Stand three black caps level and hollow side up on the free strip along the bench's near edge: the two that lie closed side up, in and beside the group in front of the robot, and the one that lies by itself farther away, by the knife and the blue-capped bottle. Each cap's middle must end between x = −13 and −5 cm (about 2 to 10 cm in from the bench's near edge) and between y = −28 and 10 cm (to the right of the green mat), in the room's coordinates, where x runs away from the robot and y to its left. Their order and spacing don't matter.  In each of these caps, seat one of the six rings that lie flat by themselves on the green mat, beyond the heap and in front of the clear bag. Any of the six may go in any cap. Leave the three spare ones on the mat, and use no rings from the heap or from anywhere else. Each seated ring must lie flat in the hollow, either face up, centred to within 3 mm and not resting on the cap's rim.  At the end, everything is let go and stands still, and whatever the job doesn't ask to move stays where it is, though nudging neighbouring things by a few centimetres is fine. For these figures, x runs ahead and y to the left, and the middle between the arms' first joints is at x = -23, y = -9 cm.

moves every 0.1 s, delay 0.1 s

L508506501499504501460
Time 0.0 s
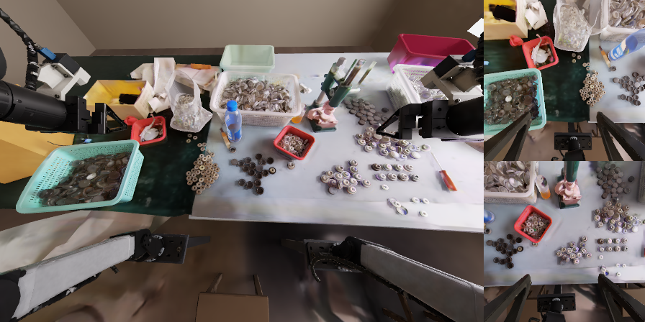C562 R588567302503589546600500493093 L409565310502586551600498498093

L516512503498509502460
L532524505495518505471
L543531507494524507491
L552539510493530509495
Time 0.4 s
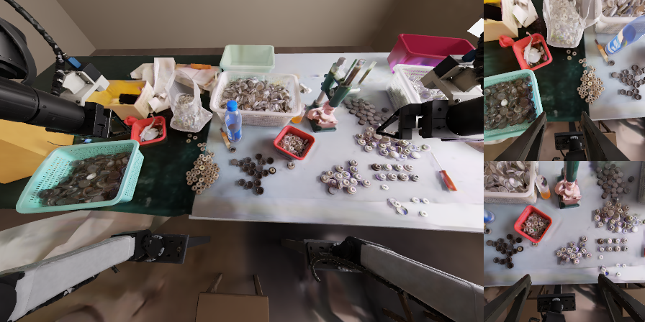C562 R588567302503589546600500493093 L416570310506588547599500487048

L555544512493533510500
L557547515492535511500
L558547515493536511500
L559547516493536511500
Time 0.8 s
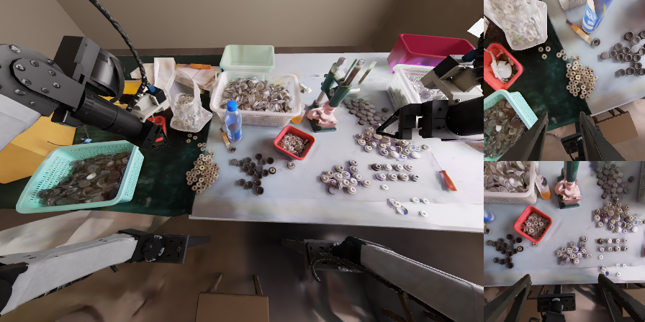C562 R588567302503589546600500493093 L436585312513594533588504452046

L559547514493537511500
L559548513493537510500
L559546513492537510500
L560542515493538509500
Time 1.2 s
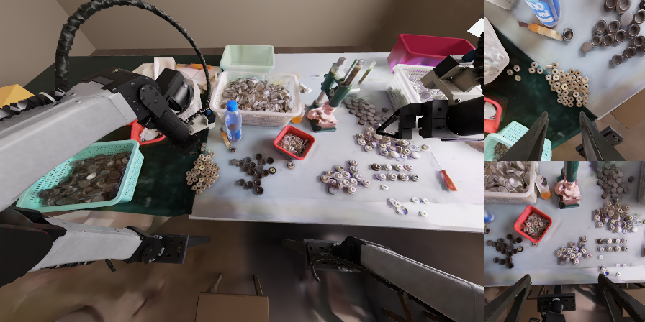C562 R588567302503589546600500493093 L456603315512598516562505422046

L562540516494538508500
L555540512494536508500
L548541508493533508500
L534540504494526506500
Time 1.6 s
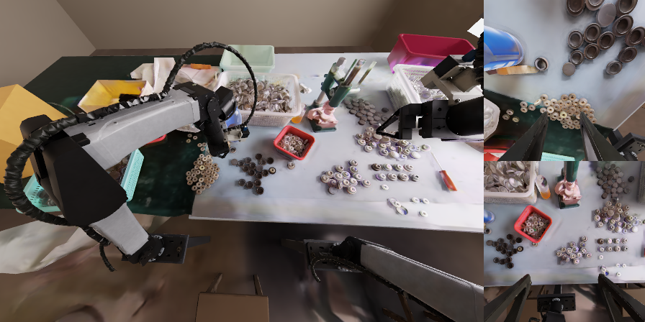C562 R588567302503589546600500493093 L476619320508600505529503404046

L522540501495519505500
L509533498496512504500
L504527499498507502500
L501517498498504501500
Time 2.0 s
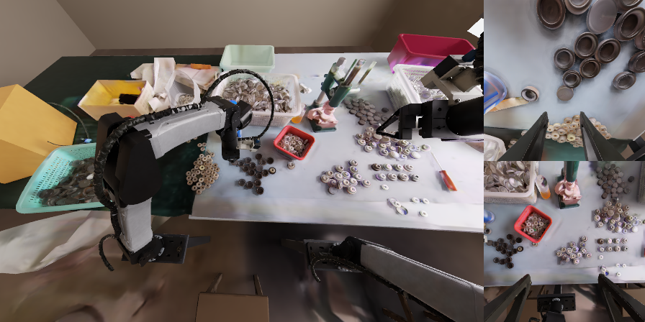C562 R588567302503589546600500493093 L484631322504600500511500401046

L499512496498503501500
L499508495497502502500
L498507494497502502500
L498506493497502502500
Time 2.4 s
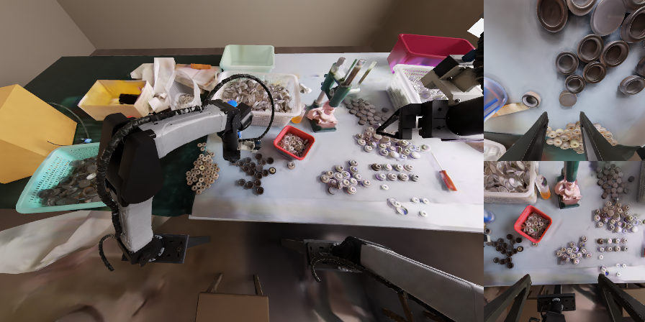C562 R588567302503589546600500493093 L484633322505600501510501400046

L498507493496502503500
L498506494497501502500
L498505494497501502500
L498500496
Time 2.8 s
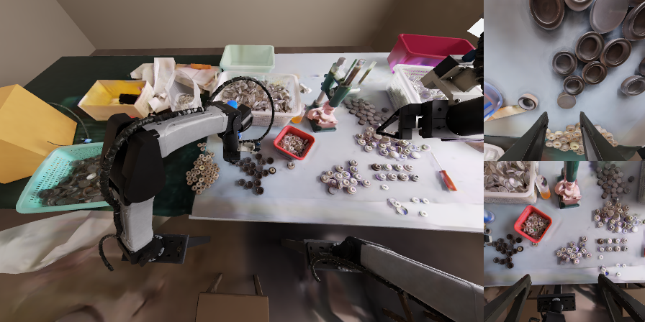C562 R588567302503589546600500493093 L484634322504600500509500400046

L498499496
L499499497
hold
hold
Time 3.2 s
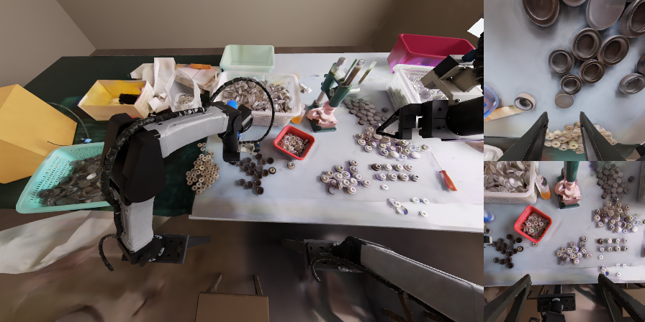C562 R588567302503589546600500493093 L484635321503600499508498400046

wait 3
L501504501
L501509501
L502514501
L503519501
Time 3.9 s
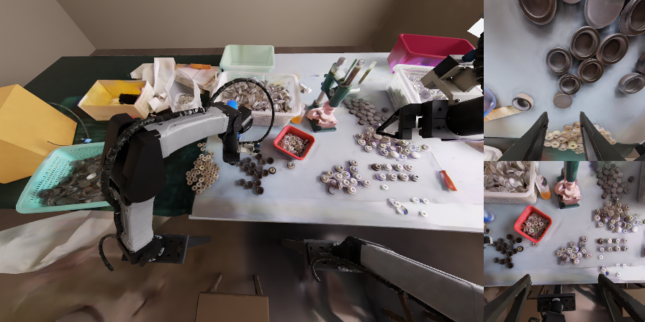C562 R588567302503589546600500493093 L483635320502600498508498400046

L504519503
L504518503
L505512504
L505508505
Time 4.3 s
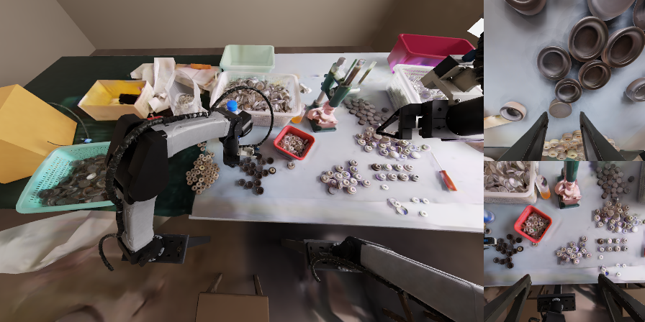C562 R588567302503589546600500493093 L483640320502600497508497400046

L504505504501499499495
L503504504501499499495
L503504503501499499493
L503503503501500499493
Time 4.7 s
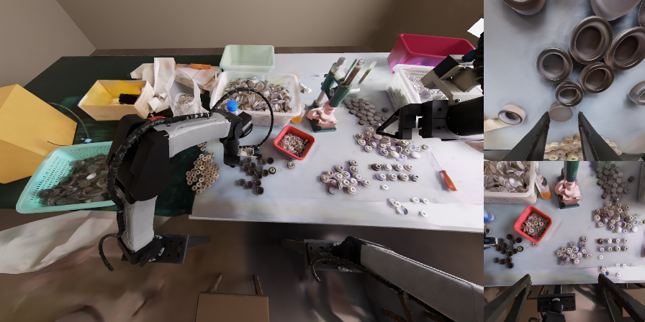C562 R588567302503589546600500493093 L483641320502600497508497400041

L503503503501500499493
L502502502501500499493
L502501501500500499493
L501500500500500500493
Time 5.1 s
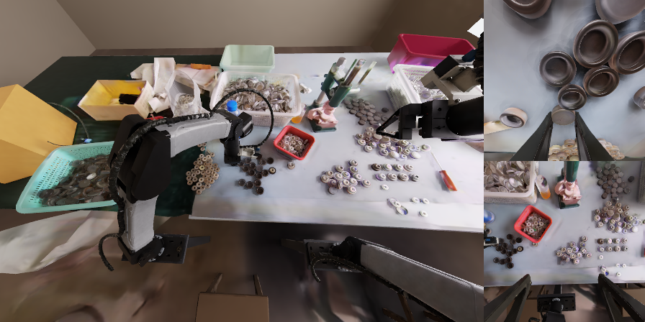C562 R588567302503589546600500493093 L484641321503600498508498400031

L500500499500500500493
L500500499500500500495
L500500500500500500495
L500490499500500500506
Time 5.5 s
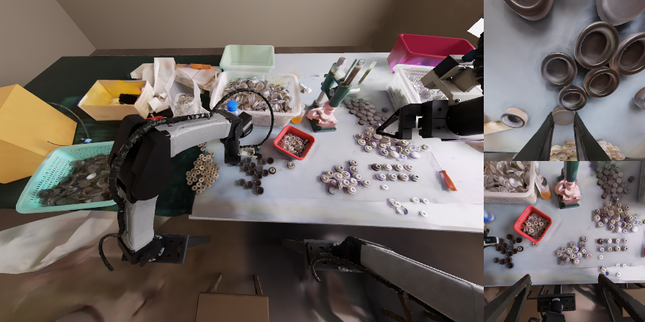C562 R588567302503589546600500493093 L484641321503600499508498400029

L500480499
L502466494494494494500
L505453490489489488500
L507452484482482481500
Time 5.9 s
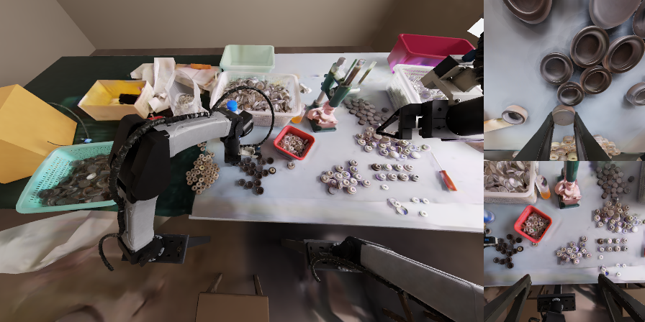C562 R588567302503589546600500493093 L485639320504600495509495401029

L506455478478477476500
R491504499503496502495 L506458476475473473500
R483508499506491505495 L509460473473473471500
R464516497511482510493 L512463471472473470500
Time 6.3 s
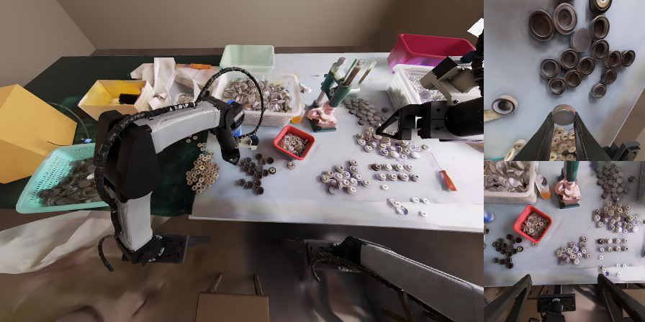C562 R588569302502589546600501494090 L487630314527594479527472408029

R449517498518473515493 L515463472472473469500
R435520500523466519493 L517462477473472468500
R428518503527462521493 L519459482475472467500
R424516506529459522493 L520457485476472467500
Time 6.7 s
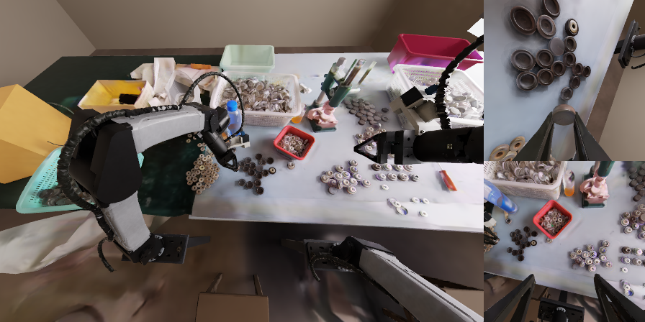C562 R574579298480582553598514516080 L489626304555576465540439431029

R423514506531458523493 L520456487477472466500
R424511506532458524493 L519456490479473467500
R424509503533459525493 L518456494481474468500
R425505502533460525493 L516457501485478471500
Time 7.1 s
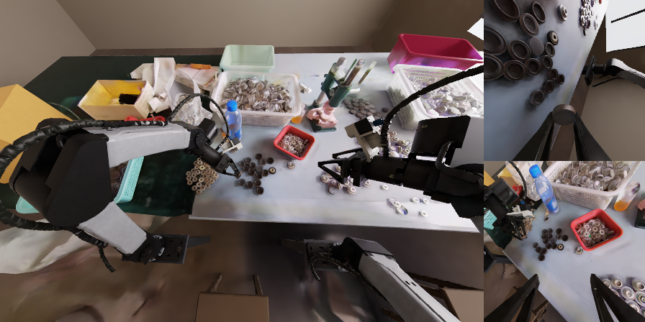C562 R551591296442562553580527554070 L493620295581550469538415463029

R427503500534460525493 L515458506489481473500
R435497500533464524493 L514459509492485476500
R442495500531467523493 L512460507494487478500
R449490499529471521493 L511459507496488479500
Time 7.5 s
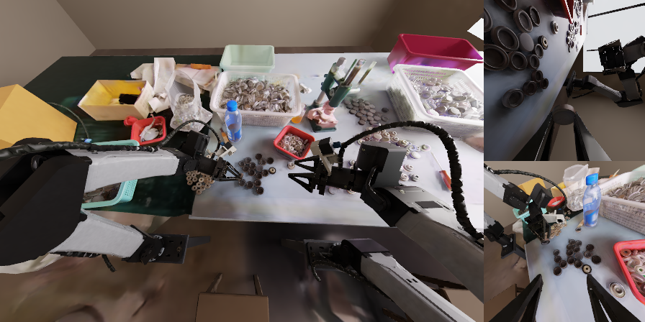C562 R529601294414535537547527584060 L496617292594529482528405489029

R453488498528473520493 L510458504497488479500
R457485497527476518493 L510458502498488479500
R460486495525479517493 L509460503498487480500
R461486493522482515494 L507465505499488483500
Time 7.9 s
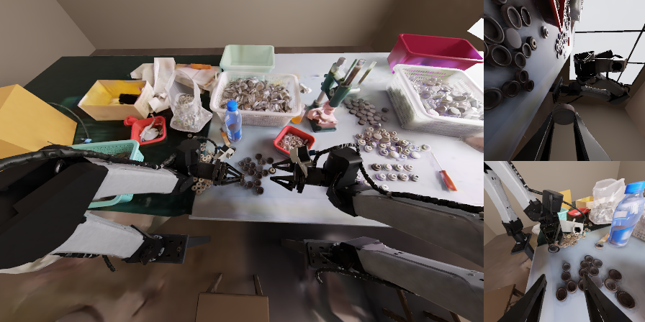C562 R514606294403516518521519596050 L498612291599514491515401503029

R462486493520484513500 L505467507501489485500
R466483495516489510500 L503470508504492488500
R469480500513494508500 L501476508506494491500
R480482502509498506500 L500481507506496494500
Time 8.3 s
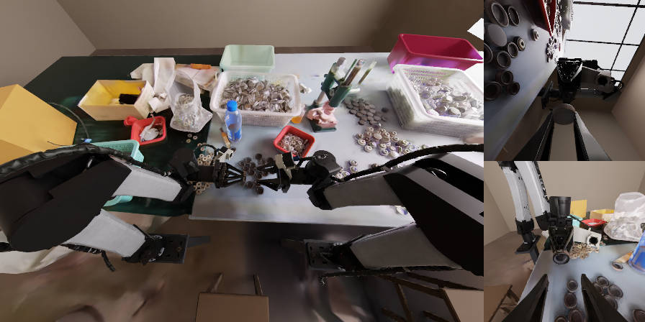C562 R502606291400505504504508600046 L499607291600505498505401510029

R490489504505500504500 L500486505506496495500
R497495505 L500488504505497496500
R498497505 L499490503505497497500
R498498504 L500493502504499498500
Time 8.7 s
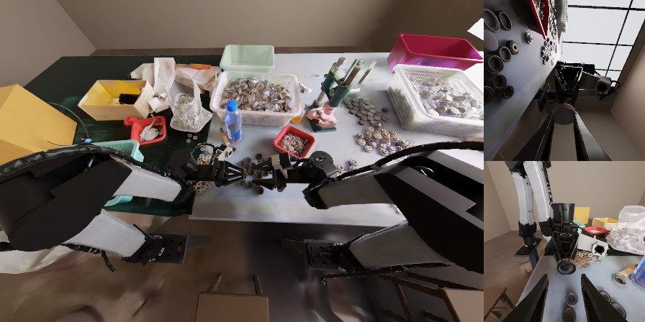C562 R499603291400501502502502600046 L500605292600501500501400507029

R498498504 L500496501
R498499503 L500496501
R498499502 L500497500
L500498500
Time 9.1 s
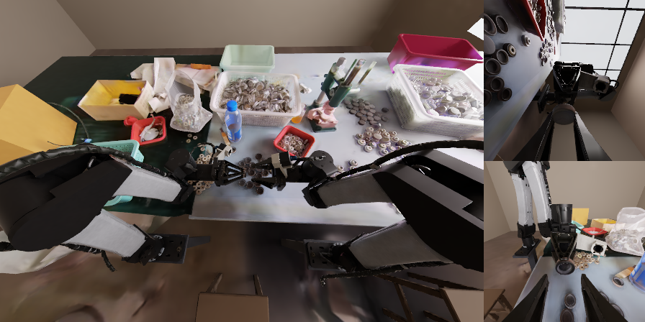C562 R499602292400500503503501600046 L500604292600500501500400506029

hold
hold
hold
hold
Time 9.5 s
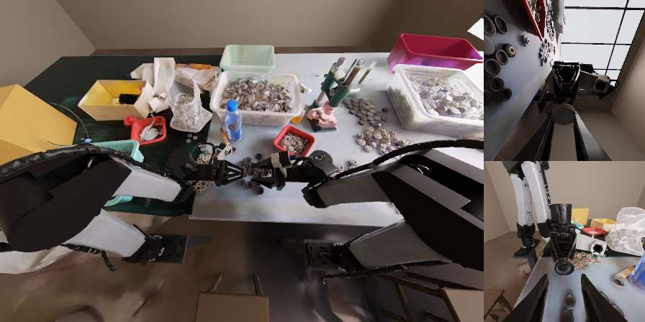C562 R498602292400500503503502600046 L500603292600500501500400505029

hold
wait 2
R496500500
R493500500
R489501500
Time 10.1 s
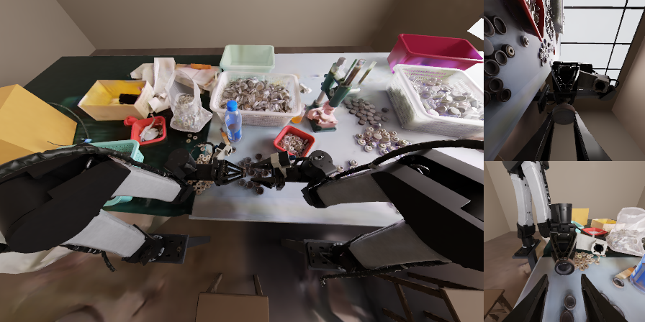C562 R498602292400500503503501600046 L500603292600500501500400504029

R488502501
R489502502
R491502503
R495502503
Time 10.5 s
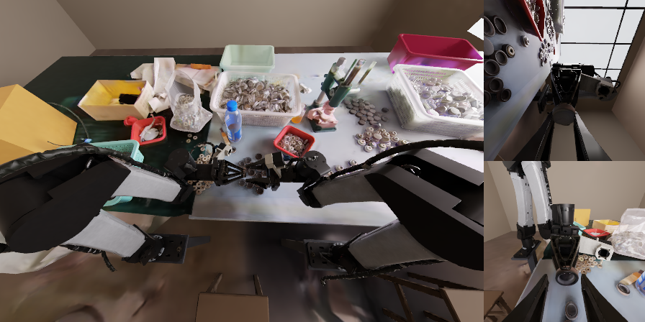C562 R494602291400499502502501600046 L500603292600500501500400504029

R498503502
R500503502498501499495
R500503501498501499495
R500503501498501499493
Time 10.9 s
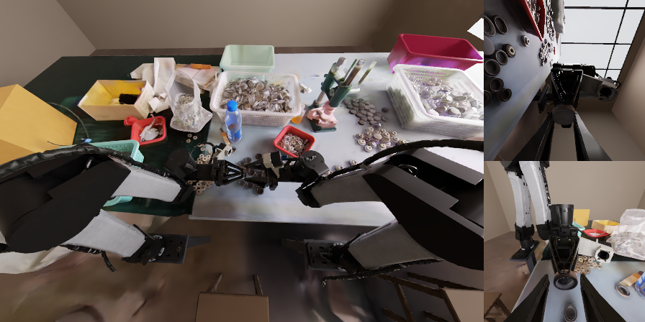C562 R493602292400499502502500600043 L500603292600500501500400504029

R500503501499501499493
R500502500499500499493
R500502500499500499493
R500501499500500499493
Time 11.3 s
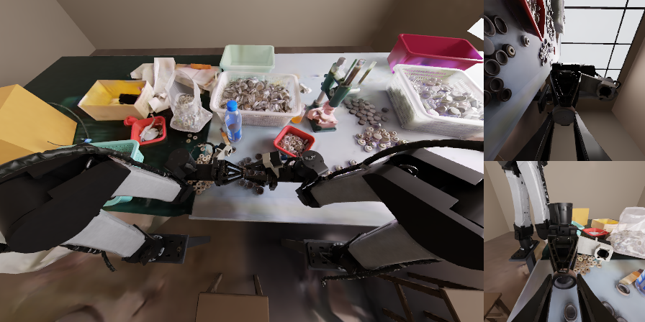C562 R493603292400500503503502600033 L500603292600500501500400504029

R500499499501500500493
R500498499501500500493
R500498499501500500495
R500498499501500500495
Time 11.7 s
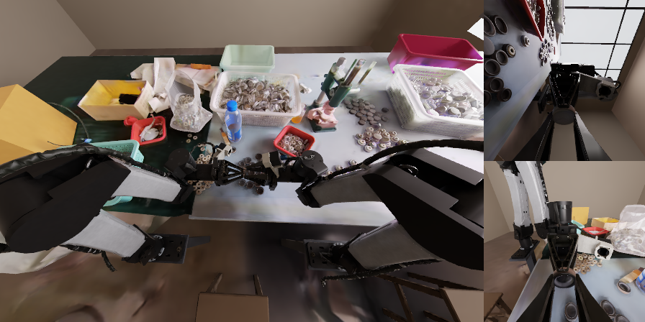C562 R493603292400501503503503600029 L500603292600500501500400505029

R500498499501500500506
R500498499
L500499500500500500516
L500500500500500500516
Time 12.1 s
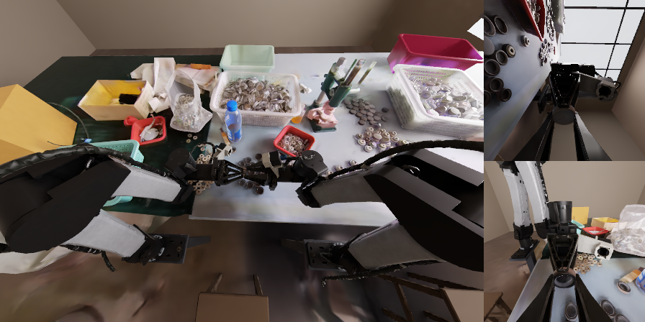C562 R493603292400501503504503600029 L500603292600500501500400505031

L500500500500500500511
hold
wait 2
R509500500500500499500 L491501502500499501500
R517501499499501498500 L481501503
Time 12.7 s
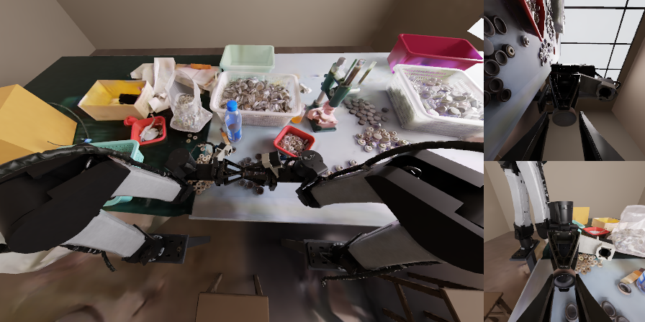C562 R492603292400501503503502600029 L500603292600500501500400504044

R515506495497503492500 L476504507501497507495
R509512491494503485500 L474510508501497512495
R497519486490505477500 L477515509501496518493
R491529485485508470500 L478523512500496521494
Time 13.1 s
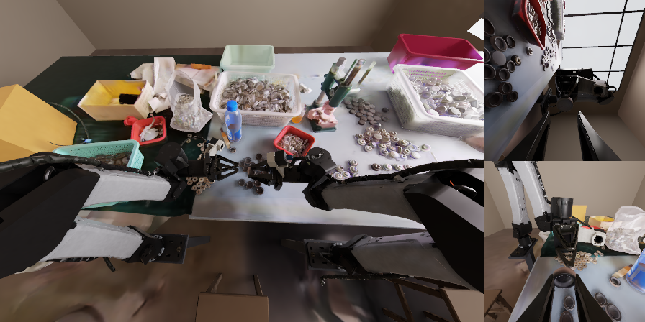C562 R496601292400505507507500600029 L494601296600503506503400500040

R487539486481511462500 L475530519500493528500
R488546488479515456500 L470536523500490533500
R491550487478517451500 L463540527501487539500
R495552485478519449500 L458544528501485543500
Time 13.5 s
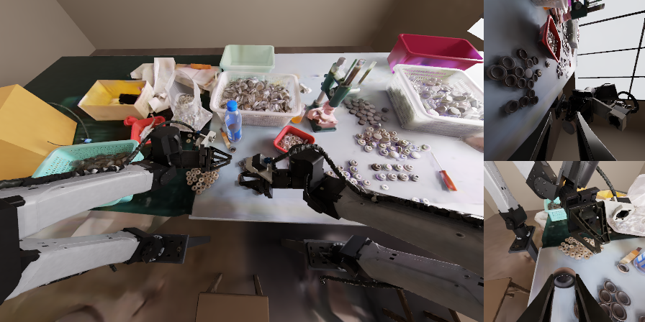C562 R489604285408537512516507599029 L486602306595525517527404492035

R500550486478520448500 L454546529501484546500
R503550486479521448500 L451545530502484547500
R506549485479522447500 L448542532504483548500
R508545483480522448500 L446542535504482548500
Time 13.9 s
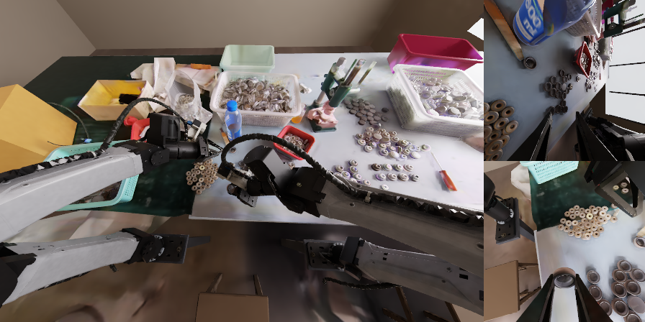C562 R482614280435575513532512594029 L475609318574557535563423492035

R509541482481521449500 L445541536504481548500
R511538481482521451500 L445538537505481548500
R516543482485518458500 L448535536506482547500
R519547483488515465500 L449533535506482546500
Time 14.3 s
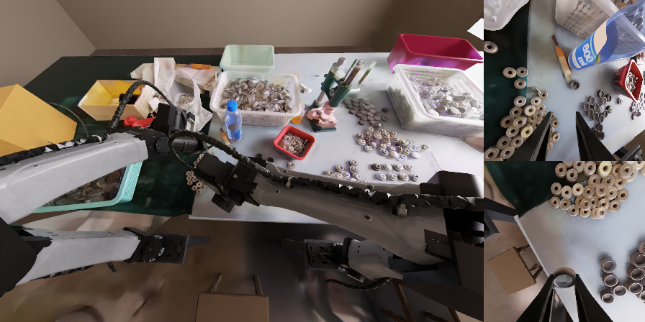C562 R477624276474596507550507586029 L459618331536578551590457502035

R523543487491511475500 L456538529505485538500
R519535492494508484500 L462542523504487532500
R513525495497505491500 L474539514503491521500
R508521497498504495500 L484534508503495513500
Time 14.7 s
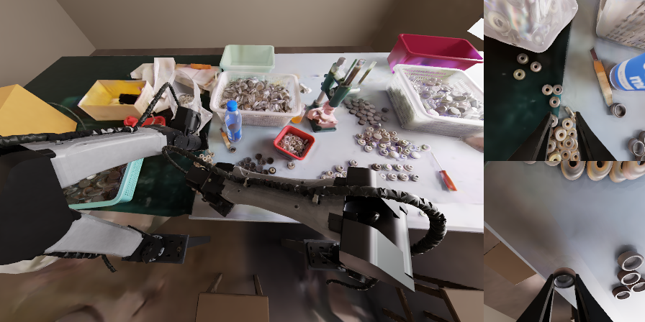C562 R481635273496600501558502581029 L447628340501582557599490513035

R508520496498503495500 L491523502502497507500
R508518496498502495500 L494517499501498505500
R507515497498502495500 L496513498499499504500
R507515496498502495500 L496513496498499503500
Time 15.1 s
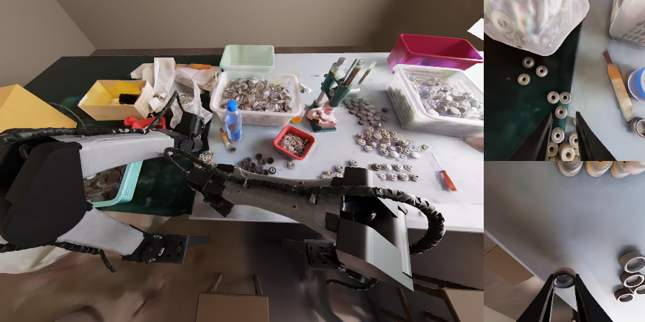C562 R481637273496600502559501581029 L445632343494580560599495515035

R508514496498502495500 L496515494497499503500
R508514496497502494500 L496515494497499503500
R507513496498502495500 L496514493497500503500
R505508497498501496500 L498510495498500502500
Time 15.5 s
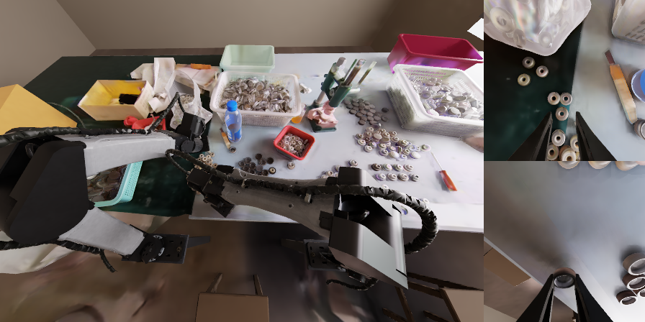C562 R481638273497600501560501580029 L444633343493579560599496516035

R504502498 L499504498
R502499499
R502499499
hold
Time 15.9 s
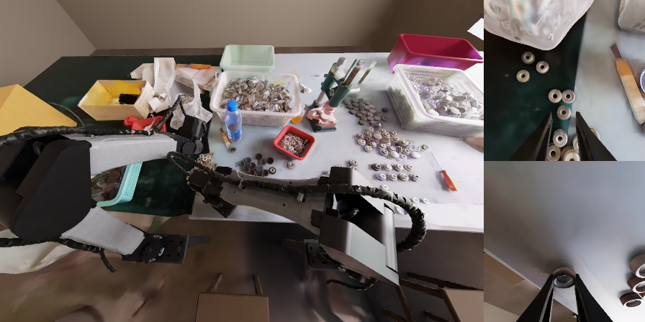C562 R483641272500600500560500580029 L444635341492580559599498516035

hold
hold
R498499500
R498499501
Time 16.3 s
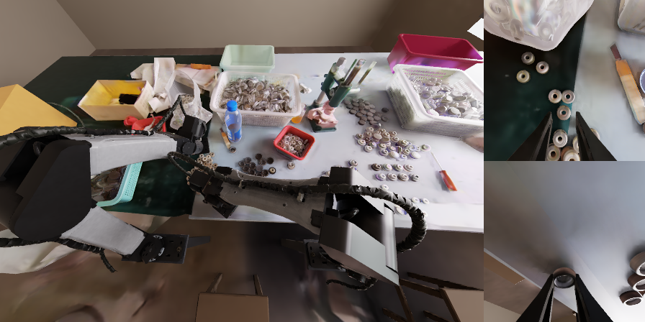C562 R483641272501600499561500580029 L444635341492580559599498516035

R498499501
R498499501
R498499501
R498499501
R498499501
R498499501
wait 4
R500500500500500500516 L500503500
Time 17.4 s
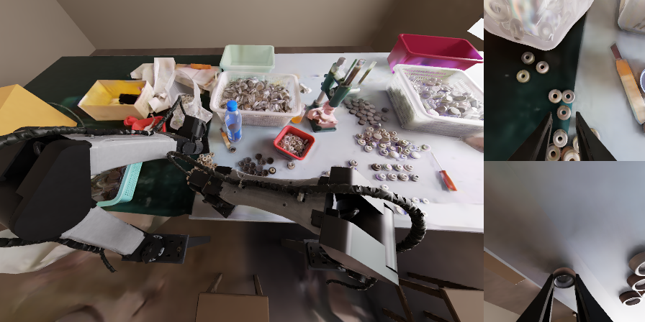C562 R483640272501600500561500580029 L444635341492580559599498516035

R500500500500500501516 L500507500
R500500500500500501510 L500509501
L500510502
R500490500 L500508503
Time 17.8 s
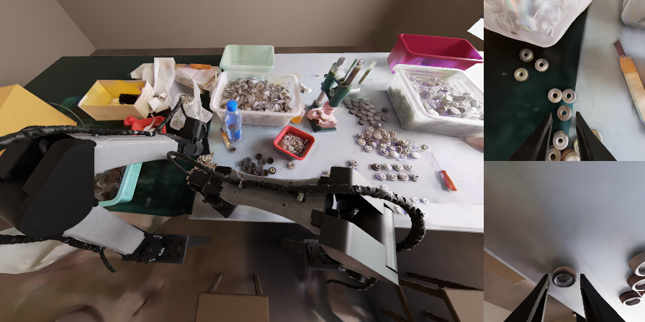C562 R483640272501600500561500580043 L444638341492581558599499516035

R500480500 L501507503
R510467512500505500495 L500504503
R519456524501509500495 L500502503
R535459542501516500500 L500500502
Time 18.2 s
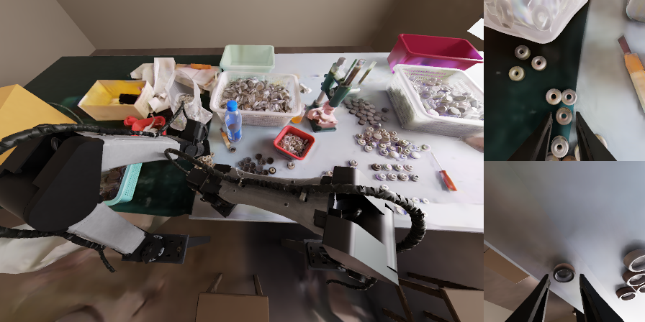C562 R483637273501600499562500579041 L444640341492581559599499516035

R546465555501521501500
R552475559500524501500
R552481559500524500500
R547485554500522500500
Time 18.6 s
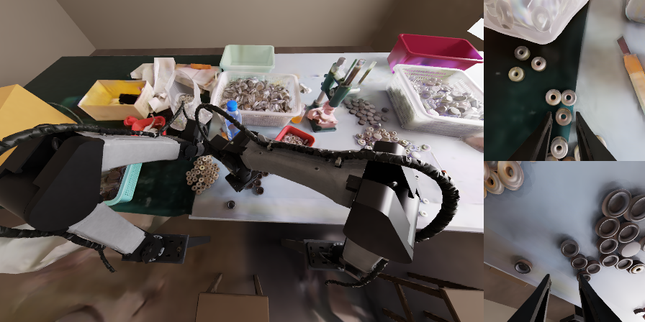C562 R497630292501600499578500562039 L444640341492580559599499516035

R543487552501521501500
R533503540500516500500
R526519528499512499500
R514529512498507498500
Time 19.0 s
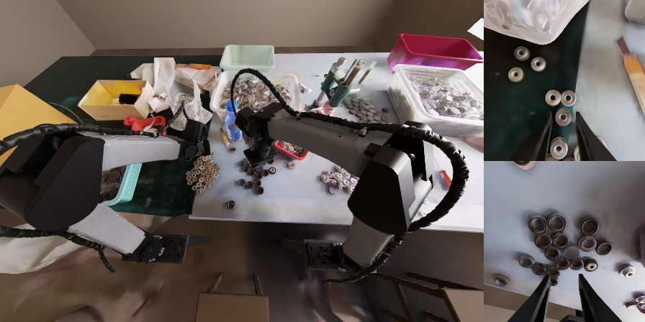C562 R511627310499600501590500543039 L444640342492580559599499516035

R504529504499503499500
R501520499
R500512499
R500507499
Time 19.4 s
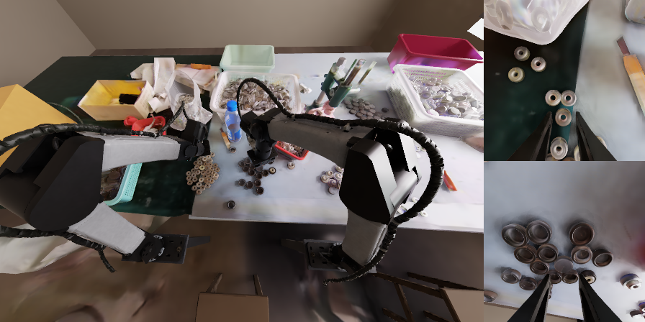C562 R513634313500600499592500540039 L444640342492580559599499515035

R501505498
R502505497
R502505496
R502505496
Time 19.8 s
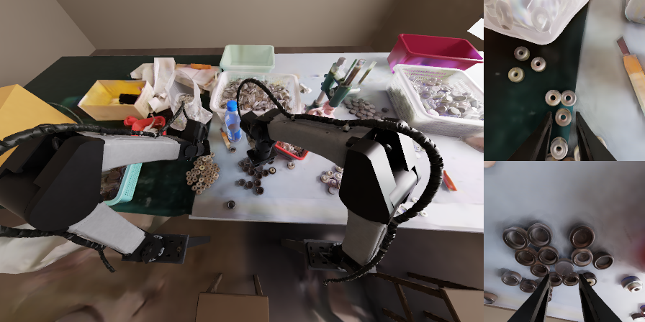C562 R512635313500600500592500539039 L444640342492580559599499515035

R501503497
R500502499
hold
hold
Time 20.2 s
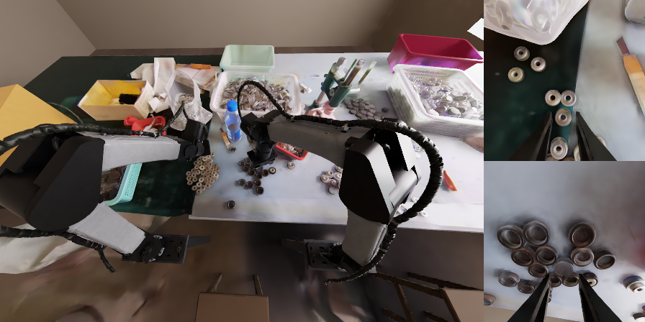C562 R513636312500600499592500539039 L444640342492580559599498515035

R501503498
R501505497
R502506497
R500502499
hold
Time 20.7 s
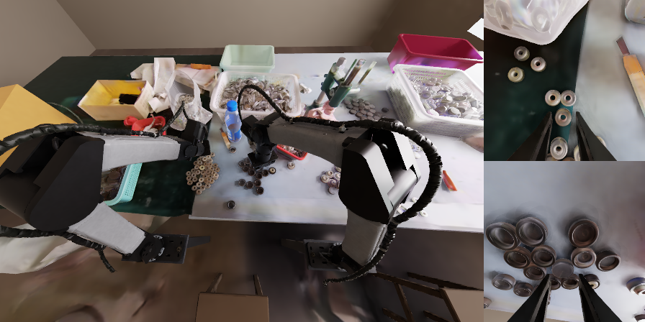C562 R514638311501600498592500538039 L444640342492580559599498515035

R499498501
R499498500
R499498500
R499497500
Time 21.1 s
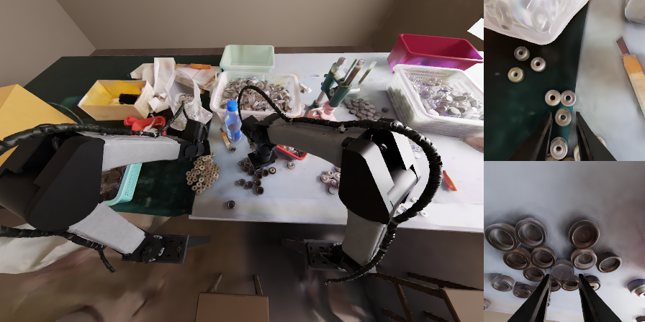C562 R514638311501600499592500539039 L444640342492580559599498515035

R500497500
R500497500
R500497500
R500497500
R500498500
R500498500
R500498501
R499497501
R499497501
R499497501
R499497501
R499497501
R499498501
R500498501
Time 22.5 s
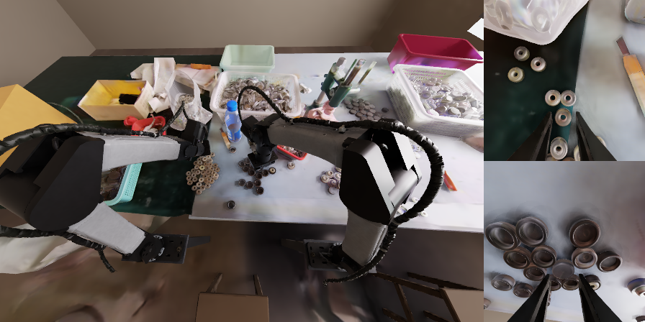C562 R514638311501600499592500539039 L444640342492580559599498515035

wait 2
L500501500
L500502500
L500502500500500500495
L500502500500500500495
L500502500499500500493
L500502500499500500493
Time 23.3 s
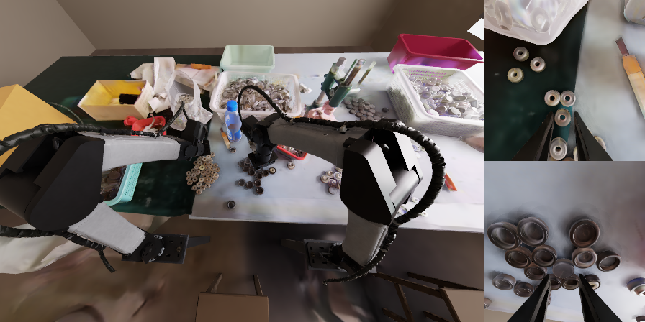C562 R514638311501600499592500539039 L444640342492580559599498515030

L500502500499500500493
L500502499499500500493
L500502499499500500493
L500502499499500501493
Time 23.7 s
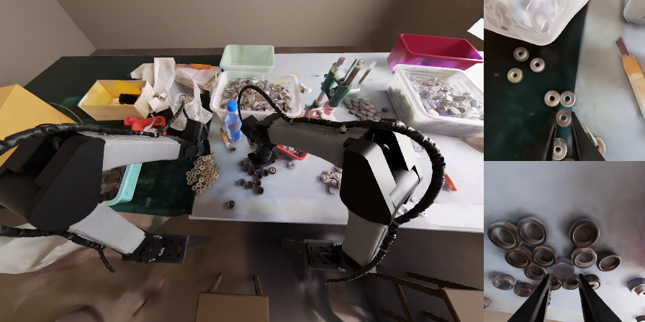C562 R514638311501600499592500539039 L444640342492580559599498515021

L499502499499500501495
L499502499499499501495
R500504500 L499493497499499500506
R500508500 L500483496
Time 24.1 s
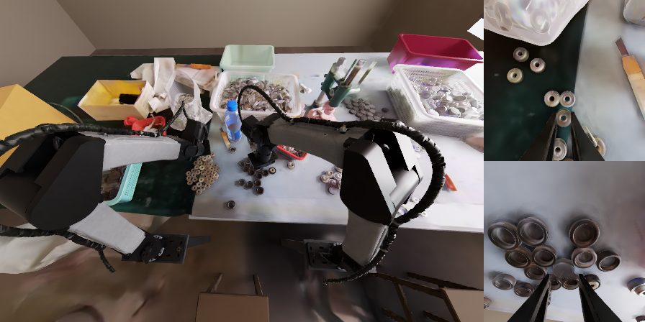C562 R514638311501600499592500539039 L444640342492580559599498515021

R500511499 L506471482499505500500
R500514498 L513460469500511500500
R501513497 L524459451502521500500
R501511497 L531467438503528500500
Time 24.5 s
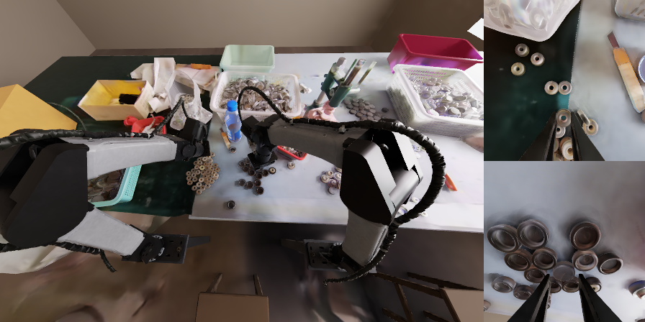C562 R513638312500600500592500539039 L447634336496582558600498509021

R501510497 L534481430501532501500
R502510496 L535487429501534501500
R502510496 L536487432502534500500
R502509496 L535486432502535499500
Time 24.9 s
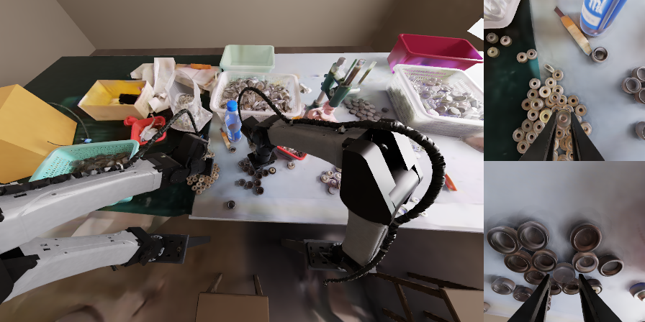C562 R513639312499600501592500539039 L457630317512582556598498481021

R502508496 L535486432502534499500
R502508497 L534488431502534499500
R502508497 L532492435502531499500
R502508496 L528497440502528500500
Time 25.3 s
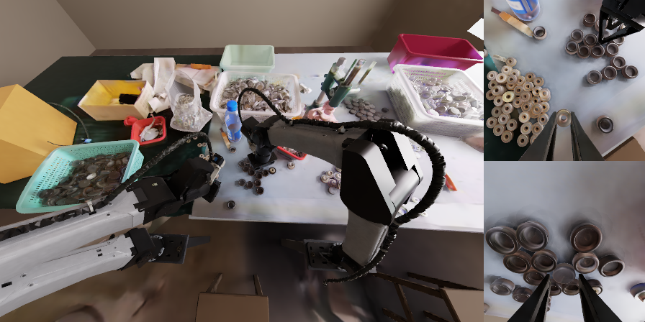C562 R513639312499600501592500539039 L473626291536581546581497442021

R502508496 L522506456502521500500
R502508496 L519513468502516499500
R502507497 L514516485502508498500
R502507497 L514515496503504496500
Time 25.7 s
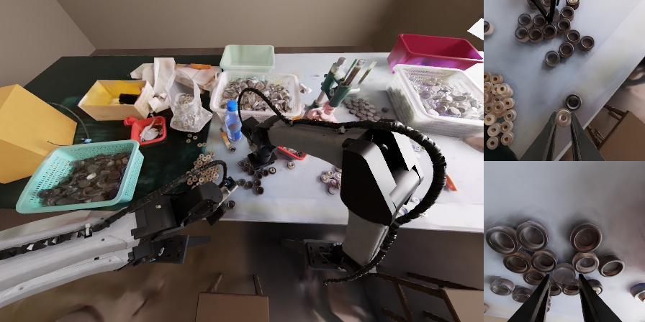C562 R513639312499600501592500539039 L479629276543583535566498425021

R502507497 L512505503504501494500
R502508497 L511496505504500493500
R502508496 L510490505504500493500
R502508496 L508490504504500494500
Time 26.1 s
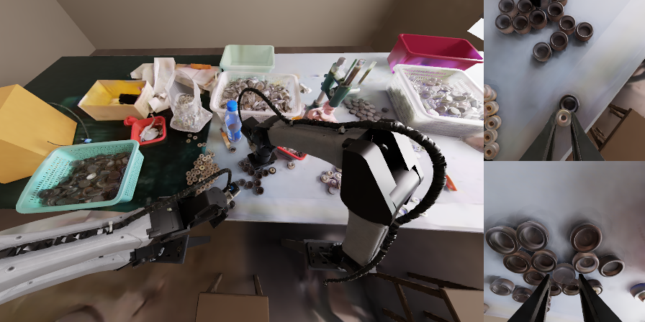C562 R513639312499600501592500539039 L481635274543584533563498422021

R502508497 L506491503503500495500
R502508497 L505492503503500496500
R502508497 L504493502503500496500
R502508496 L503494501502500497500
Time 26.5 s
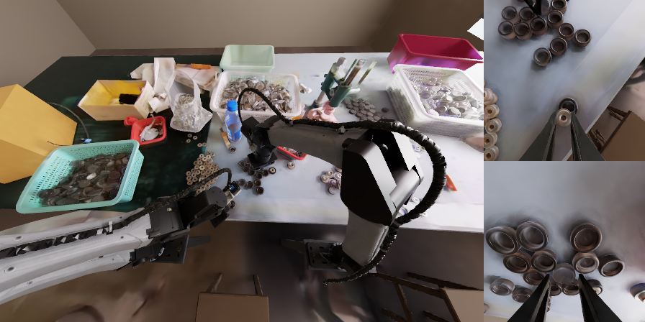C562 R513639312499600501592500539039 L482634275545582534563498422021

R502507497 L501496501
R502508496 L500498502
R502508497
R502508497
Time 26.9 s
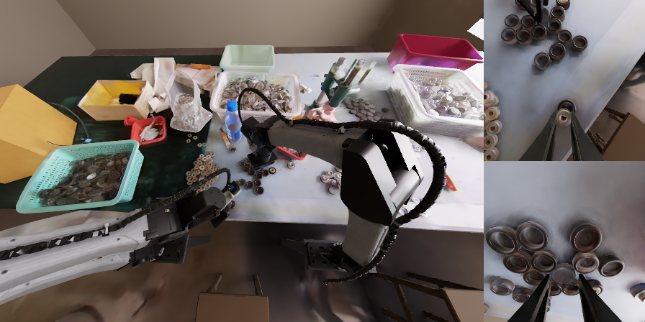C562 R513639312499600501592500539039 L483633275547581535563497422021

R502507497
R502505496
R502502496
R502500496
R502498496
R502498496
R502498496
R502498496
R502498496
R502498497
R501498498
R498498501
R497498503
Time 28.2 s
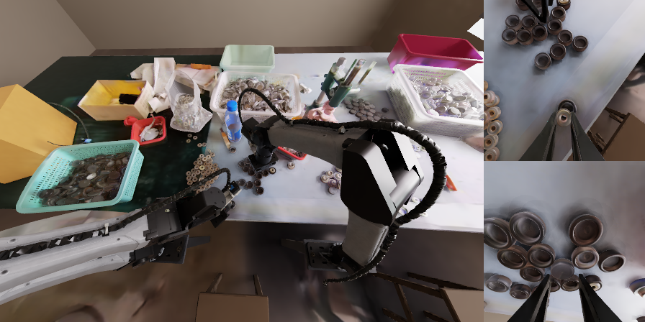C562 R515639310502600498592499539039 L483633275547581536563497422021

R497498504
R497499504
R498500503
R498501502
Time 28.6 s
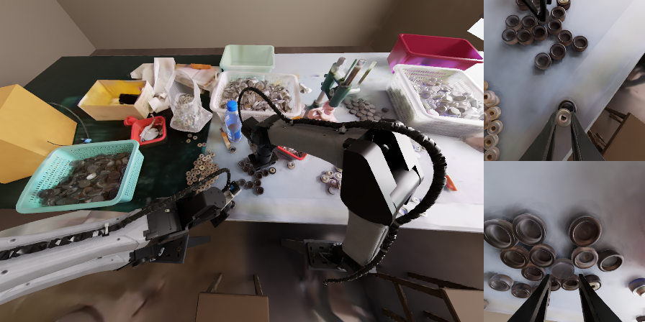C562 R514638311501600499592499539039 L483633275547581536563497422021

R499501501
hold
hold
hold
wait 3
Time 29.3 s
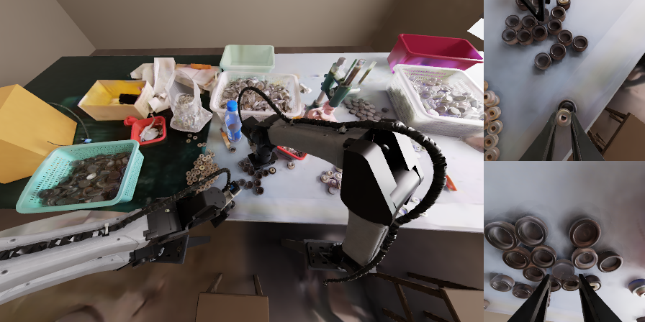C562 R514638311501600500592500539039 L483633275547581536563497422021

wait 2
R500504499
R500507500
R500509500
R501510499
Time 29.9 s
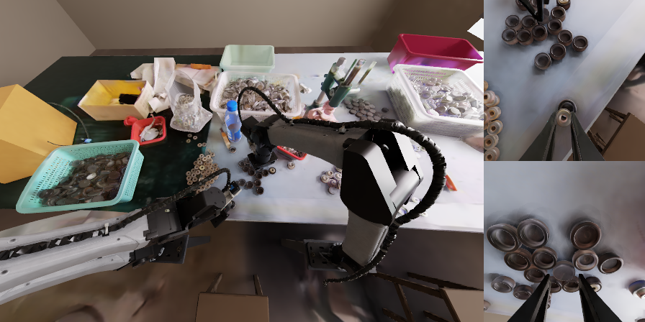C562 R513639312500600500592500539039 L483633275547581536563497422021

R502509498
R502507497
R503506497
R503506496
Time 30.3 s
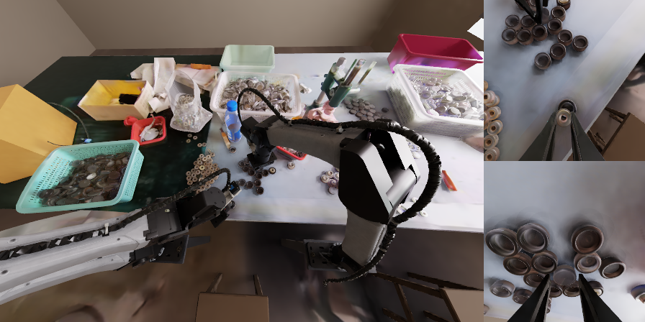C562 R513640312500600501592500539039 L483633275547581536563498422021

R503506496
R503506496
R503505496
R502503497
R501501499
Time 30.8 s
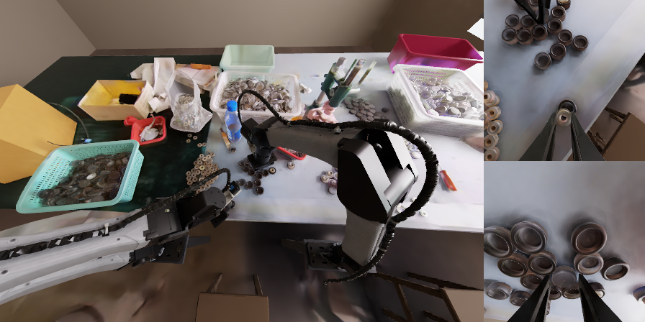C562 R513641311500600500592500539039 L483633275547581535563498422021

hold
hold
R501500500500500500495 L502503499
R501500500500500500495 L503506499
R501500500500500500493 L503510499
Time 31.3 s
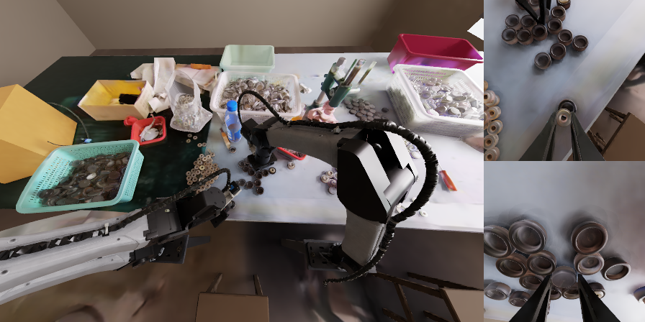C562 R513641311501600500592500539037 L483633275547581535563498422021

R500500500500500500493 L504512499
R500500500500500500493 L505510499
R500500500500500500493 L507507500
R500500500500500500495 L507504500
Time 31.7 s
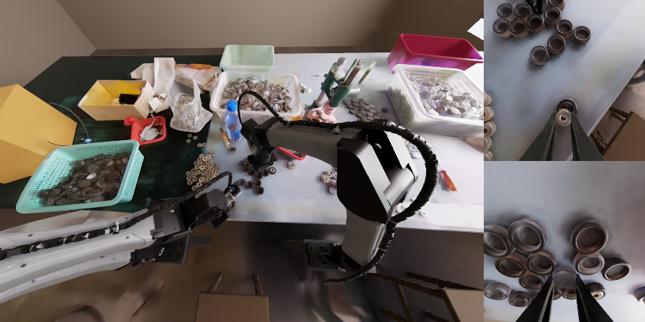C562 R514641311501600500592500539029 L483637275546582535562499422021

R500500500500500500495 L506502500
R500500500500500500506 L504501500501499498514
L503501501501499498514
L503501500500499499509
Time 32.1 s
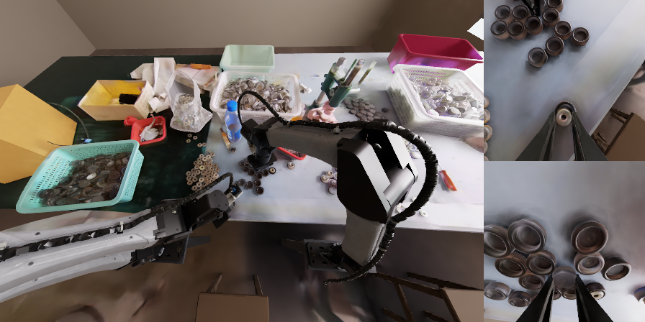C562 R514641311501600499592500539029 L484637275547581535562499422029

L502501500
L502501500
hold
R500488500
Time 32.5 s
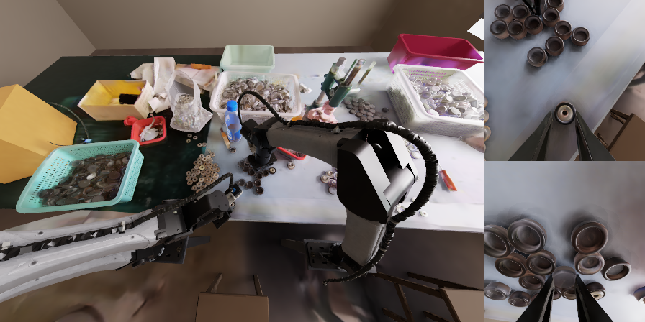C562 R514641311501600499592500539029 L484638275547581536563498422033

R500477500
R496462495498503512500 L501488500
R490448492497505523500 L500477500
R485445486496508536500 L501460507503506491512
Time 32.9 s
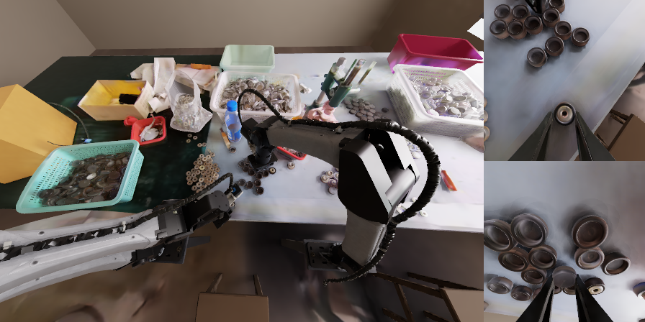C562 R513638310498600497592503538029 L484637275546581536563498422033

R483448483495510544500 L503448515506512481512
R478458481493510549500 L502452520509520473506
R470462484493509552500 L502464519511527469500
R466459487495509554500 L507471514512534466500
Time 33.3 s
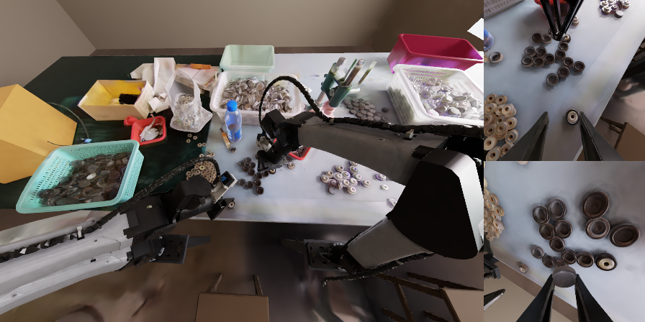C562 R512628303462592492589539525029 L483623282563568539558492419045

R465454489497509555500 L514464512515538462500
R466448491498509556500 L520452512519540457500
R467445494500509555500 L520445510522540455500
R470445498501508551500 L519445505522536458500
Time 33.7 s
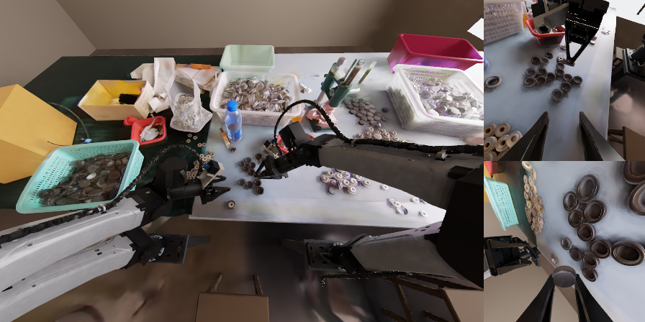C562 R505623295425565491565576506029 L484619291587542525536480409045

R474445500503506546500 L516446501523532462500
R478444504506505541500 L518449498522526469500
R481444505507504537500 L519452500520521475500
R484447504508503533500 L522459498517514482500
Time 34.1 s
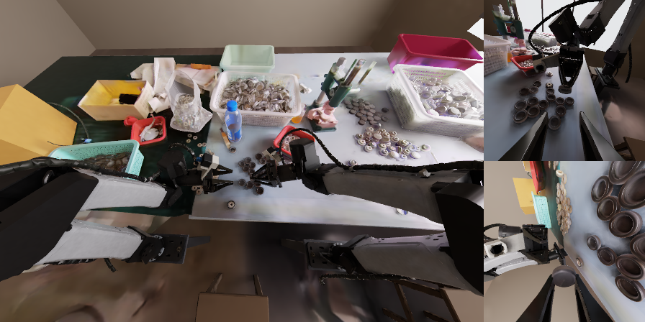C562 R499617292406534499534594493029 L489611294599510506508483402045

R486453501507502530500 L524470496512510488500
R490458498508501525500 L517480493508507493500
R493459499509501521500 L508488497505504496500
R495462500511500516500 L501493501503501498500
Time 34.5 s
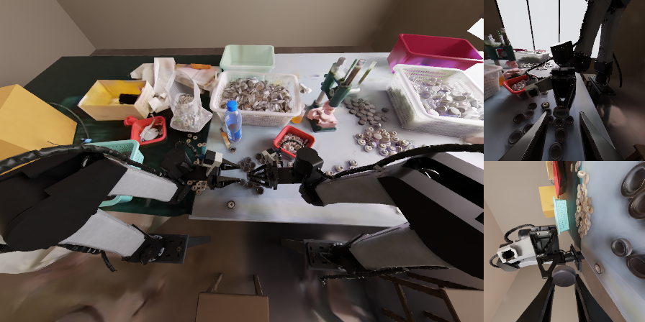C562 R496611292401513503512599489029 L496603293600498497497493400045

R497469501511500511500 L500495502
R498477501509500507500 L500496502
R499483500507500505500 L500496501
R499486500507500504500 L500497501
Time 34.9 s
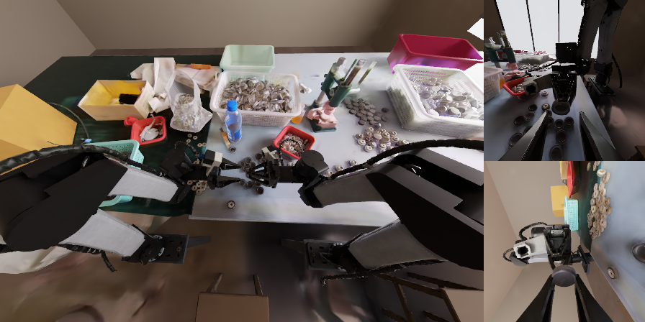C562 R495605292400504504503600492029 L496603293600497497497494400045

R499489500506500503500 L500498501
R500492500504500502500
R500495500
R500497500
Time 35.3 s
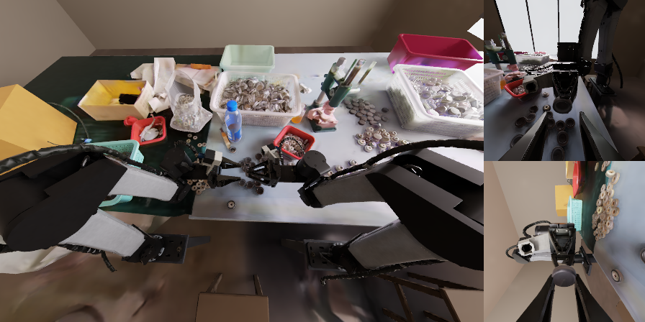C562 R495603292400501504501600497029 L496602293600497497496495400045

R500498500
hold
hold
hold
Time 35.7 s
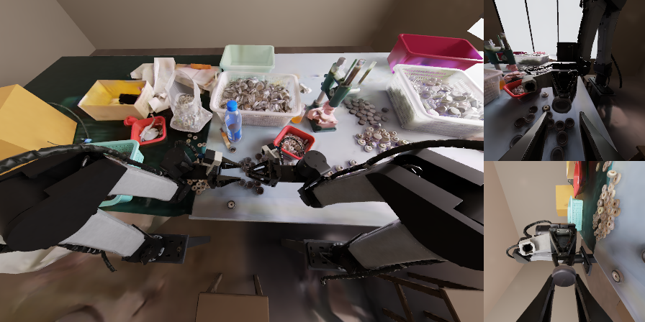C562 R495603292400500504500600497029 L496602293600497496496495400045

hold
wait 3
L504500500
L508500501
L511500502
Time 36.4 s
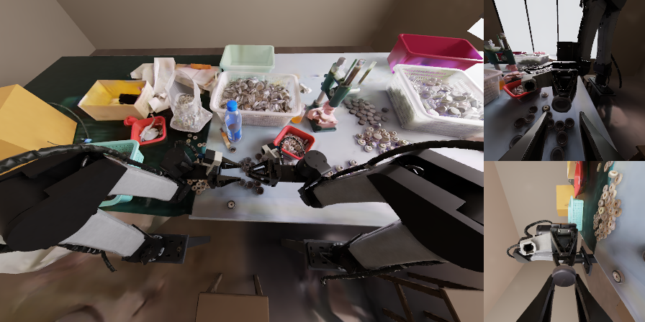C562 R495602292400500504500600498029 L497602293600497496495496400045

L514502503
L513503503
L511504504498498501500
L507504504498497501500
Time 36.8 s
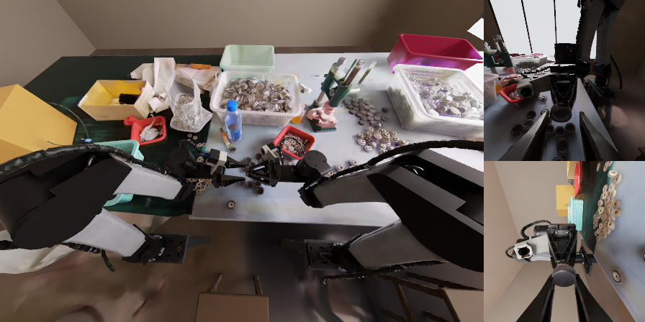C562 R495602292400500504500600497029 L500601292600496493493497400045

L504505504498497501500
L502504504498497501495
L502504503498498501495
L502503503498498501493
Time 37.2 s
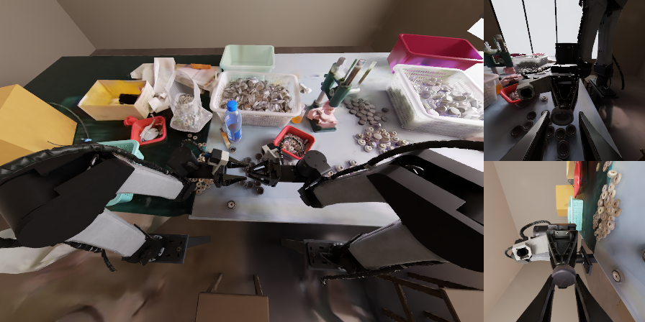C562 R495602292400500504500600497029 L501601293600496494494497400042

L502503502498498501493
L501503502499499501493
L501503501499499501493
L500502501499500501493
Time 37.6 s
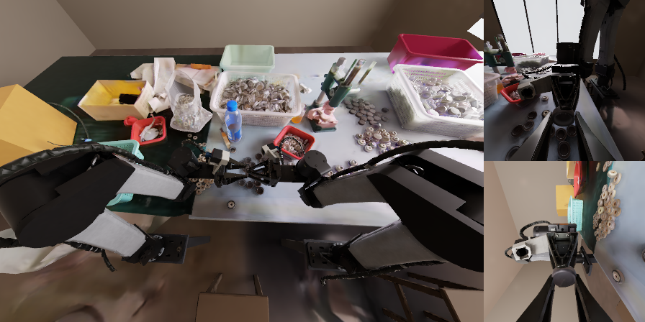C562 R495602292400500504500600497029 L501601293600496496495497400032

L500502501499500501493
L500501500499500501493
L500501500499500501495
L500501500499500500495
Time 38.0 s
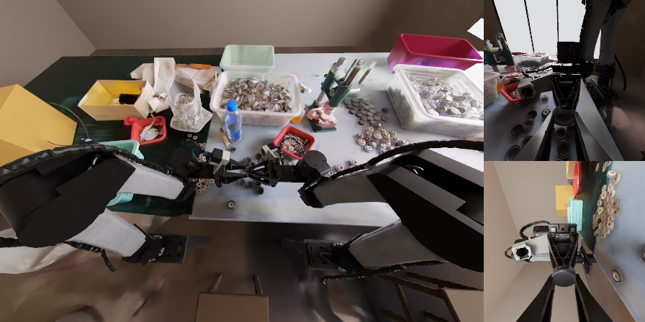C562 R495603292400501504501600497029 L502602294600497496496496400029

L500501500500500500506
hold
R500499500501500500516
R500499500501500500516
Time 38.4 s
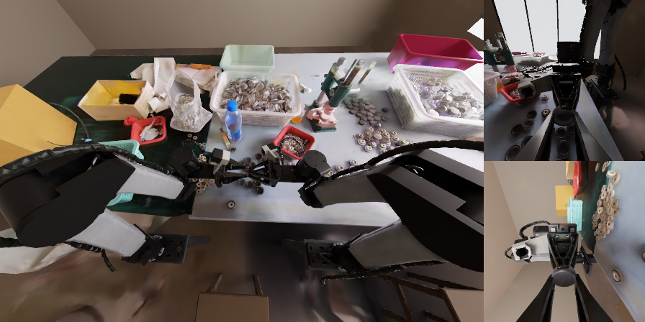C562 R495603292400501504501600497029 L502602294600497496496496400029

R500499500501500500510
hold
L500498500
L500497500
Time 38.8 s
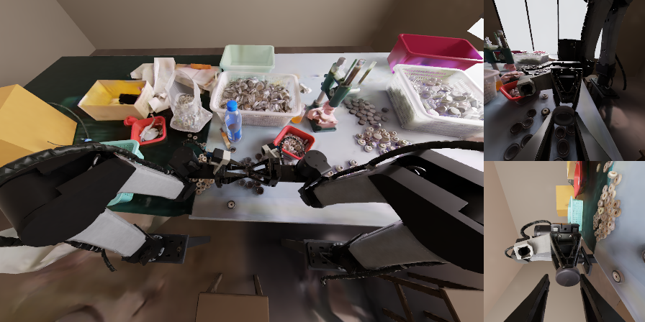C562 R495602292400500504500600498044 L502603294600497496496494400029

R508501501501500499500 L491498499501500500500
R517501501502500498500 L482498499501500501500
R517502504506501494500 L478501496500499507500
R514504505509501490500 L476505492498498512500
R505508506512500485500 L480508487497498517500
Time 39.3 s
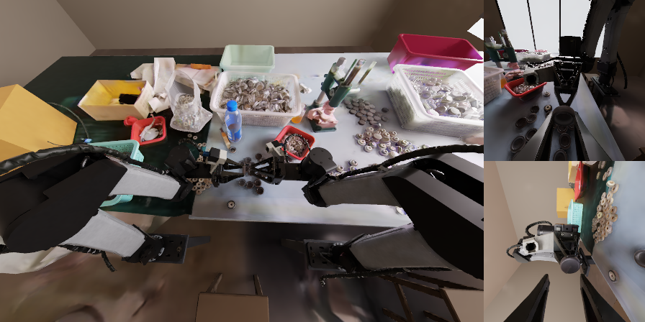C562 R499601294400502507502600504044 L498602295600500498498495400029

R501513509513500482500 L482518484494498522500
R499517514515502478500 L480530483490496528500
R499521516516504476500 L478534484489494532500
R499523516518505474500 L475535481488492538500
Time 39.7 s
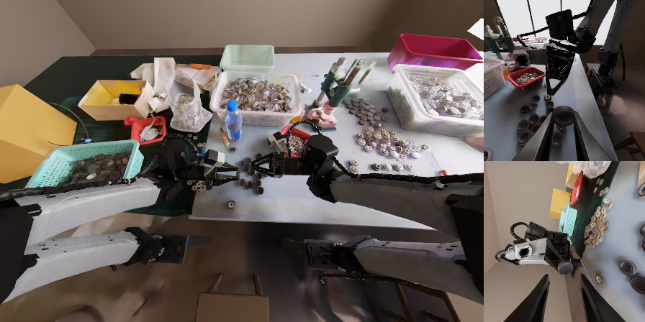C562 R499599297402515509516596523044 L494603291598518502502495400029

R500523516519505473500 L472537478488491543500
R501521517520505472500 L468539473487491547500
R501518518521505472500 L464541472486490549500
R502516519523506472500 L460541472486489550500
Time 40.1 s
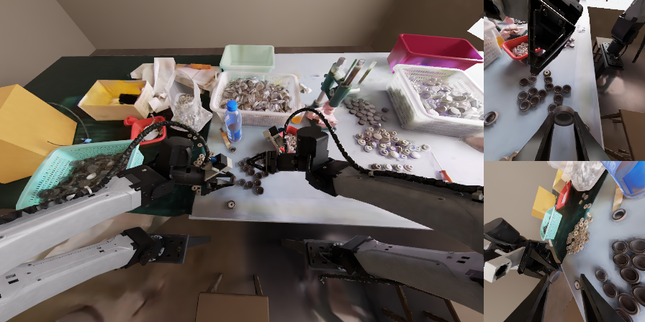C562 R497603302408534518539582541044 L489610288585552507513491401029

R503515520523506473500 L457537472488488550500
R504513522523506473500 L456533474489487549500
R503510524524506473500 L455531476489486549500
R503508526525507474500 L455531478490485548500
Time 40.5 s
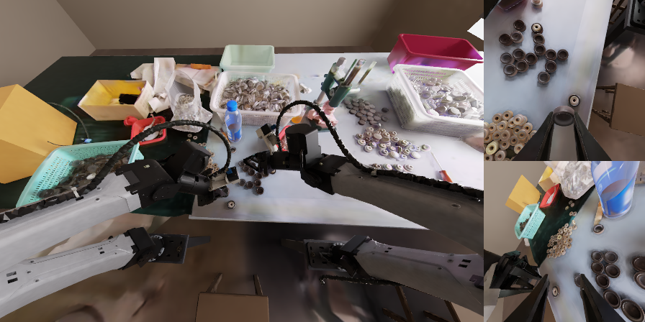C562 R496607307419550532558558557044 L481620280553585505525491404029

R503510526524507474500 L456529479491486545500
R500514531524508473500 L461532483493488536500
R496517538523509473500 L467535487495489528500
R484526550520512476500 L476530492498492518500
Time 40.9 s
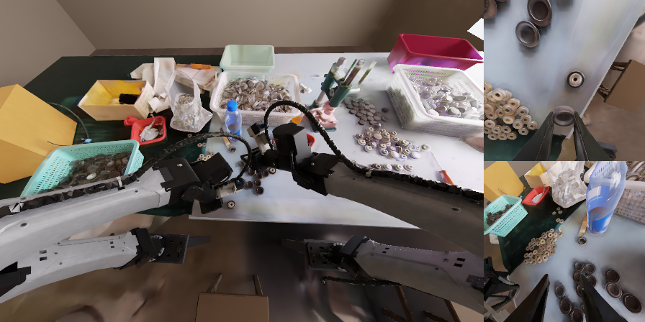C562 R495608313433557548570527566044 L472631275515599501536496407029

R474531561517514481500 L482526493499494511500
R470533564512514488500 L487520495499496505500
R470531560508514494500 L491516496499497503500
R479529546506512499500 L493510496499498502500
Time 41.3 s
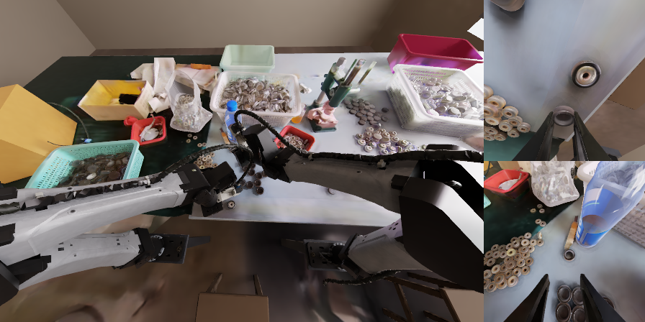C562 R486620329449561561578503562044 L468639274505600501540499408029

R483529534504509501500 L493507496499498502500
R492529519502507502500 L492504495499498503516
R495526512501505502500 L491504494498498503516
R497518508501504503500 L490503494498498503510
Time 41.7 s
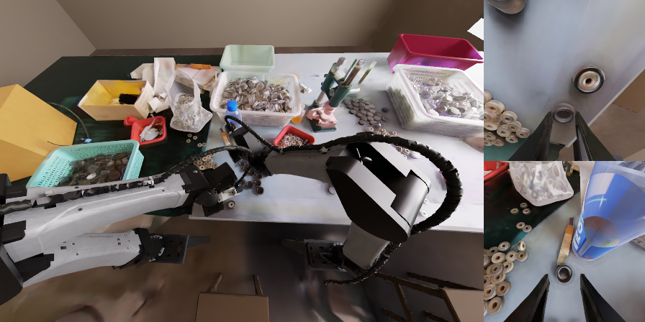C562 R481628338455560566582499557044 L469640275506600502540499409034

R498514506501504503500 L490503493497499503500
R498512504500503503500 L491493494498499503500
R500512503499503502500 L494481496498499502500
R501513501498503501500 L492467511500499499495
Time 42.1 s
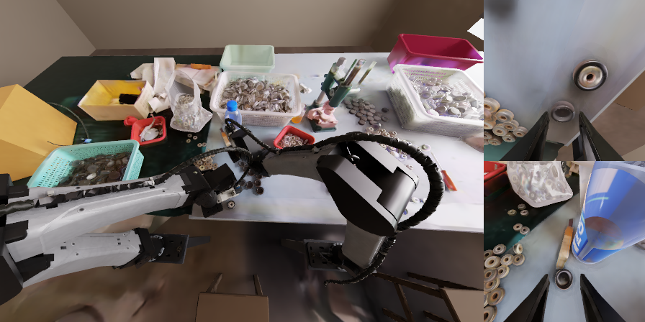C562 R480630339454558568582499557044 L467640273504600500541499409044

R501514501498503501500 L493455528503499494495
R501515501498503501500 L488461551506498488494
R502515501498503501500 L483473564506500486500
R502513500497503500500 L481485570506502484500
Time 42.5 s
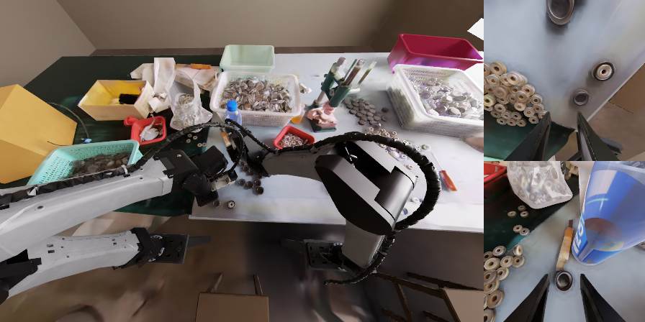C562 R480631340455557568583499556044 L463630284509599505547500412038

R502507499 L487489575508505481500
R501502500 L493491579510506479500
L495490581512507478500
L497487584513507477500
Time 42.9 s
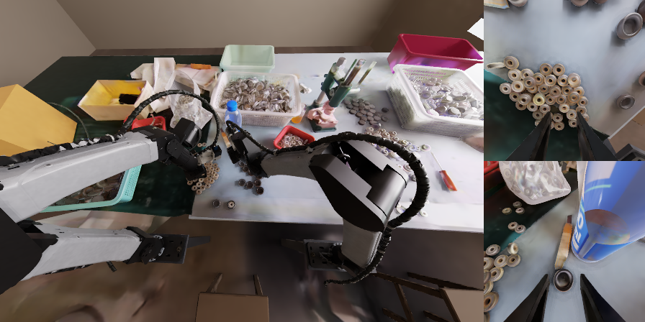C562 R481633340456558568584500554044 L454629306522597510552497415037

L496486585514506477500
L496487582514506478500
L496490577514505478500
L499501561512505481500
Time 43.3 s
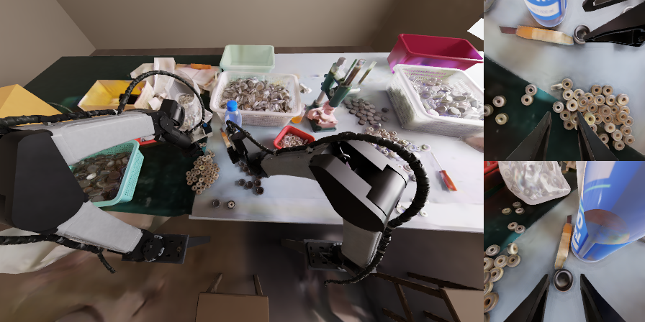C562 R481633340456558568584501554044 L449629332539590519552496415037

L502511547510505484500
L506515528508505489500
L507514518507505492500
L507502514507504494500
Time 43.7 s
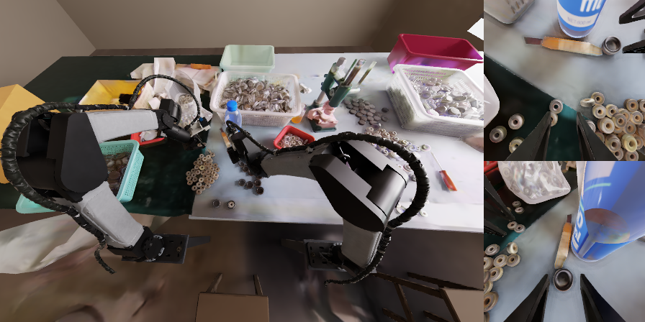C562 R481634340456559568584501554044 L448635343548585522551493414037

L505498509506503495500
L504498505504503495500
L503498503502502496500
L503498503502502496500
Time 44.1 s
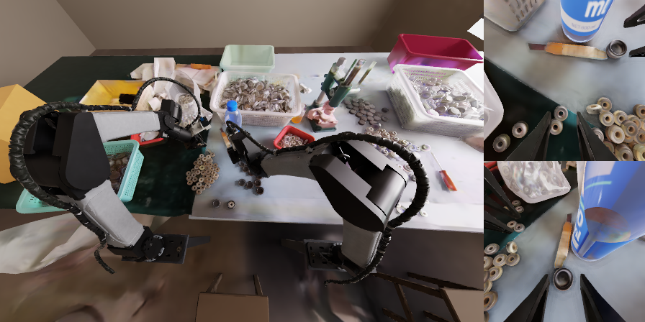C562 R481634339456559568584500554044 L449636346550583525550496413037

L503498503502502496500
L502498503502502497500
hold
hold
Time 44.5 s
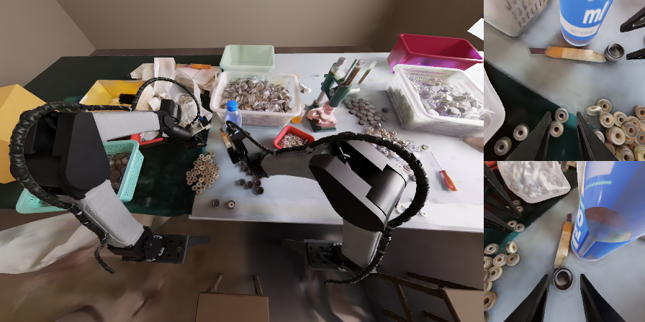C562 R481634339456559568584500554044 L449635347553581526549497413037

hold
hold
hold
hold
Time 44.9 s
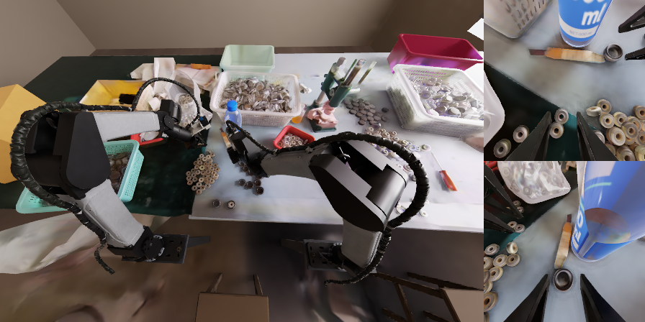C562 R481634340456559568584500554044 L450635347553580526548496412037

L497502500
L495504501
L494504501
L496503500
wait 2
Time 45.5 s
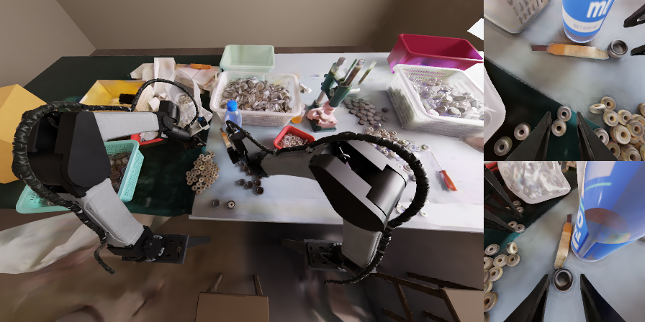C562 R481634340456559568584500554044 L448636347553581526548496413037

hold
R499504500 L501504500
R499507500 L501508500
R499507500 L501508499
R499506500 L500509498
R498504501 L500507499
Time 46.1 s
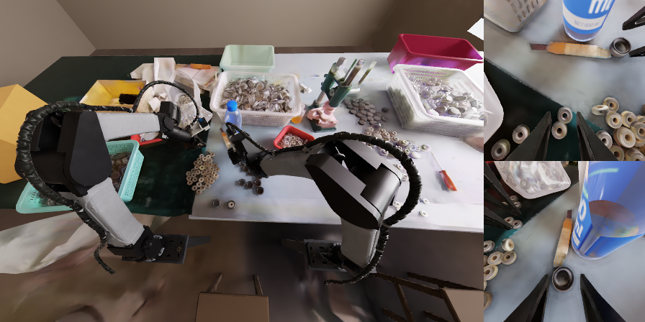C562 R481636339457560567584500554044 L448638347553580526548497412037

R497504501 L501507500
R498506501 L500505499
R498506500 L500504498
R498503500 L500502498
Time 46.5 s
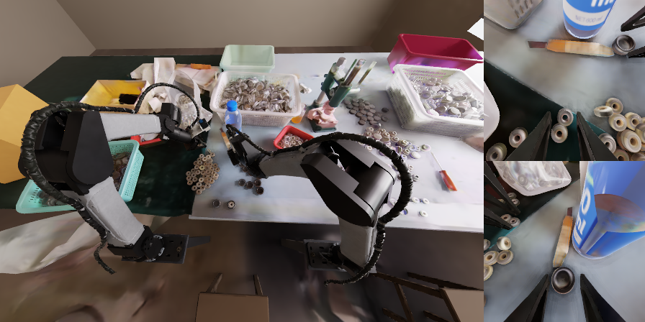C562 R481639340457560567584500554044 L448639348553580526548497412037

L500502499
L500502498
L500502498
L500502498
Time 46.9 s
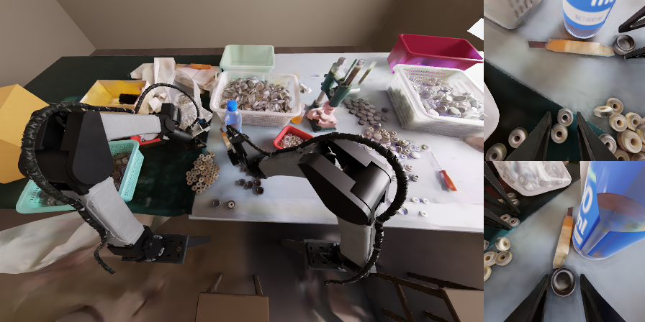C562 R480639340457559568584500554044 L448639348553580526548497412037

R500502498
R502503498
R502504498
R503504498
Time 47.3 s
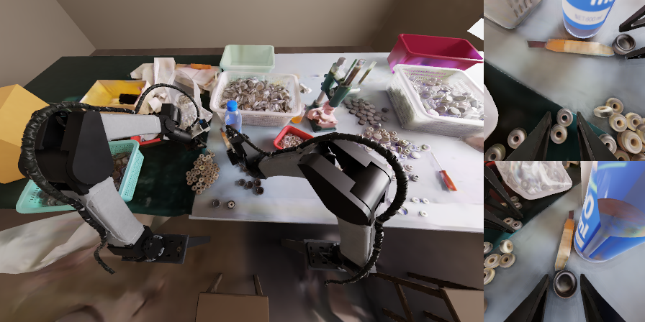C562 R479638340455558568584501554044 L448640347553580526548497412037

R503503499
R502502499
hold
hold
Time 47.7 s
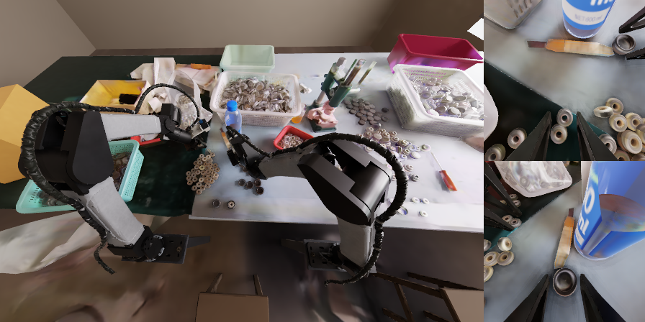C562 R480639340456558568584501554044 L448640347553580526548497412037

hold
R501501500500500500495 L500501499499500500495
R501501500500500500495 L500501499499500500495
R500500500500500500493 L500501499499500500493
R500499501500500500493 L500501499499500500493
R500499501500500500493 L500501499499500500493
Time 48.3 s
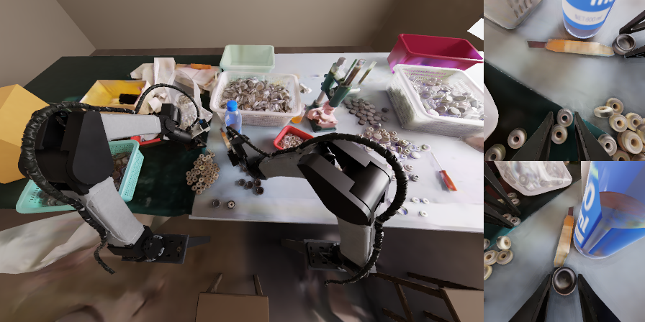C562 R480639339456559568584500554036 L448640347553580527548497412029

R500499501500500500493 L500501499499500500493
R500499501500500500493 L500500500499500500493
R500499501500500500493 L500501499499500500493
R500499501500500500495 L500500499499500500493
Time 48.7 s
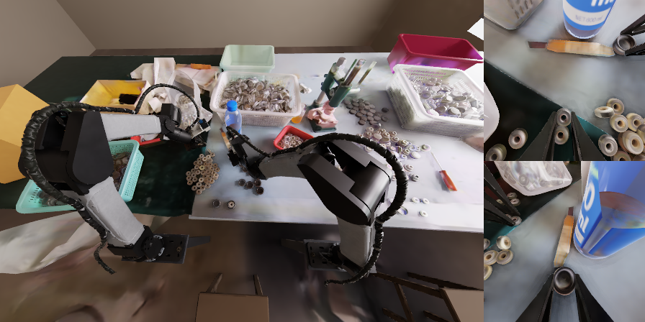C562 R480639339456559568584500554030 L448639348554580527548497412022

R500499501500500500495 L500500499499500500495
R500499501500500500506 L500500499499500500495
R501490498 L502491499499500500506
R503481495 L503481500
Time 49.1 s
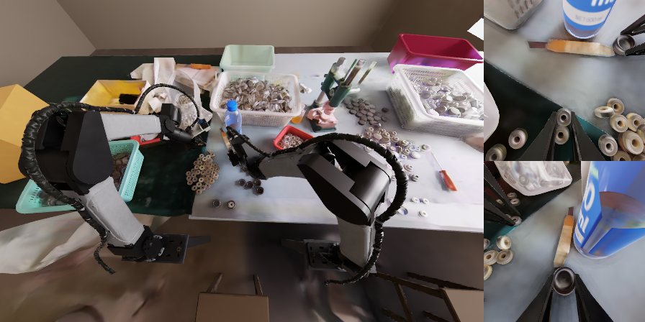C562 R480639339456559568584500554029 L448639348554580527548497412021

R508471478500498500500 L509470485500499500500
R513460462501497501500 L513460473502497500500
R515462442502494502500 L517459453504495500500
R512468432503491503500 L520461442506495500500
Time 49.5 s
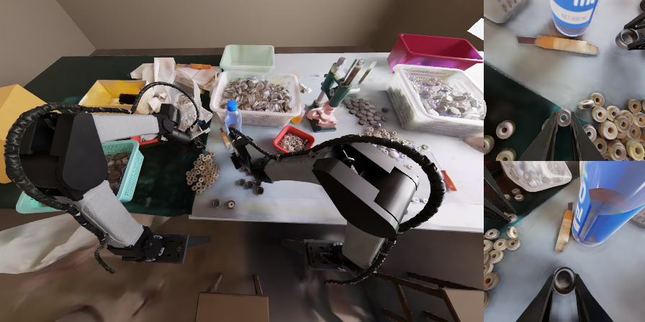C562 R484635332456561566583500555029 L449636339553582522549491413021

R512480426502490502500 L519471438507493500500
R513486427502491503500 L517477441509492500500
R512485429503491504500 L517480445510491500500
R512483430504492505500 L518479447511490500500
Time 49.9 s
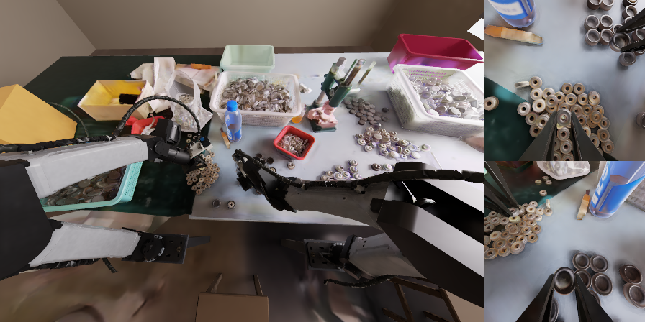C562 R490633306450563559576499565029 L456631312552583520551489415021

R512484434504493506500 L518479449511489499500
R512486437503494506500 L517480447510488499500
R511493449502496506500 L515484451508487498500
R510500459502498505500 L513489454506486498500
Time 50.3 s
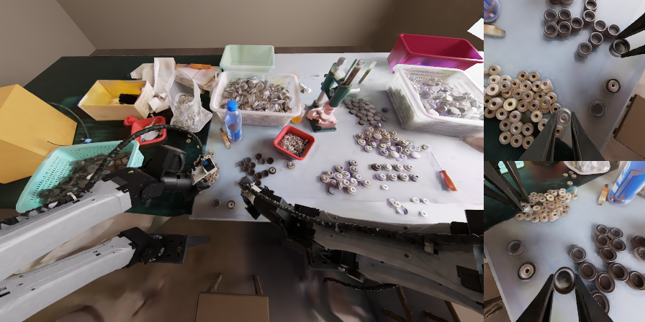C562 R494631282442561554567498574029 L463628289550583525552494415021

R507510479501501504500 L510502467505485499500
R504515492501503504500 L509512478504486499500
R499511502501504505500 L506516497505486498500
R498507503502503506500 L509512511507488496500
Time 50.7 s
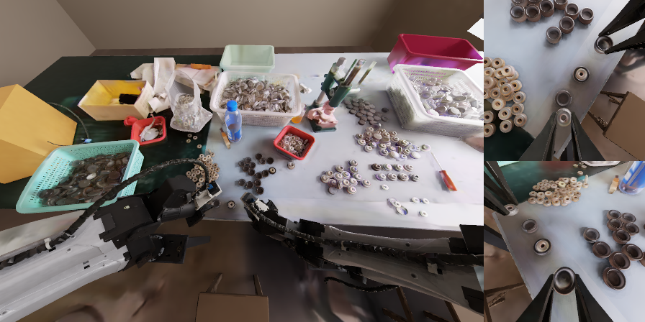C562 R497637273442562552565498576029 L466632272546585525555495417021

R496501503502502507500 L512499519509490493500
R496500502502501506500 L514490520510493491500
R497498501501501505500 L514484518510495490500
R499498500501501503500 L512485515509497492500
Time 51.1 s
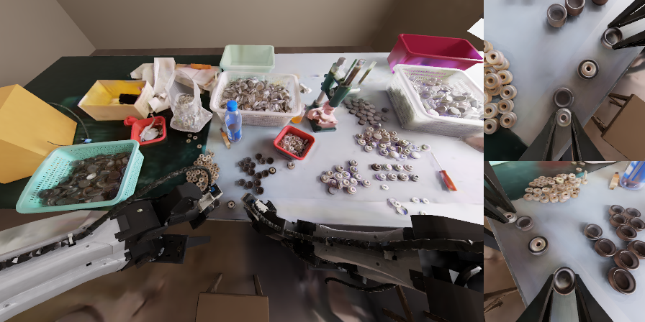C562 R497639274441560554566499575029 L465637272542586528561495421021

L510486513509497493500
R501498500 L509486513509497493500
R501498499 L509488511508498494500
R501498499 L507491509505499495500
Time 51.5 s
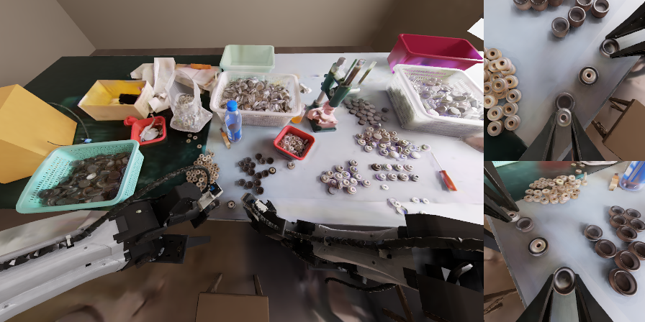C562 R496639274440559554566499575029 L467635274545583532562497422021

L505495505503499497500
L502497502
hold
hold
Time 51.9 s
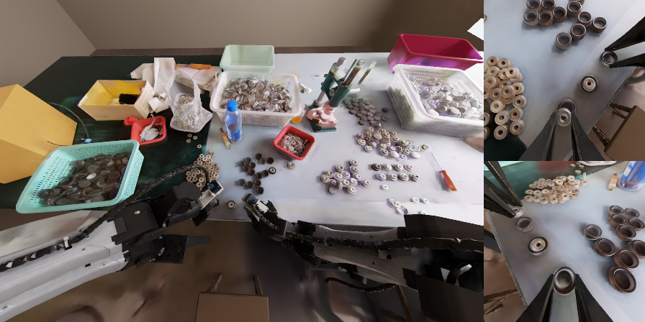C562 R497639274440559554567499574029 L468633276547580536563498423021

hold
hold
hold
R499499500500500501515 L501505499
R499499500500500501515 L502508499
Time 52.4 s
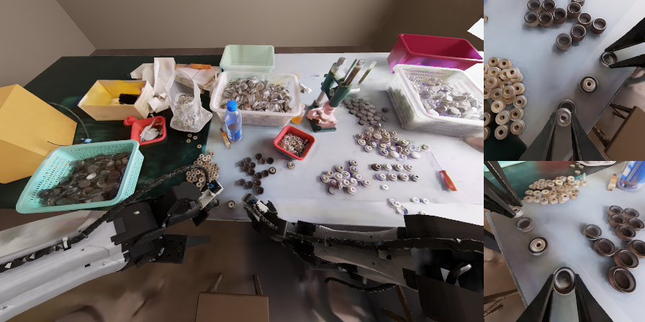C562 R497639274440559555567499574031 L468633276547580536563498423021

R499499500500500501510 L503510499
L504510500
R500490500 L505508502
R500480500 L505507502
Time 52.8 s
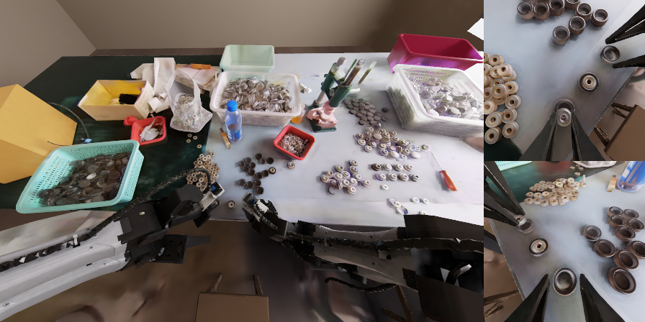C562 R497638274439558555567500574043 L469636275547581535563497422021

R513464501499498498500 L504504503
R525455502497496495500 L503501502
R547458503494493490500 L502500502501500500515
R563471501491489484500 L501501501500500500515
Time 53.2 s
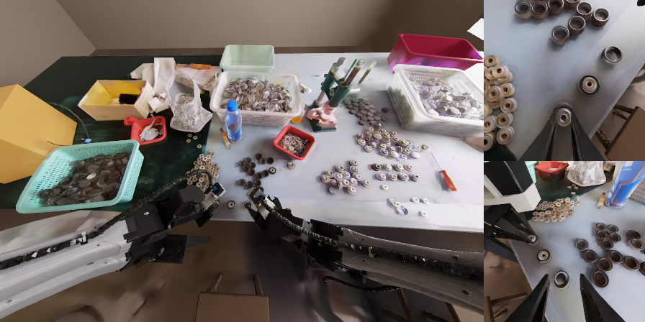C562 R499626275436553556567503574043 L470637276547581536563497422021

R576487494488484478500 L500501501500500501510
R578496485485480476500
R570497478484477478500 L499492501
R559494472483475482500 L500481501
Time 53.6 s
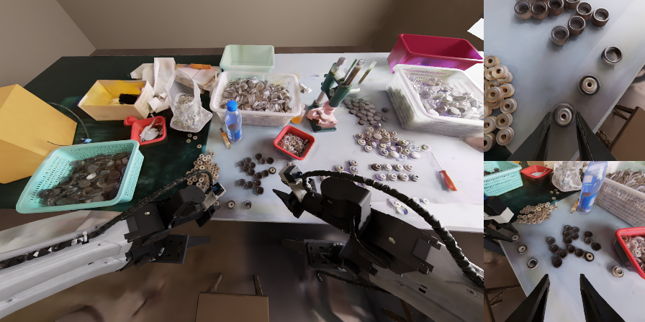C562 R522610284442557557569499572043 L470637276547581536563498422035

R537498468484474487500 L494470516
R520498468487476493500 L489462532
R502500469490478498500 L479472551
R496498476494484501500 L475484556498505501500
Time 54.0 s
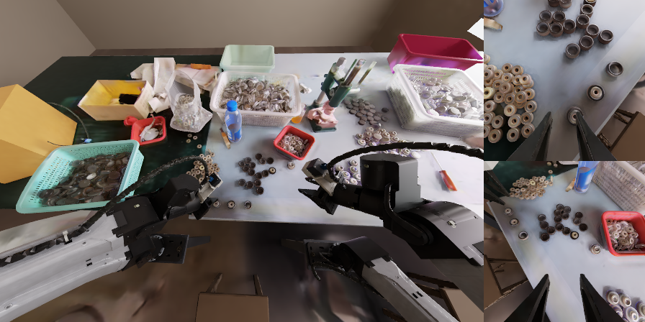C562 R542608282448574543560496580043 L467629284546579540567499426035

R493495483496488502500 L475495558497509501500
R493494489498492503500 L479496559498511500500
R494492492498494503500 L483491562501512498500
R494492494499495503500 L484486567503512497500
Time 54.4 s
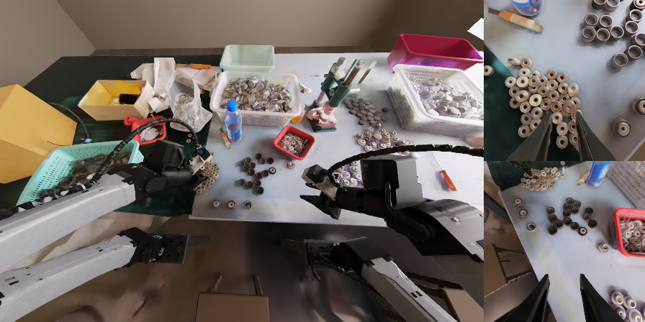C562 R541609278446576537554498584043 L456629305541583538570498429035

R495493495499496503500 L482488567502511497500
R497497496499498502500 L480490566501510497500
R499499498 L481495561500509497500
L481498556499508497500
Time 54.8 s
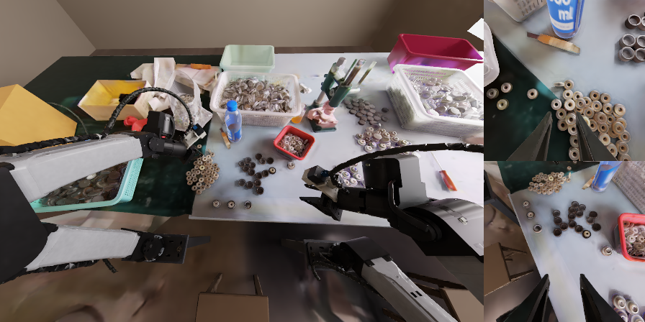C562 R540607277442574534550499587043 L449627327543582539568499427035

L487511540498507497500
L491521527498506497500
L498526509497505497500
L501523504499504496500
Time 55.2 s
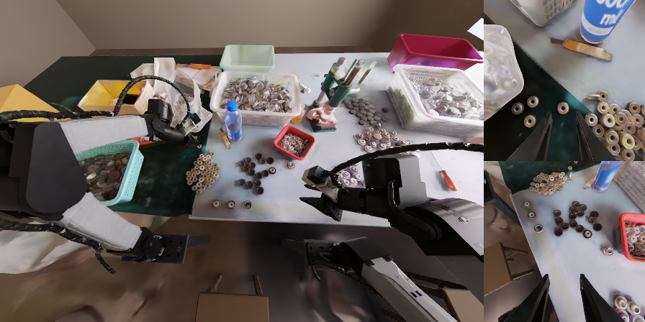C562 R540607276442574533550500587043 L442631344544582536565499424035

L502509504501503496500
L502502502502503496500
L502501499500503496500
L502503497499502496500
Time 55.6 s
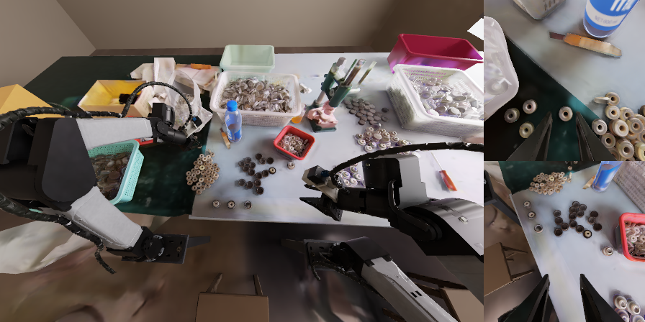C562 R540607276442574533550500587043 L442635346545582536564499423035

L502503497498502496500
L501503496498502497500
L501503496498502497500
L501502497
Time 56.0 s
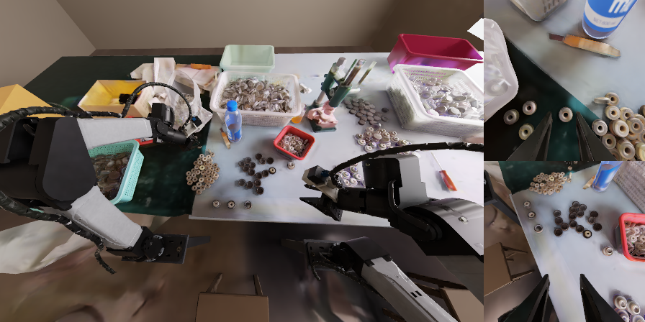C562 R540607276442574533550500587043 L442635346546581536563498423035

L501502497
L501502497
L500501498
hold
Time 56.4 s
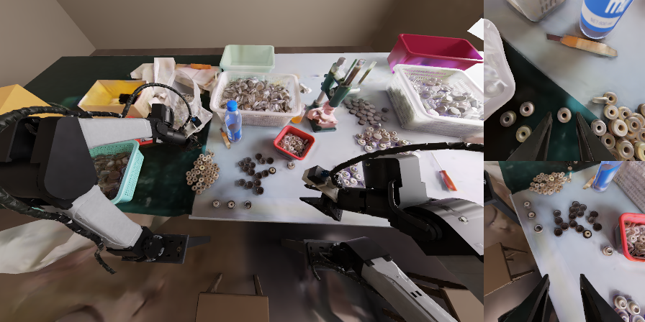C562 R540607276442574533550500587043 L443635345548580535562497422035

hold
hold
hold
hold
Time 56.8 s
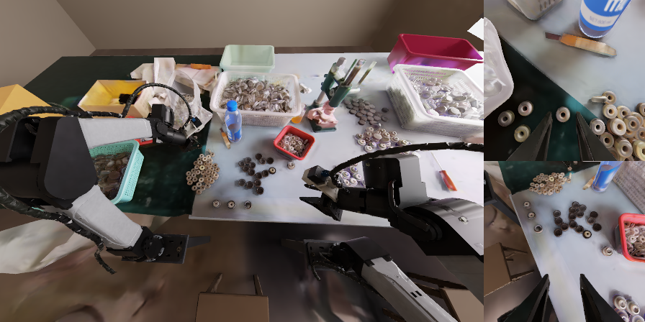C562 R540607277442574534550500587043 L443635345549580534562496422035

L499503501
L499506501
L499506501
L499507501
L499507502
L499506502
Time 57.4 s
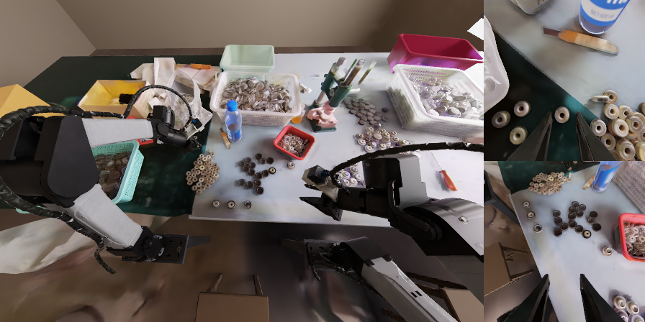C562 R540607277442574534550500587043 L443637344548581533562495422035

L499506502
L499506503
L500504503
L500503503
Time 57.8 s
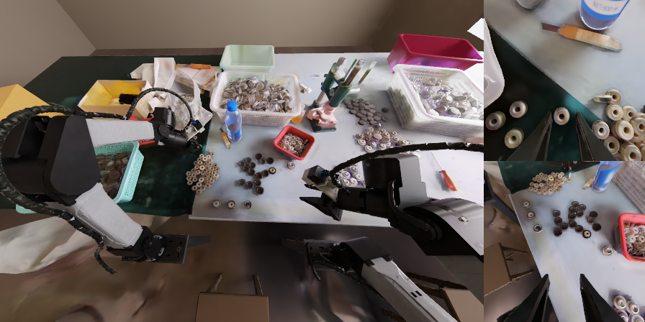C562 R540607277442574534550500587043 L442639344548581533562495422035

L500502502
L500501502
L500501502
L500501501
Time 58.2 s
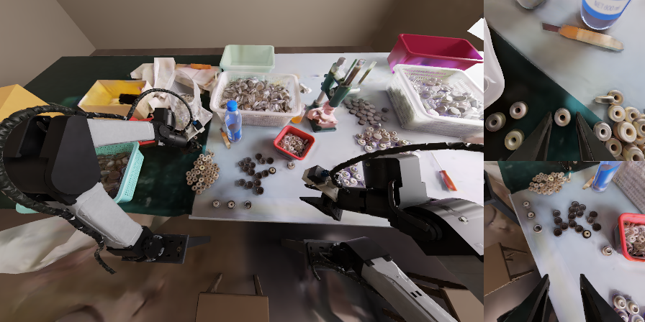C562 R540607277442574534550500587043 L442639345548581534562495422035

L499501501
hold
hold
hold
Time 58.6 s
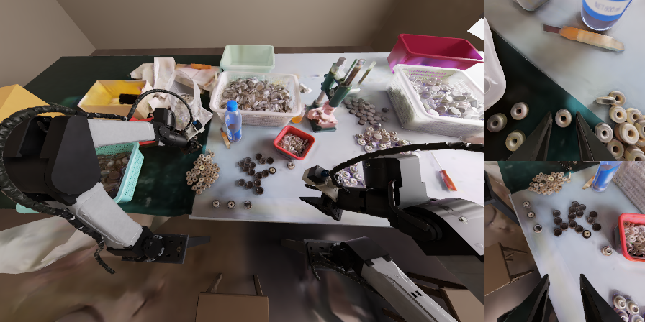C562 R540607277442574534550500587043 L442640345549580535562496422035

L499502500
L499503500
L499503500500500501495
L499503499499499501495
L499503499499499501493
L499503498499499501493
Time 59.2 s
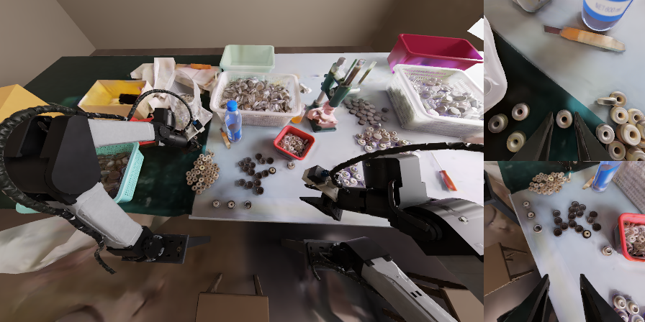C562 R540607277442574534550500587043 L442640345549580535562497422030

L499503498499499501493
L500503498498499501493
L500503497498500500493
L500503497498500500493
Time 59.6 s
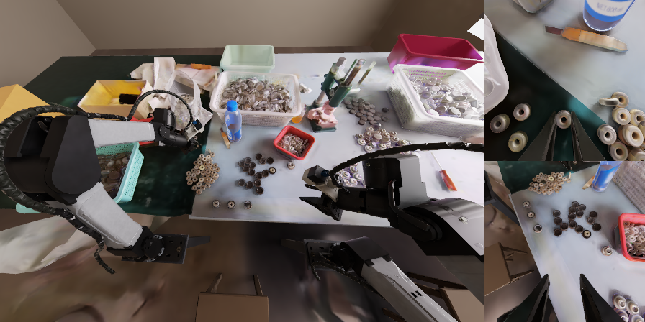C562 R540607277442574534550500587043 L442640346548580536562498422021

L500503497498500500495
L500503497498500500495
L500492497498500500506
L500481498
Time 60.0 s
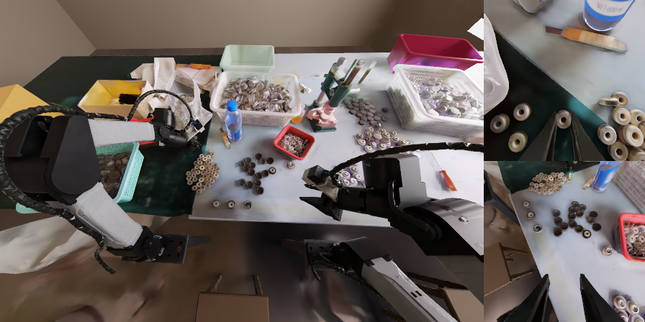C562 R540607277442574534550500587043 L442640346548580536562498422021

L511470485
L521458473
L535457458
L547460451506500499500
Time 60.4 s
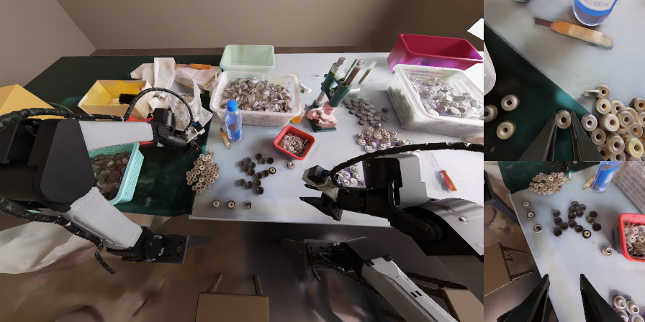C562 R540607277442574534550500587043 L445637338547583531563493423021

L551470447506499499500
L550476451507497498500
L549476456508496497500
L549474459509494496500
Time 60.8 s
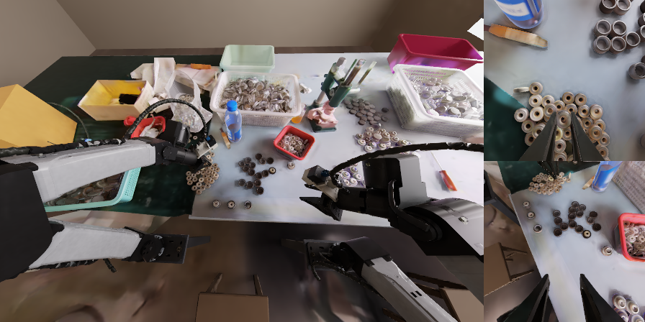C562 R540607277442574534550500587043 L459633317546585526559492420021

L550473459510494496500
L551474459509493495500
L551475458509492494500
L551476458508491494500
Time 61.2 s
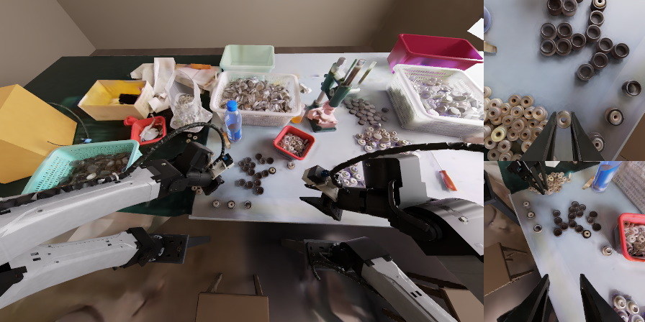C562 R540607277442574534550500587043 L477631294545585526557496418021

L550478461507490493500
L548480465507489492500
L542488478506489491500
L540494488506490491500
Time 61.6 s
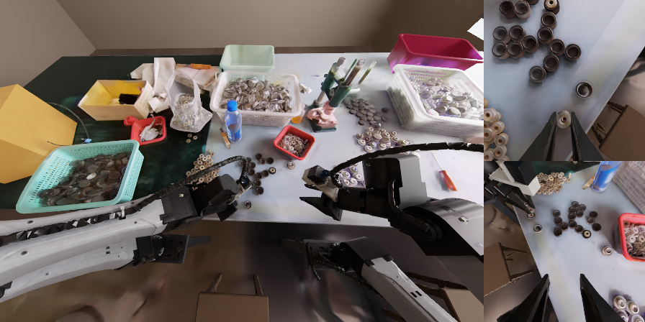C562 R540607277442574534550500587043 L490631276543586528556499417021

L534498502506491490500
L531496510506492488500
L528487513506494487500
L524482511506496488500
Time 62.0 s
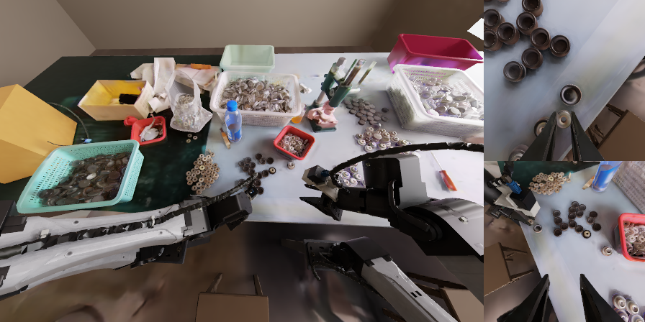C562 R540607277442574534550500587043 L493637272539587530561501420021

L520480509505498489500
L518481507505499490500
L517482507505499491500
L516482507505499491500
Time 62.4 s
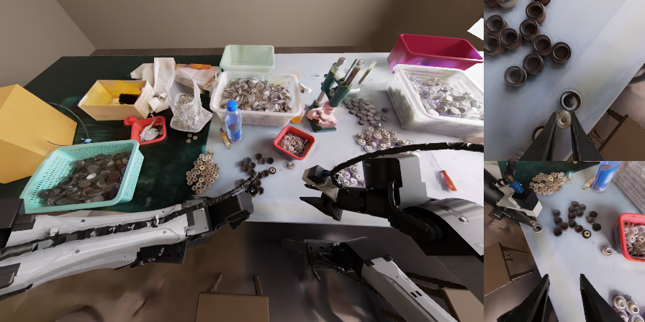C562 R540607277442574534550500587043 L496637273541585533563500422021

L514484506504500492500
L511486504503500494500
L508488503502500495500
L506491502501500497500
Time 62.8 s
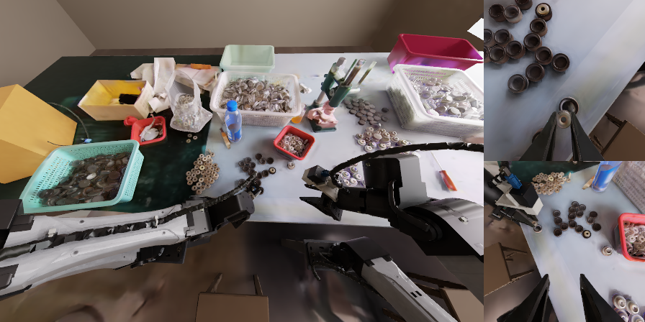C562 R540607277442574534550500587043 L498635275545582535563499422021

L504494501
L502497500
hold
hold
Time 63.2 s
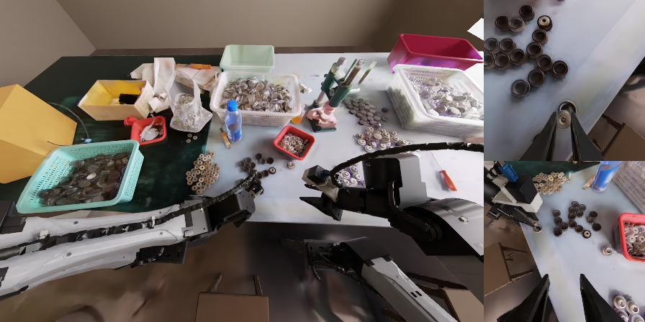C562 R540607277442574534550500587043 L500633275547580536563498422021

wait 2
L500504499
L502508499
L503511499
L504514499
L503516499
L502516499
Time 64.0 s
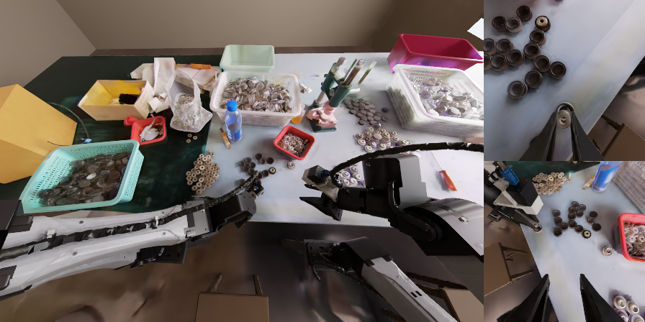C562 R540607277442574534550500587043 L501633275548580536563498422021

L501513500
L499511500
L497510500500500502516
L496510500500500502516
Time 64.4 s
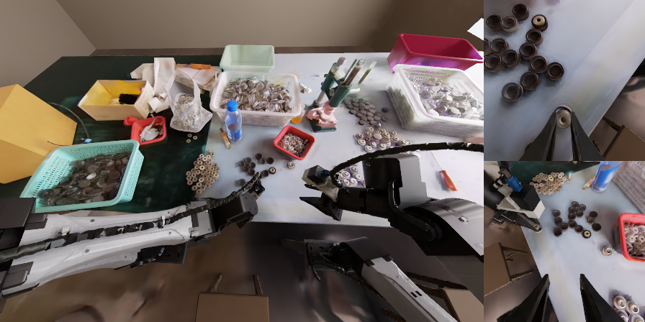C562 R540607277442574534550500587043 L502635275548580536563497422023

L496510500500500502510
L495511499
L495511499
L494509499
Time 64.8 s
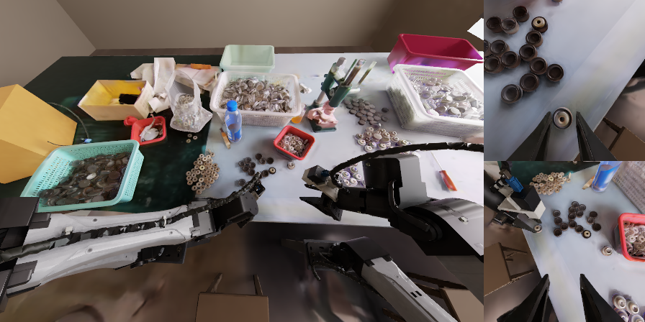C562 R540607277442574534550500587043 L503636275549579536563497422036

L496505499
L498502499
L499491500
L499482500
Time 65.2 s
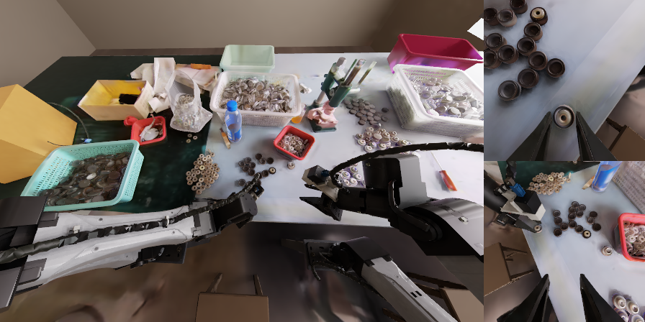C562 R540607277442574534550500587043 L501637275547580536563498422036

L491465499499502502500
L485448500498505502500
L468440499497511505500
L450446497494516509500
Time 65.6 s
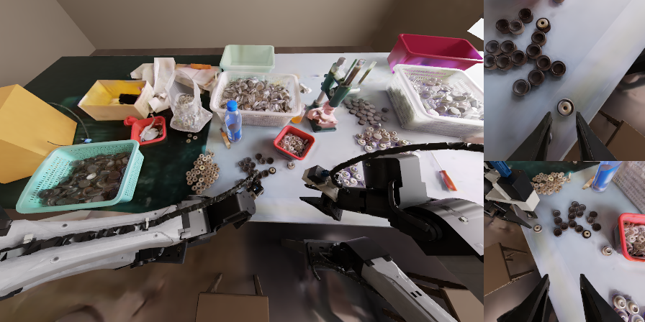C562 R540607277442574534550500587043 L500631274547581536562499421036

L439461492492519514500
L439471487491521516500
L453481483491520514500
L464486482491517510500
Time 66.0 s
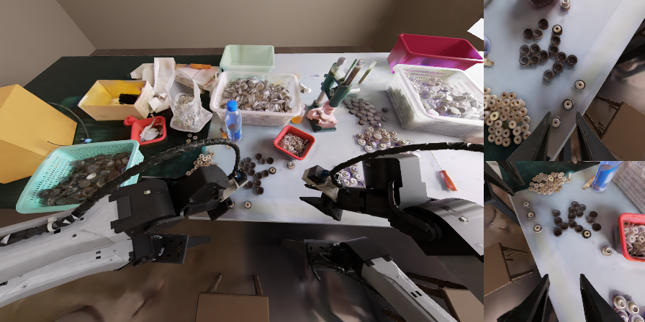C562 R540607277442574534550500587043 L484614277544585528552501415036

L479491484493513506500
L489493487495509503500
L496492490496506500500
L499490494497504499500
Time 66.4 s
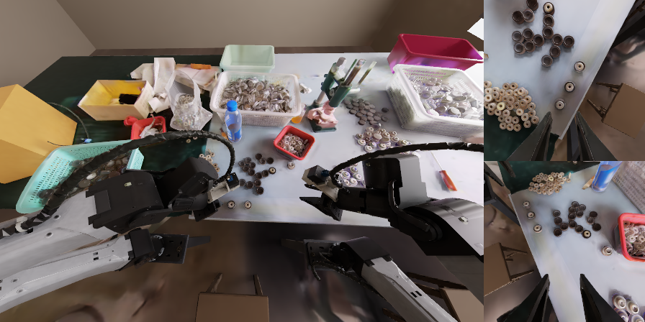C562 R540607277442574534550500587043 L477614274539590519543500410036

L501489496498502498500
L501489497499502497500
L501491497
L500495498
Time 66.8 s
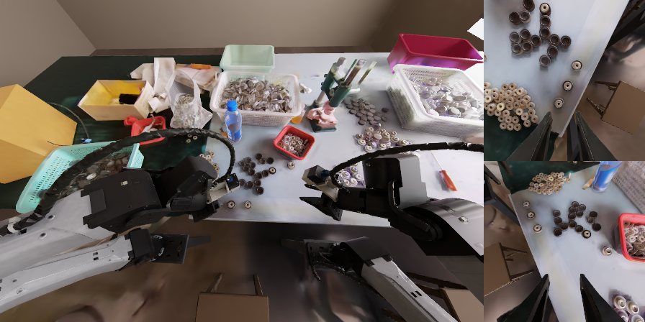C562 R540607277442574534550500587043 L477612273540590517541499409036

L500497499
hold
hold
hold
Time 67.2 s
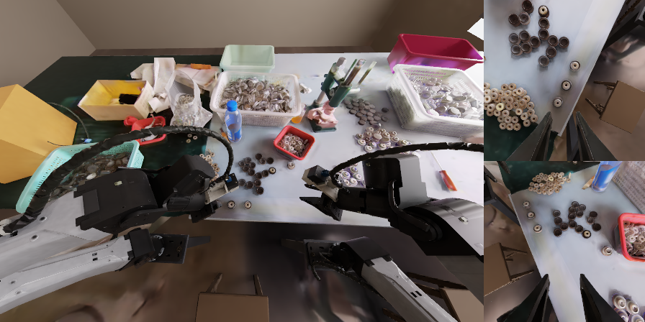C562 R540607277442574534550500587043 L477611272541590516540498409036

hold
hold
hold
hold
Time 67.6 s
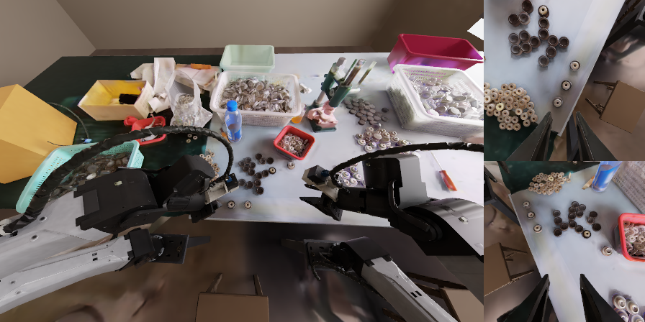C562 R540607277442574534550500587043 L477611272541590516540498408036

hold
hold
hold
hold
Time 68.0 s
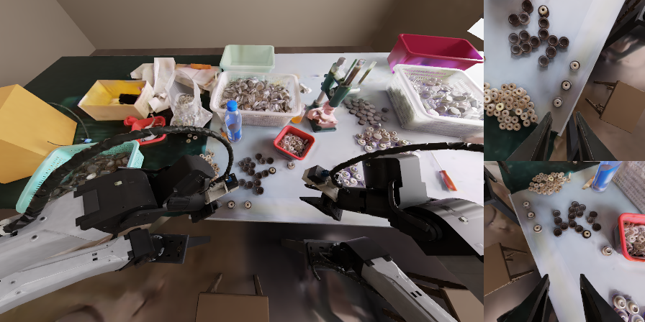C562 R540607277442574534550500587043 L477611272541590516540498408036

hold
hold
hold
hold
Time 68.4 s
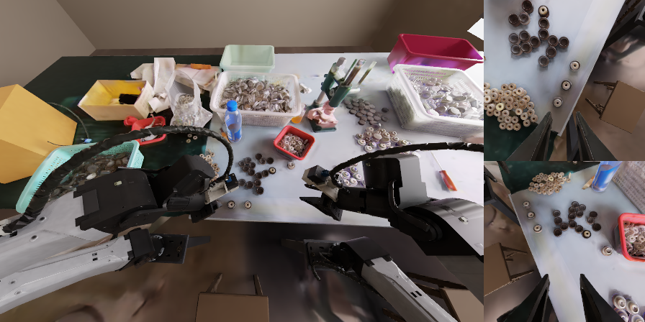C562 R540607277442574534550500587043 L477611272541590516540498408036

done
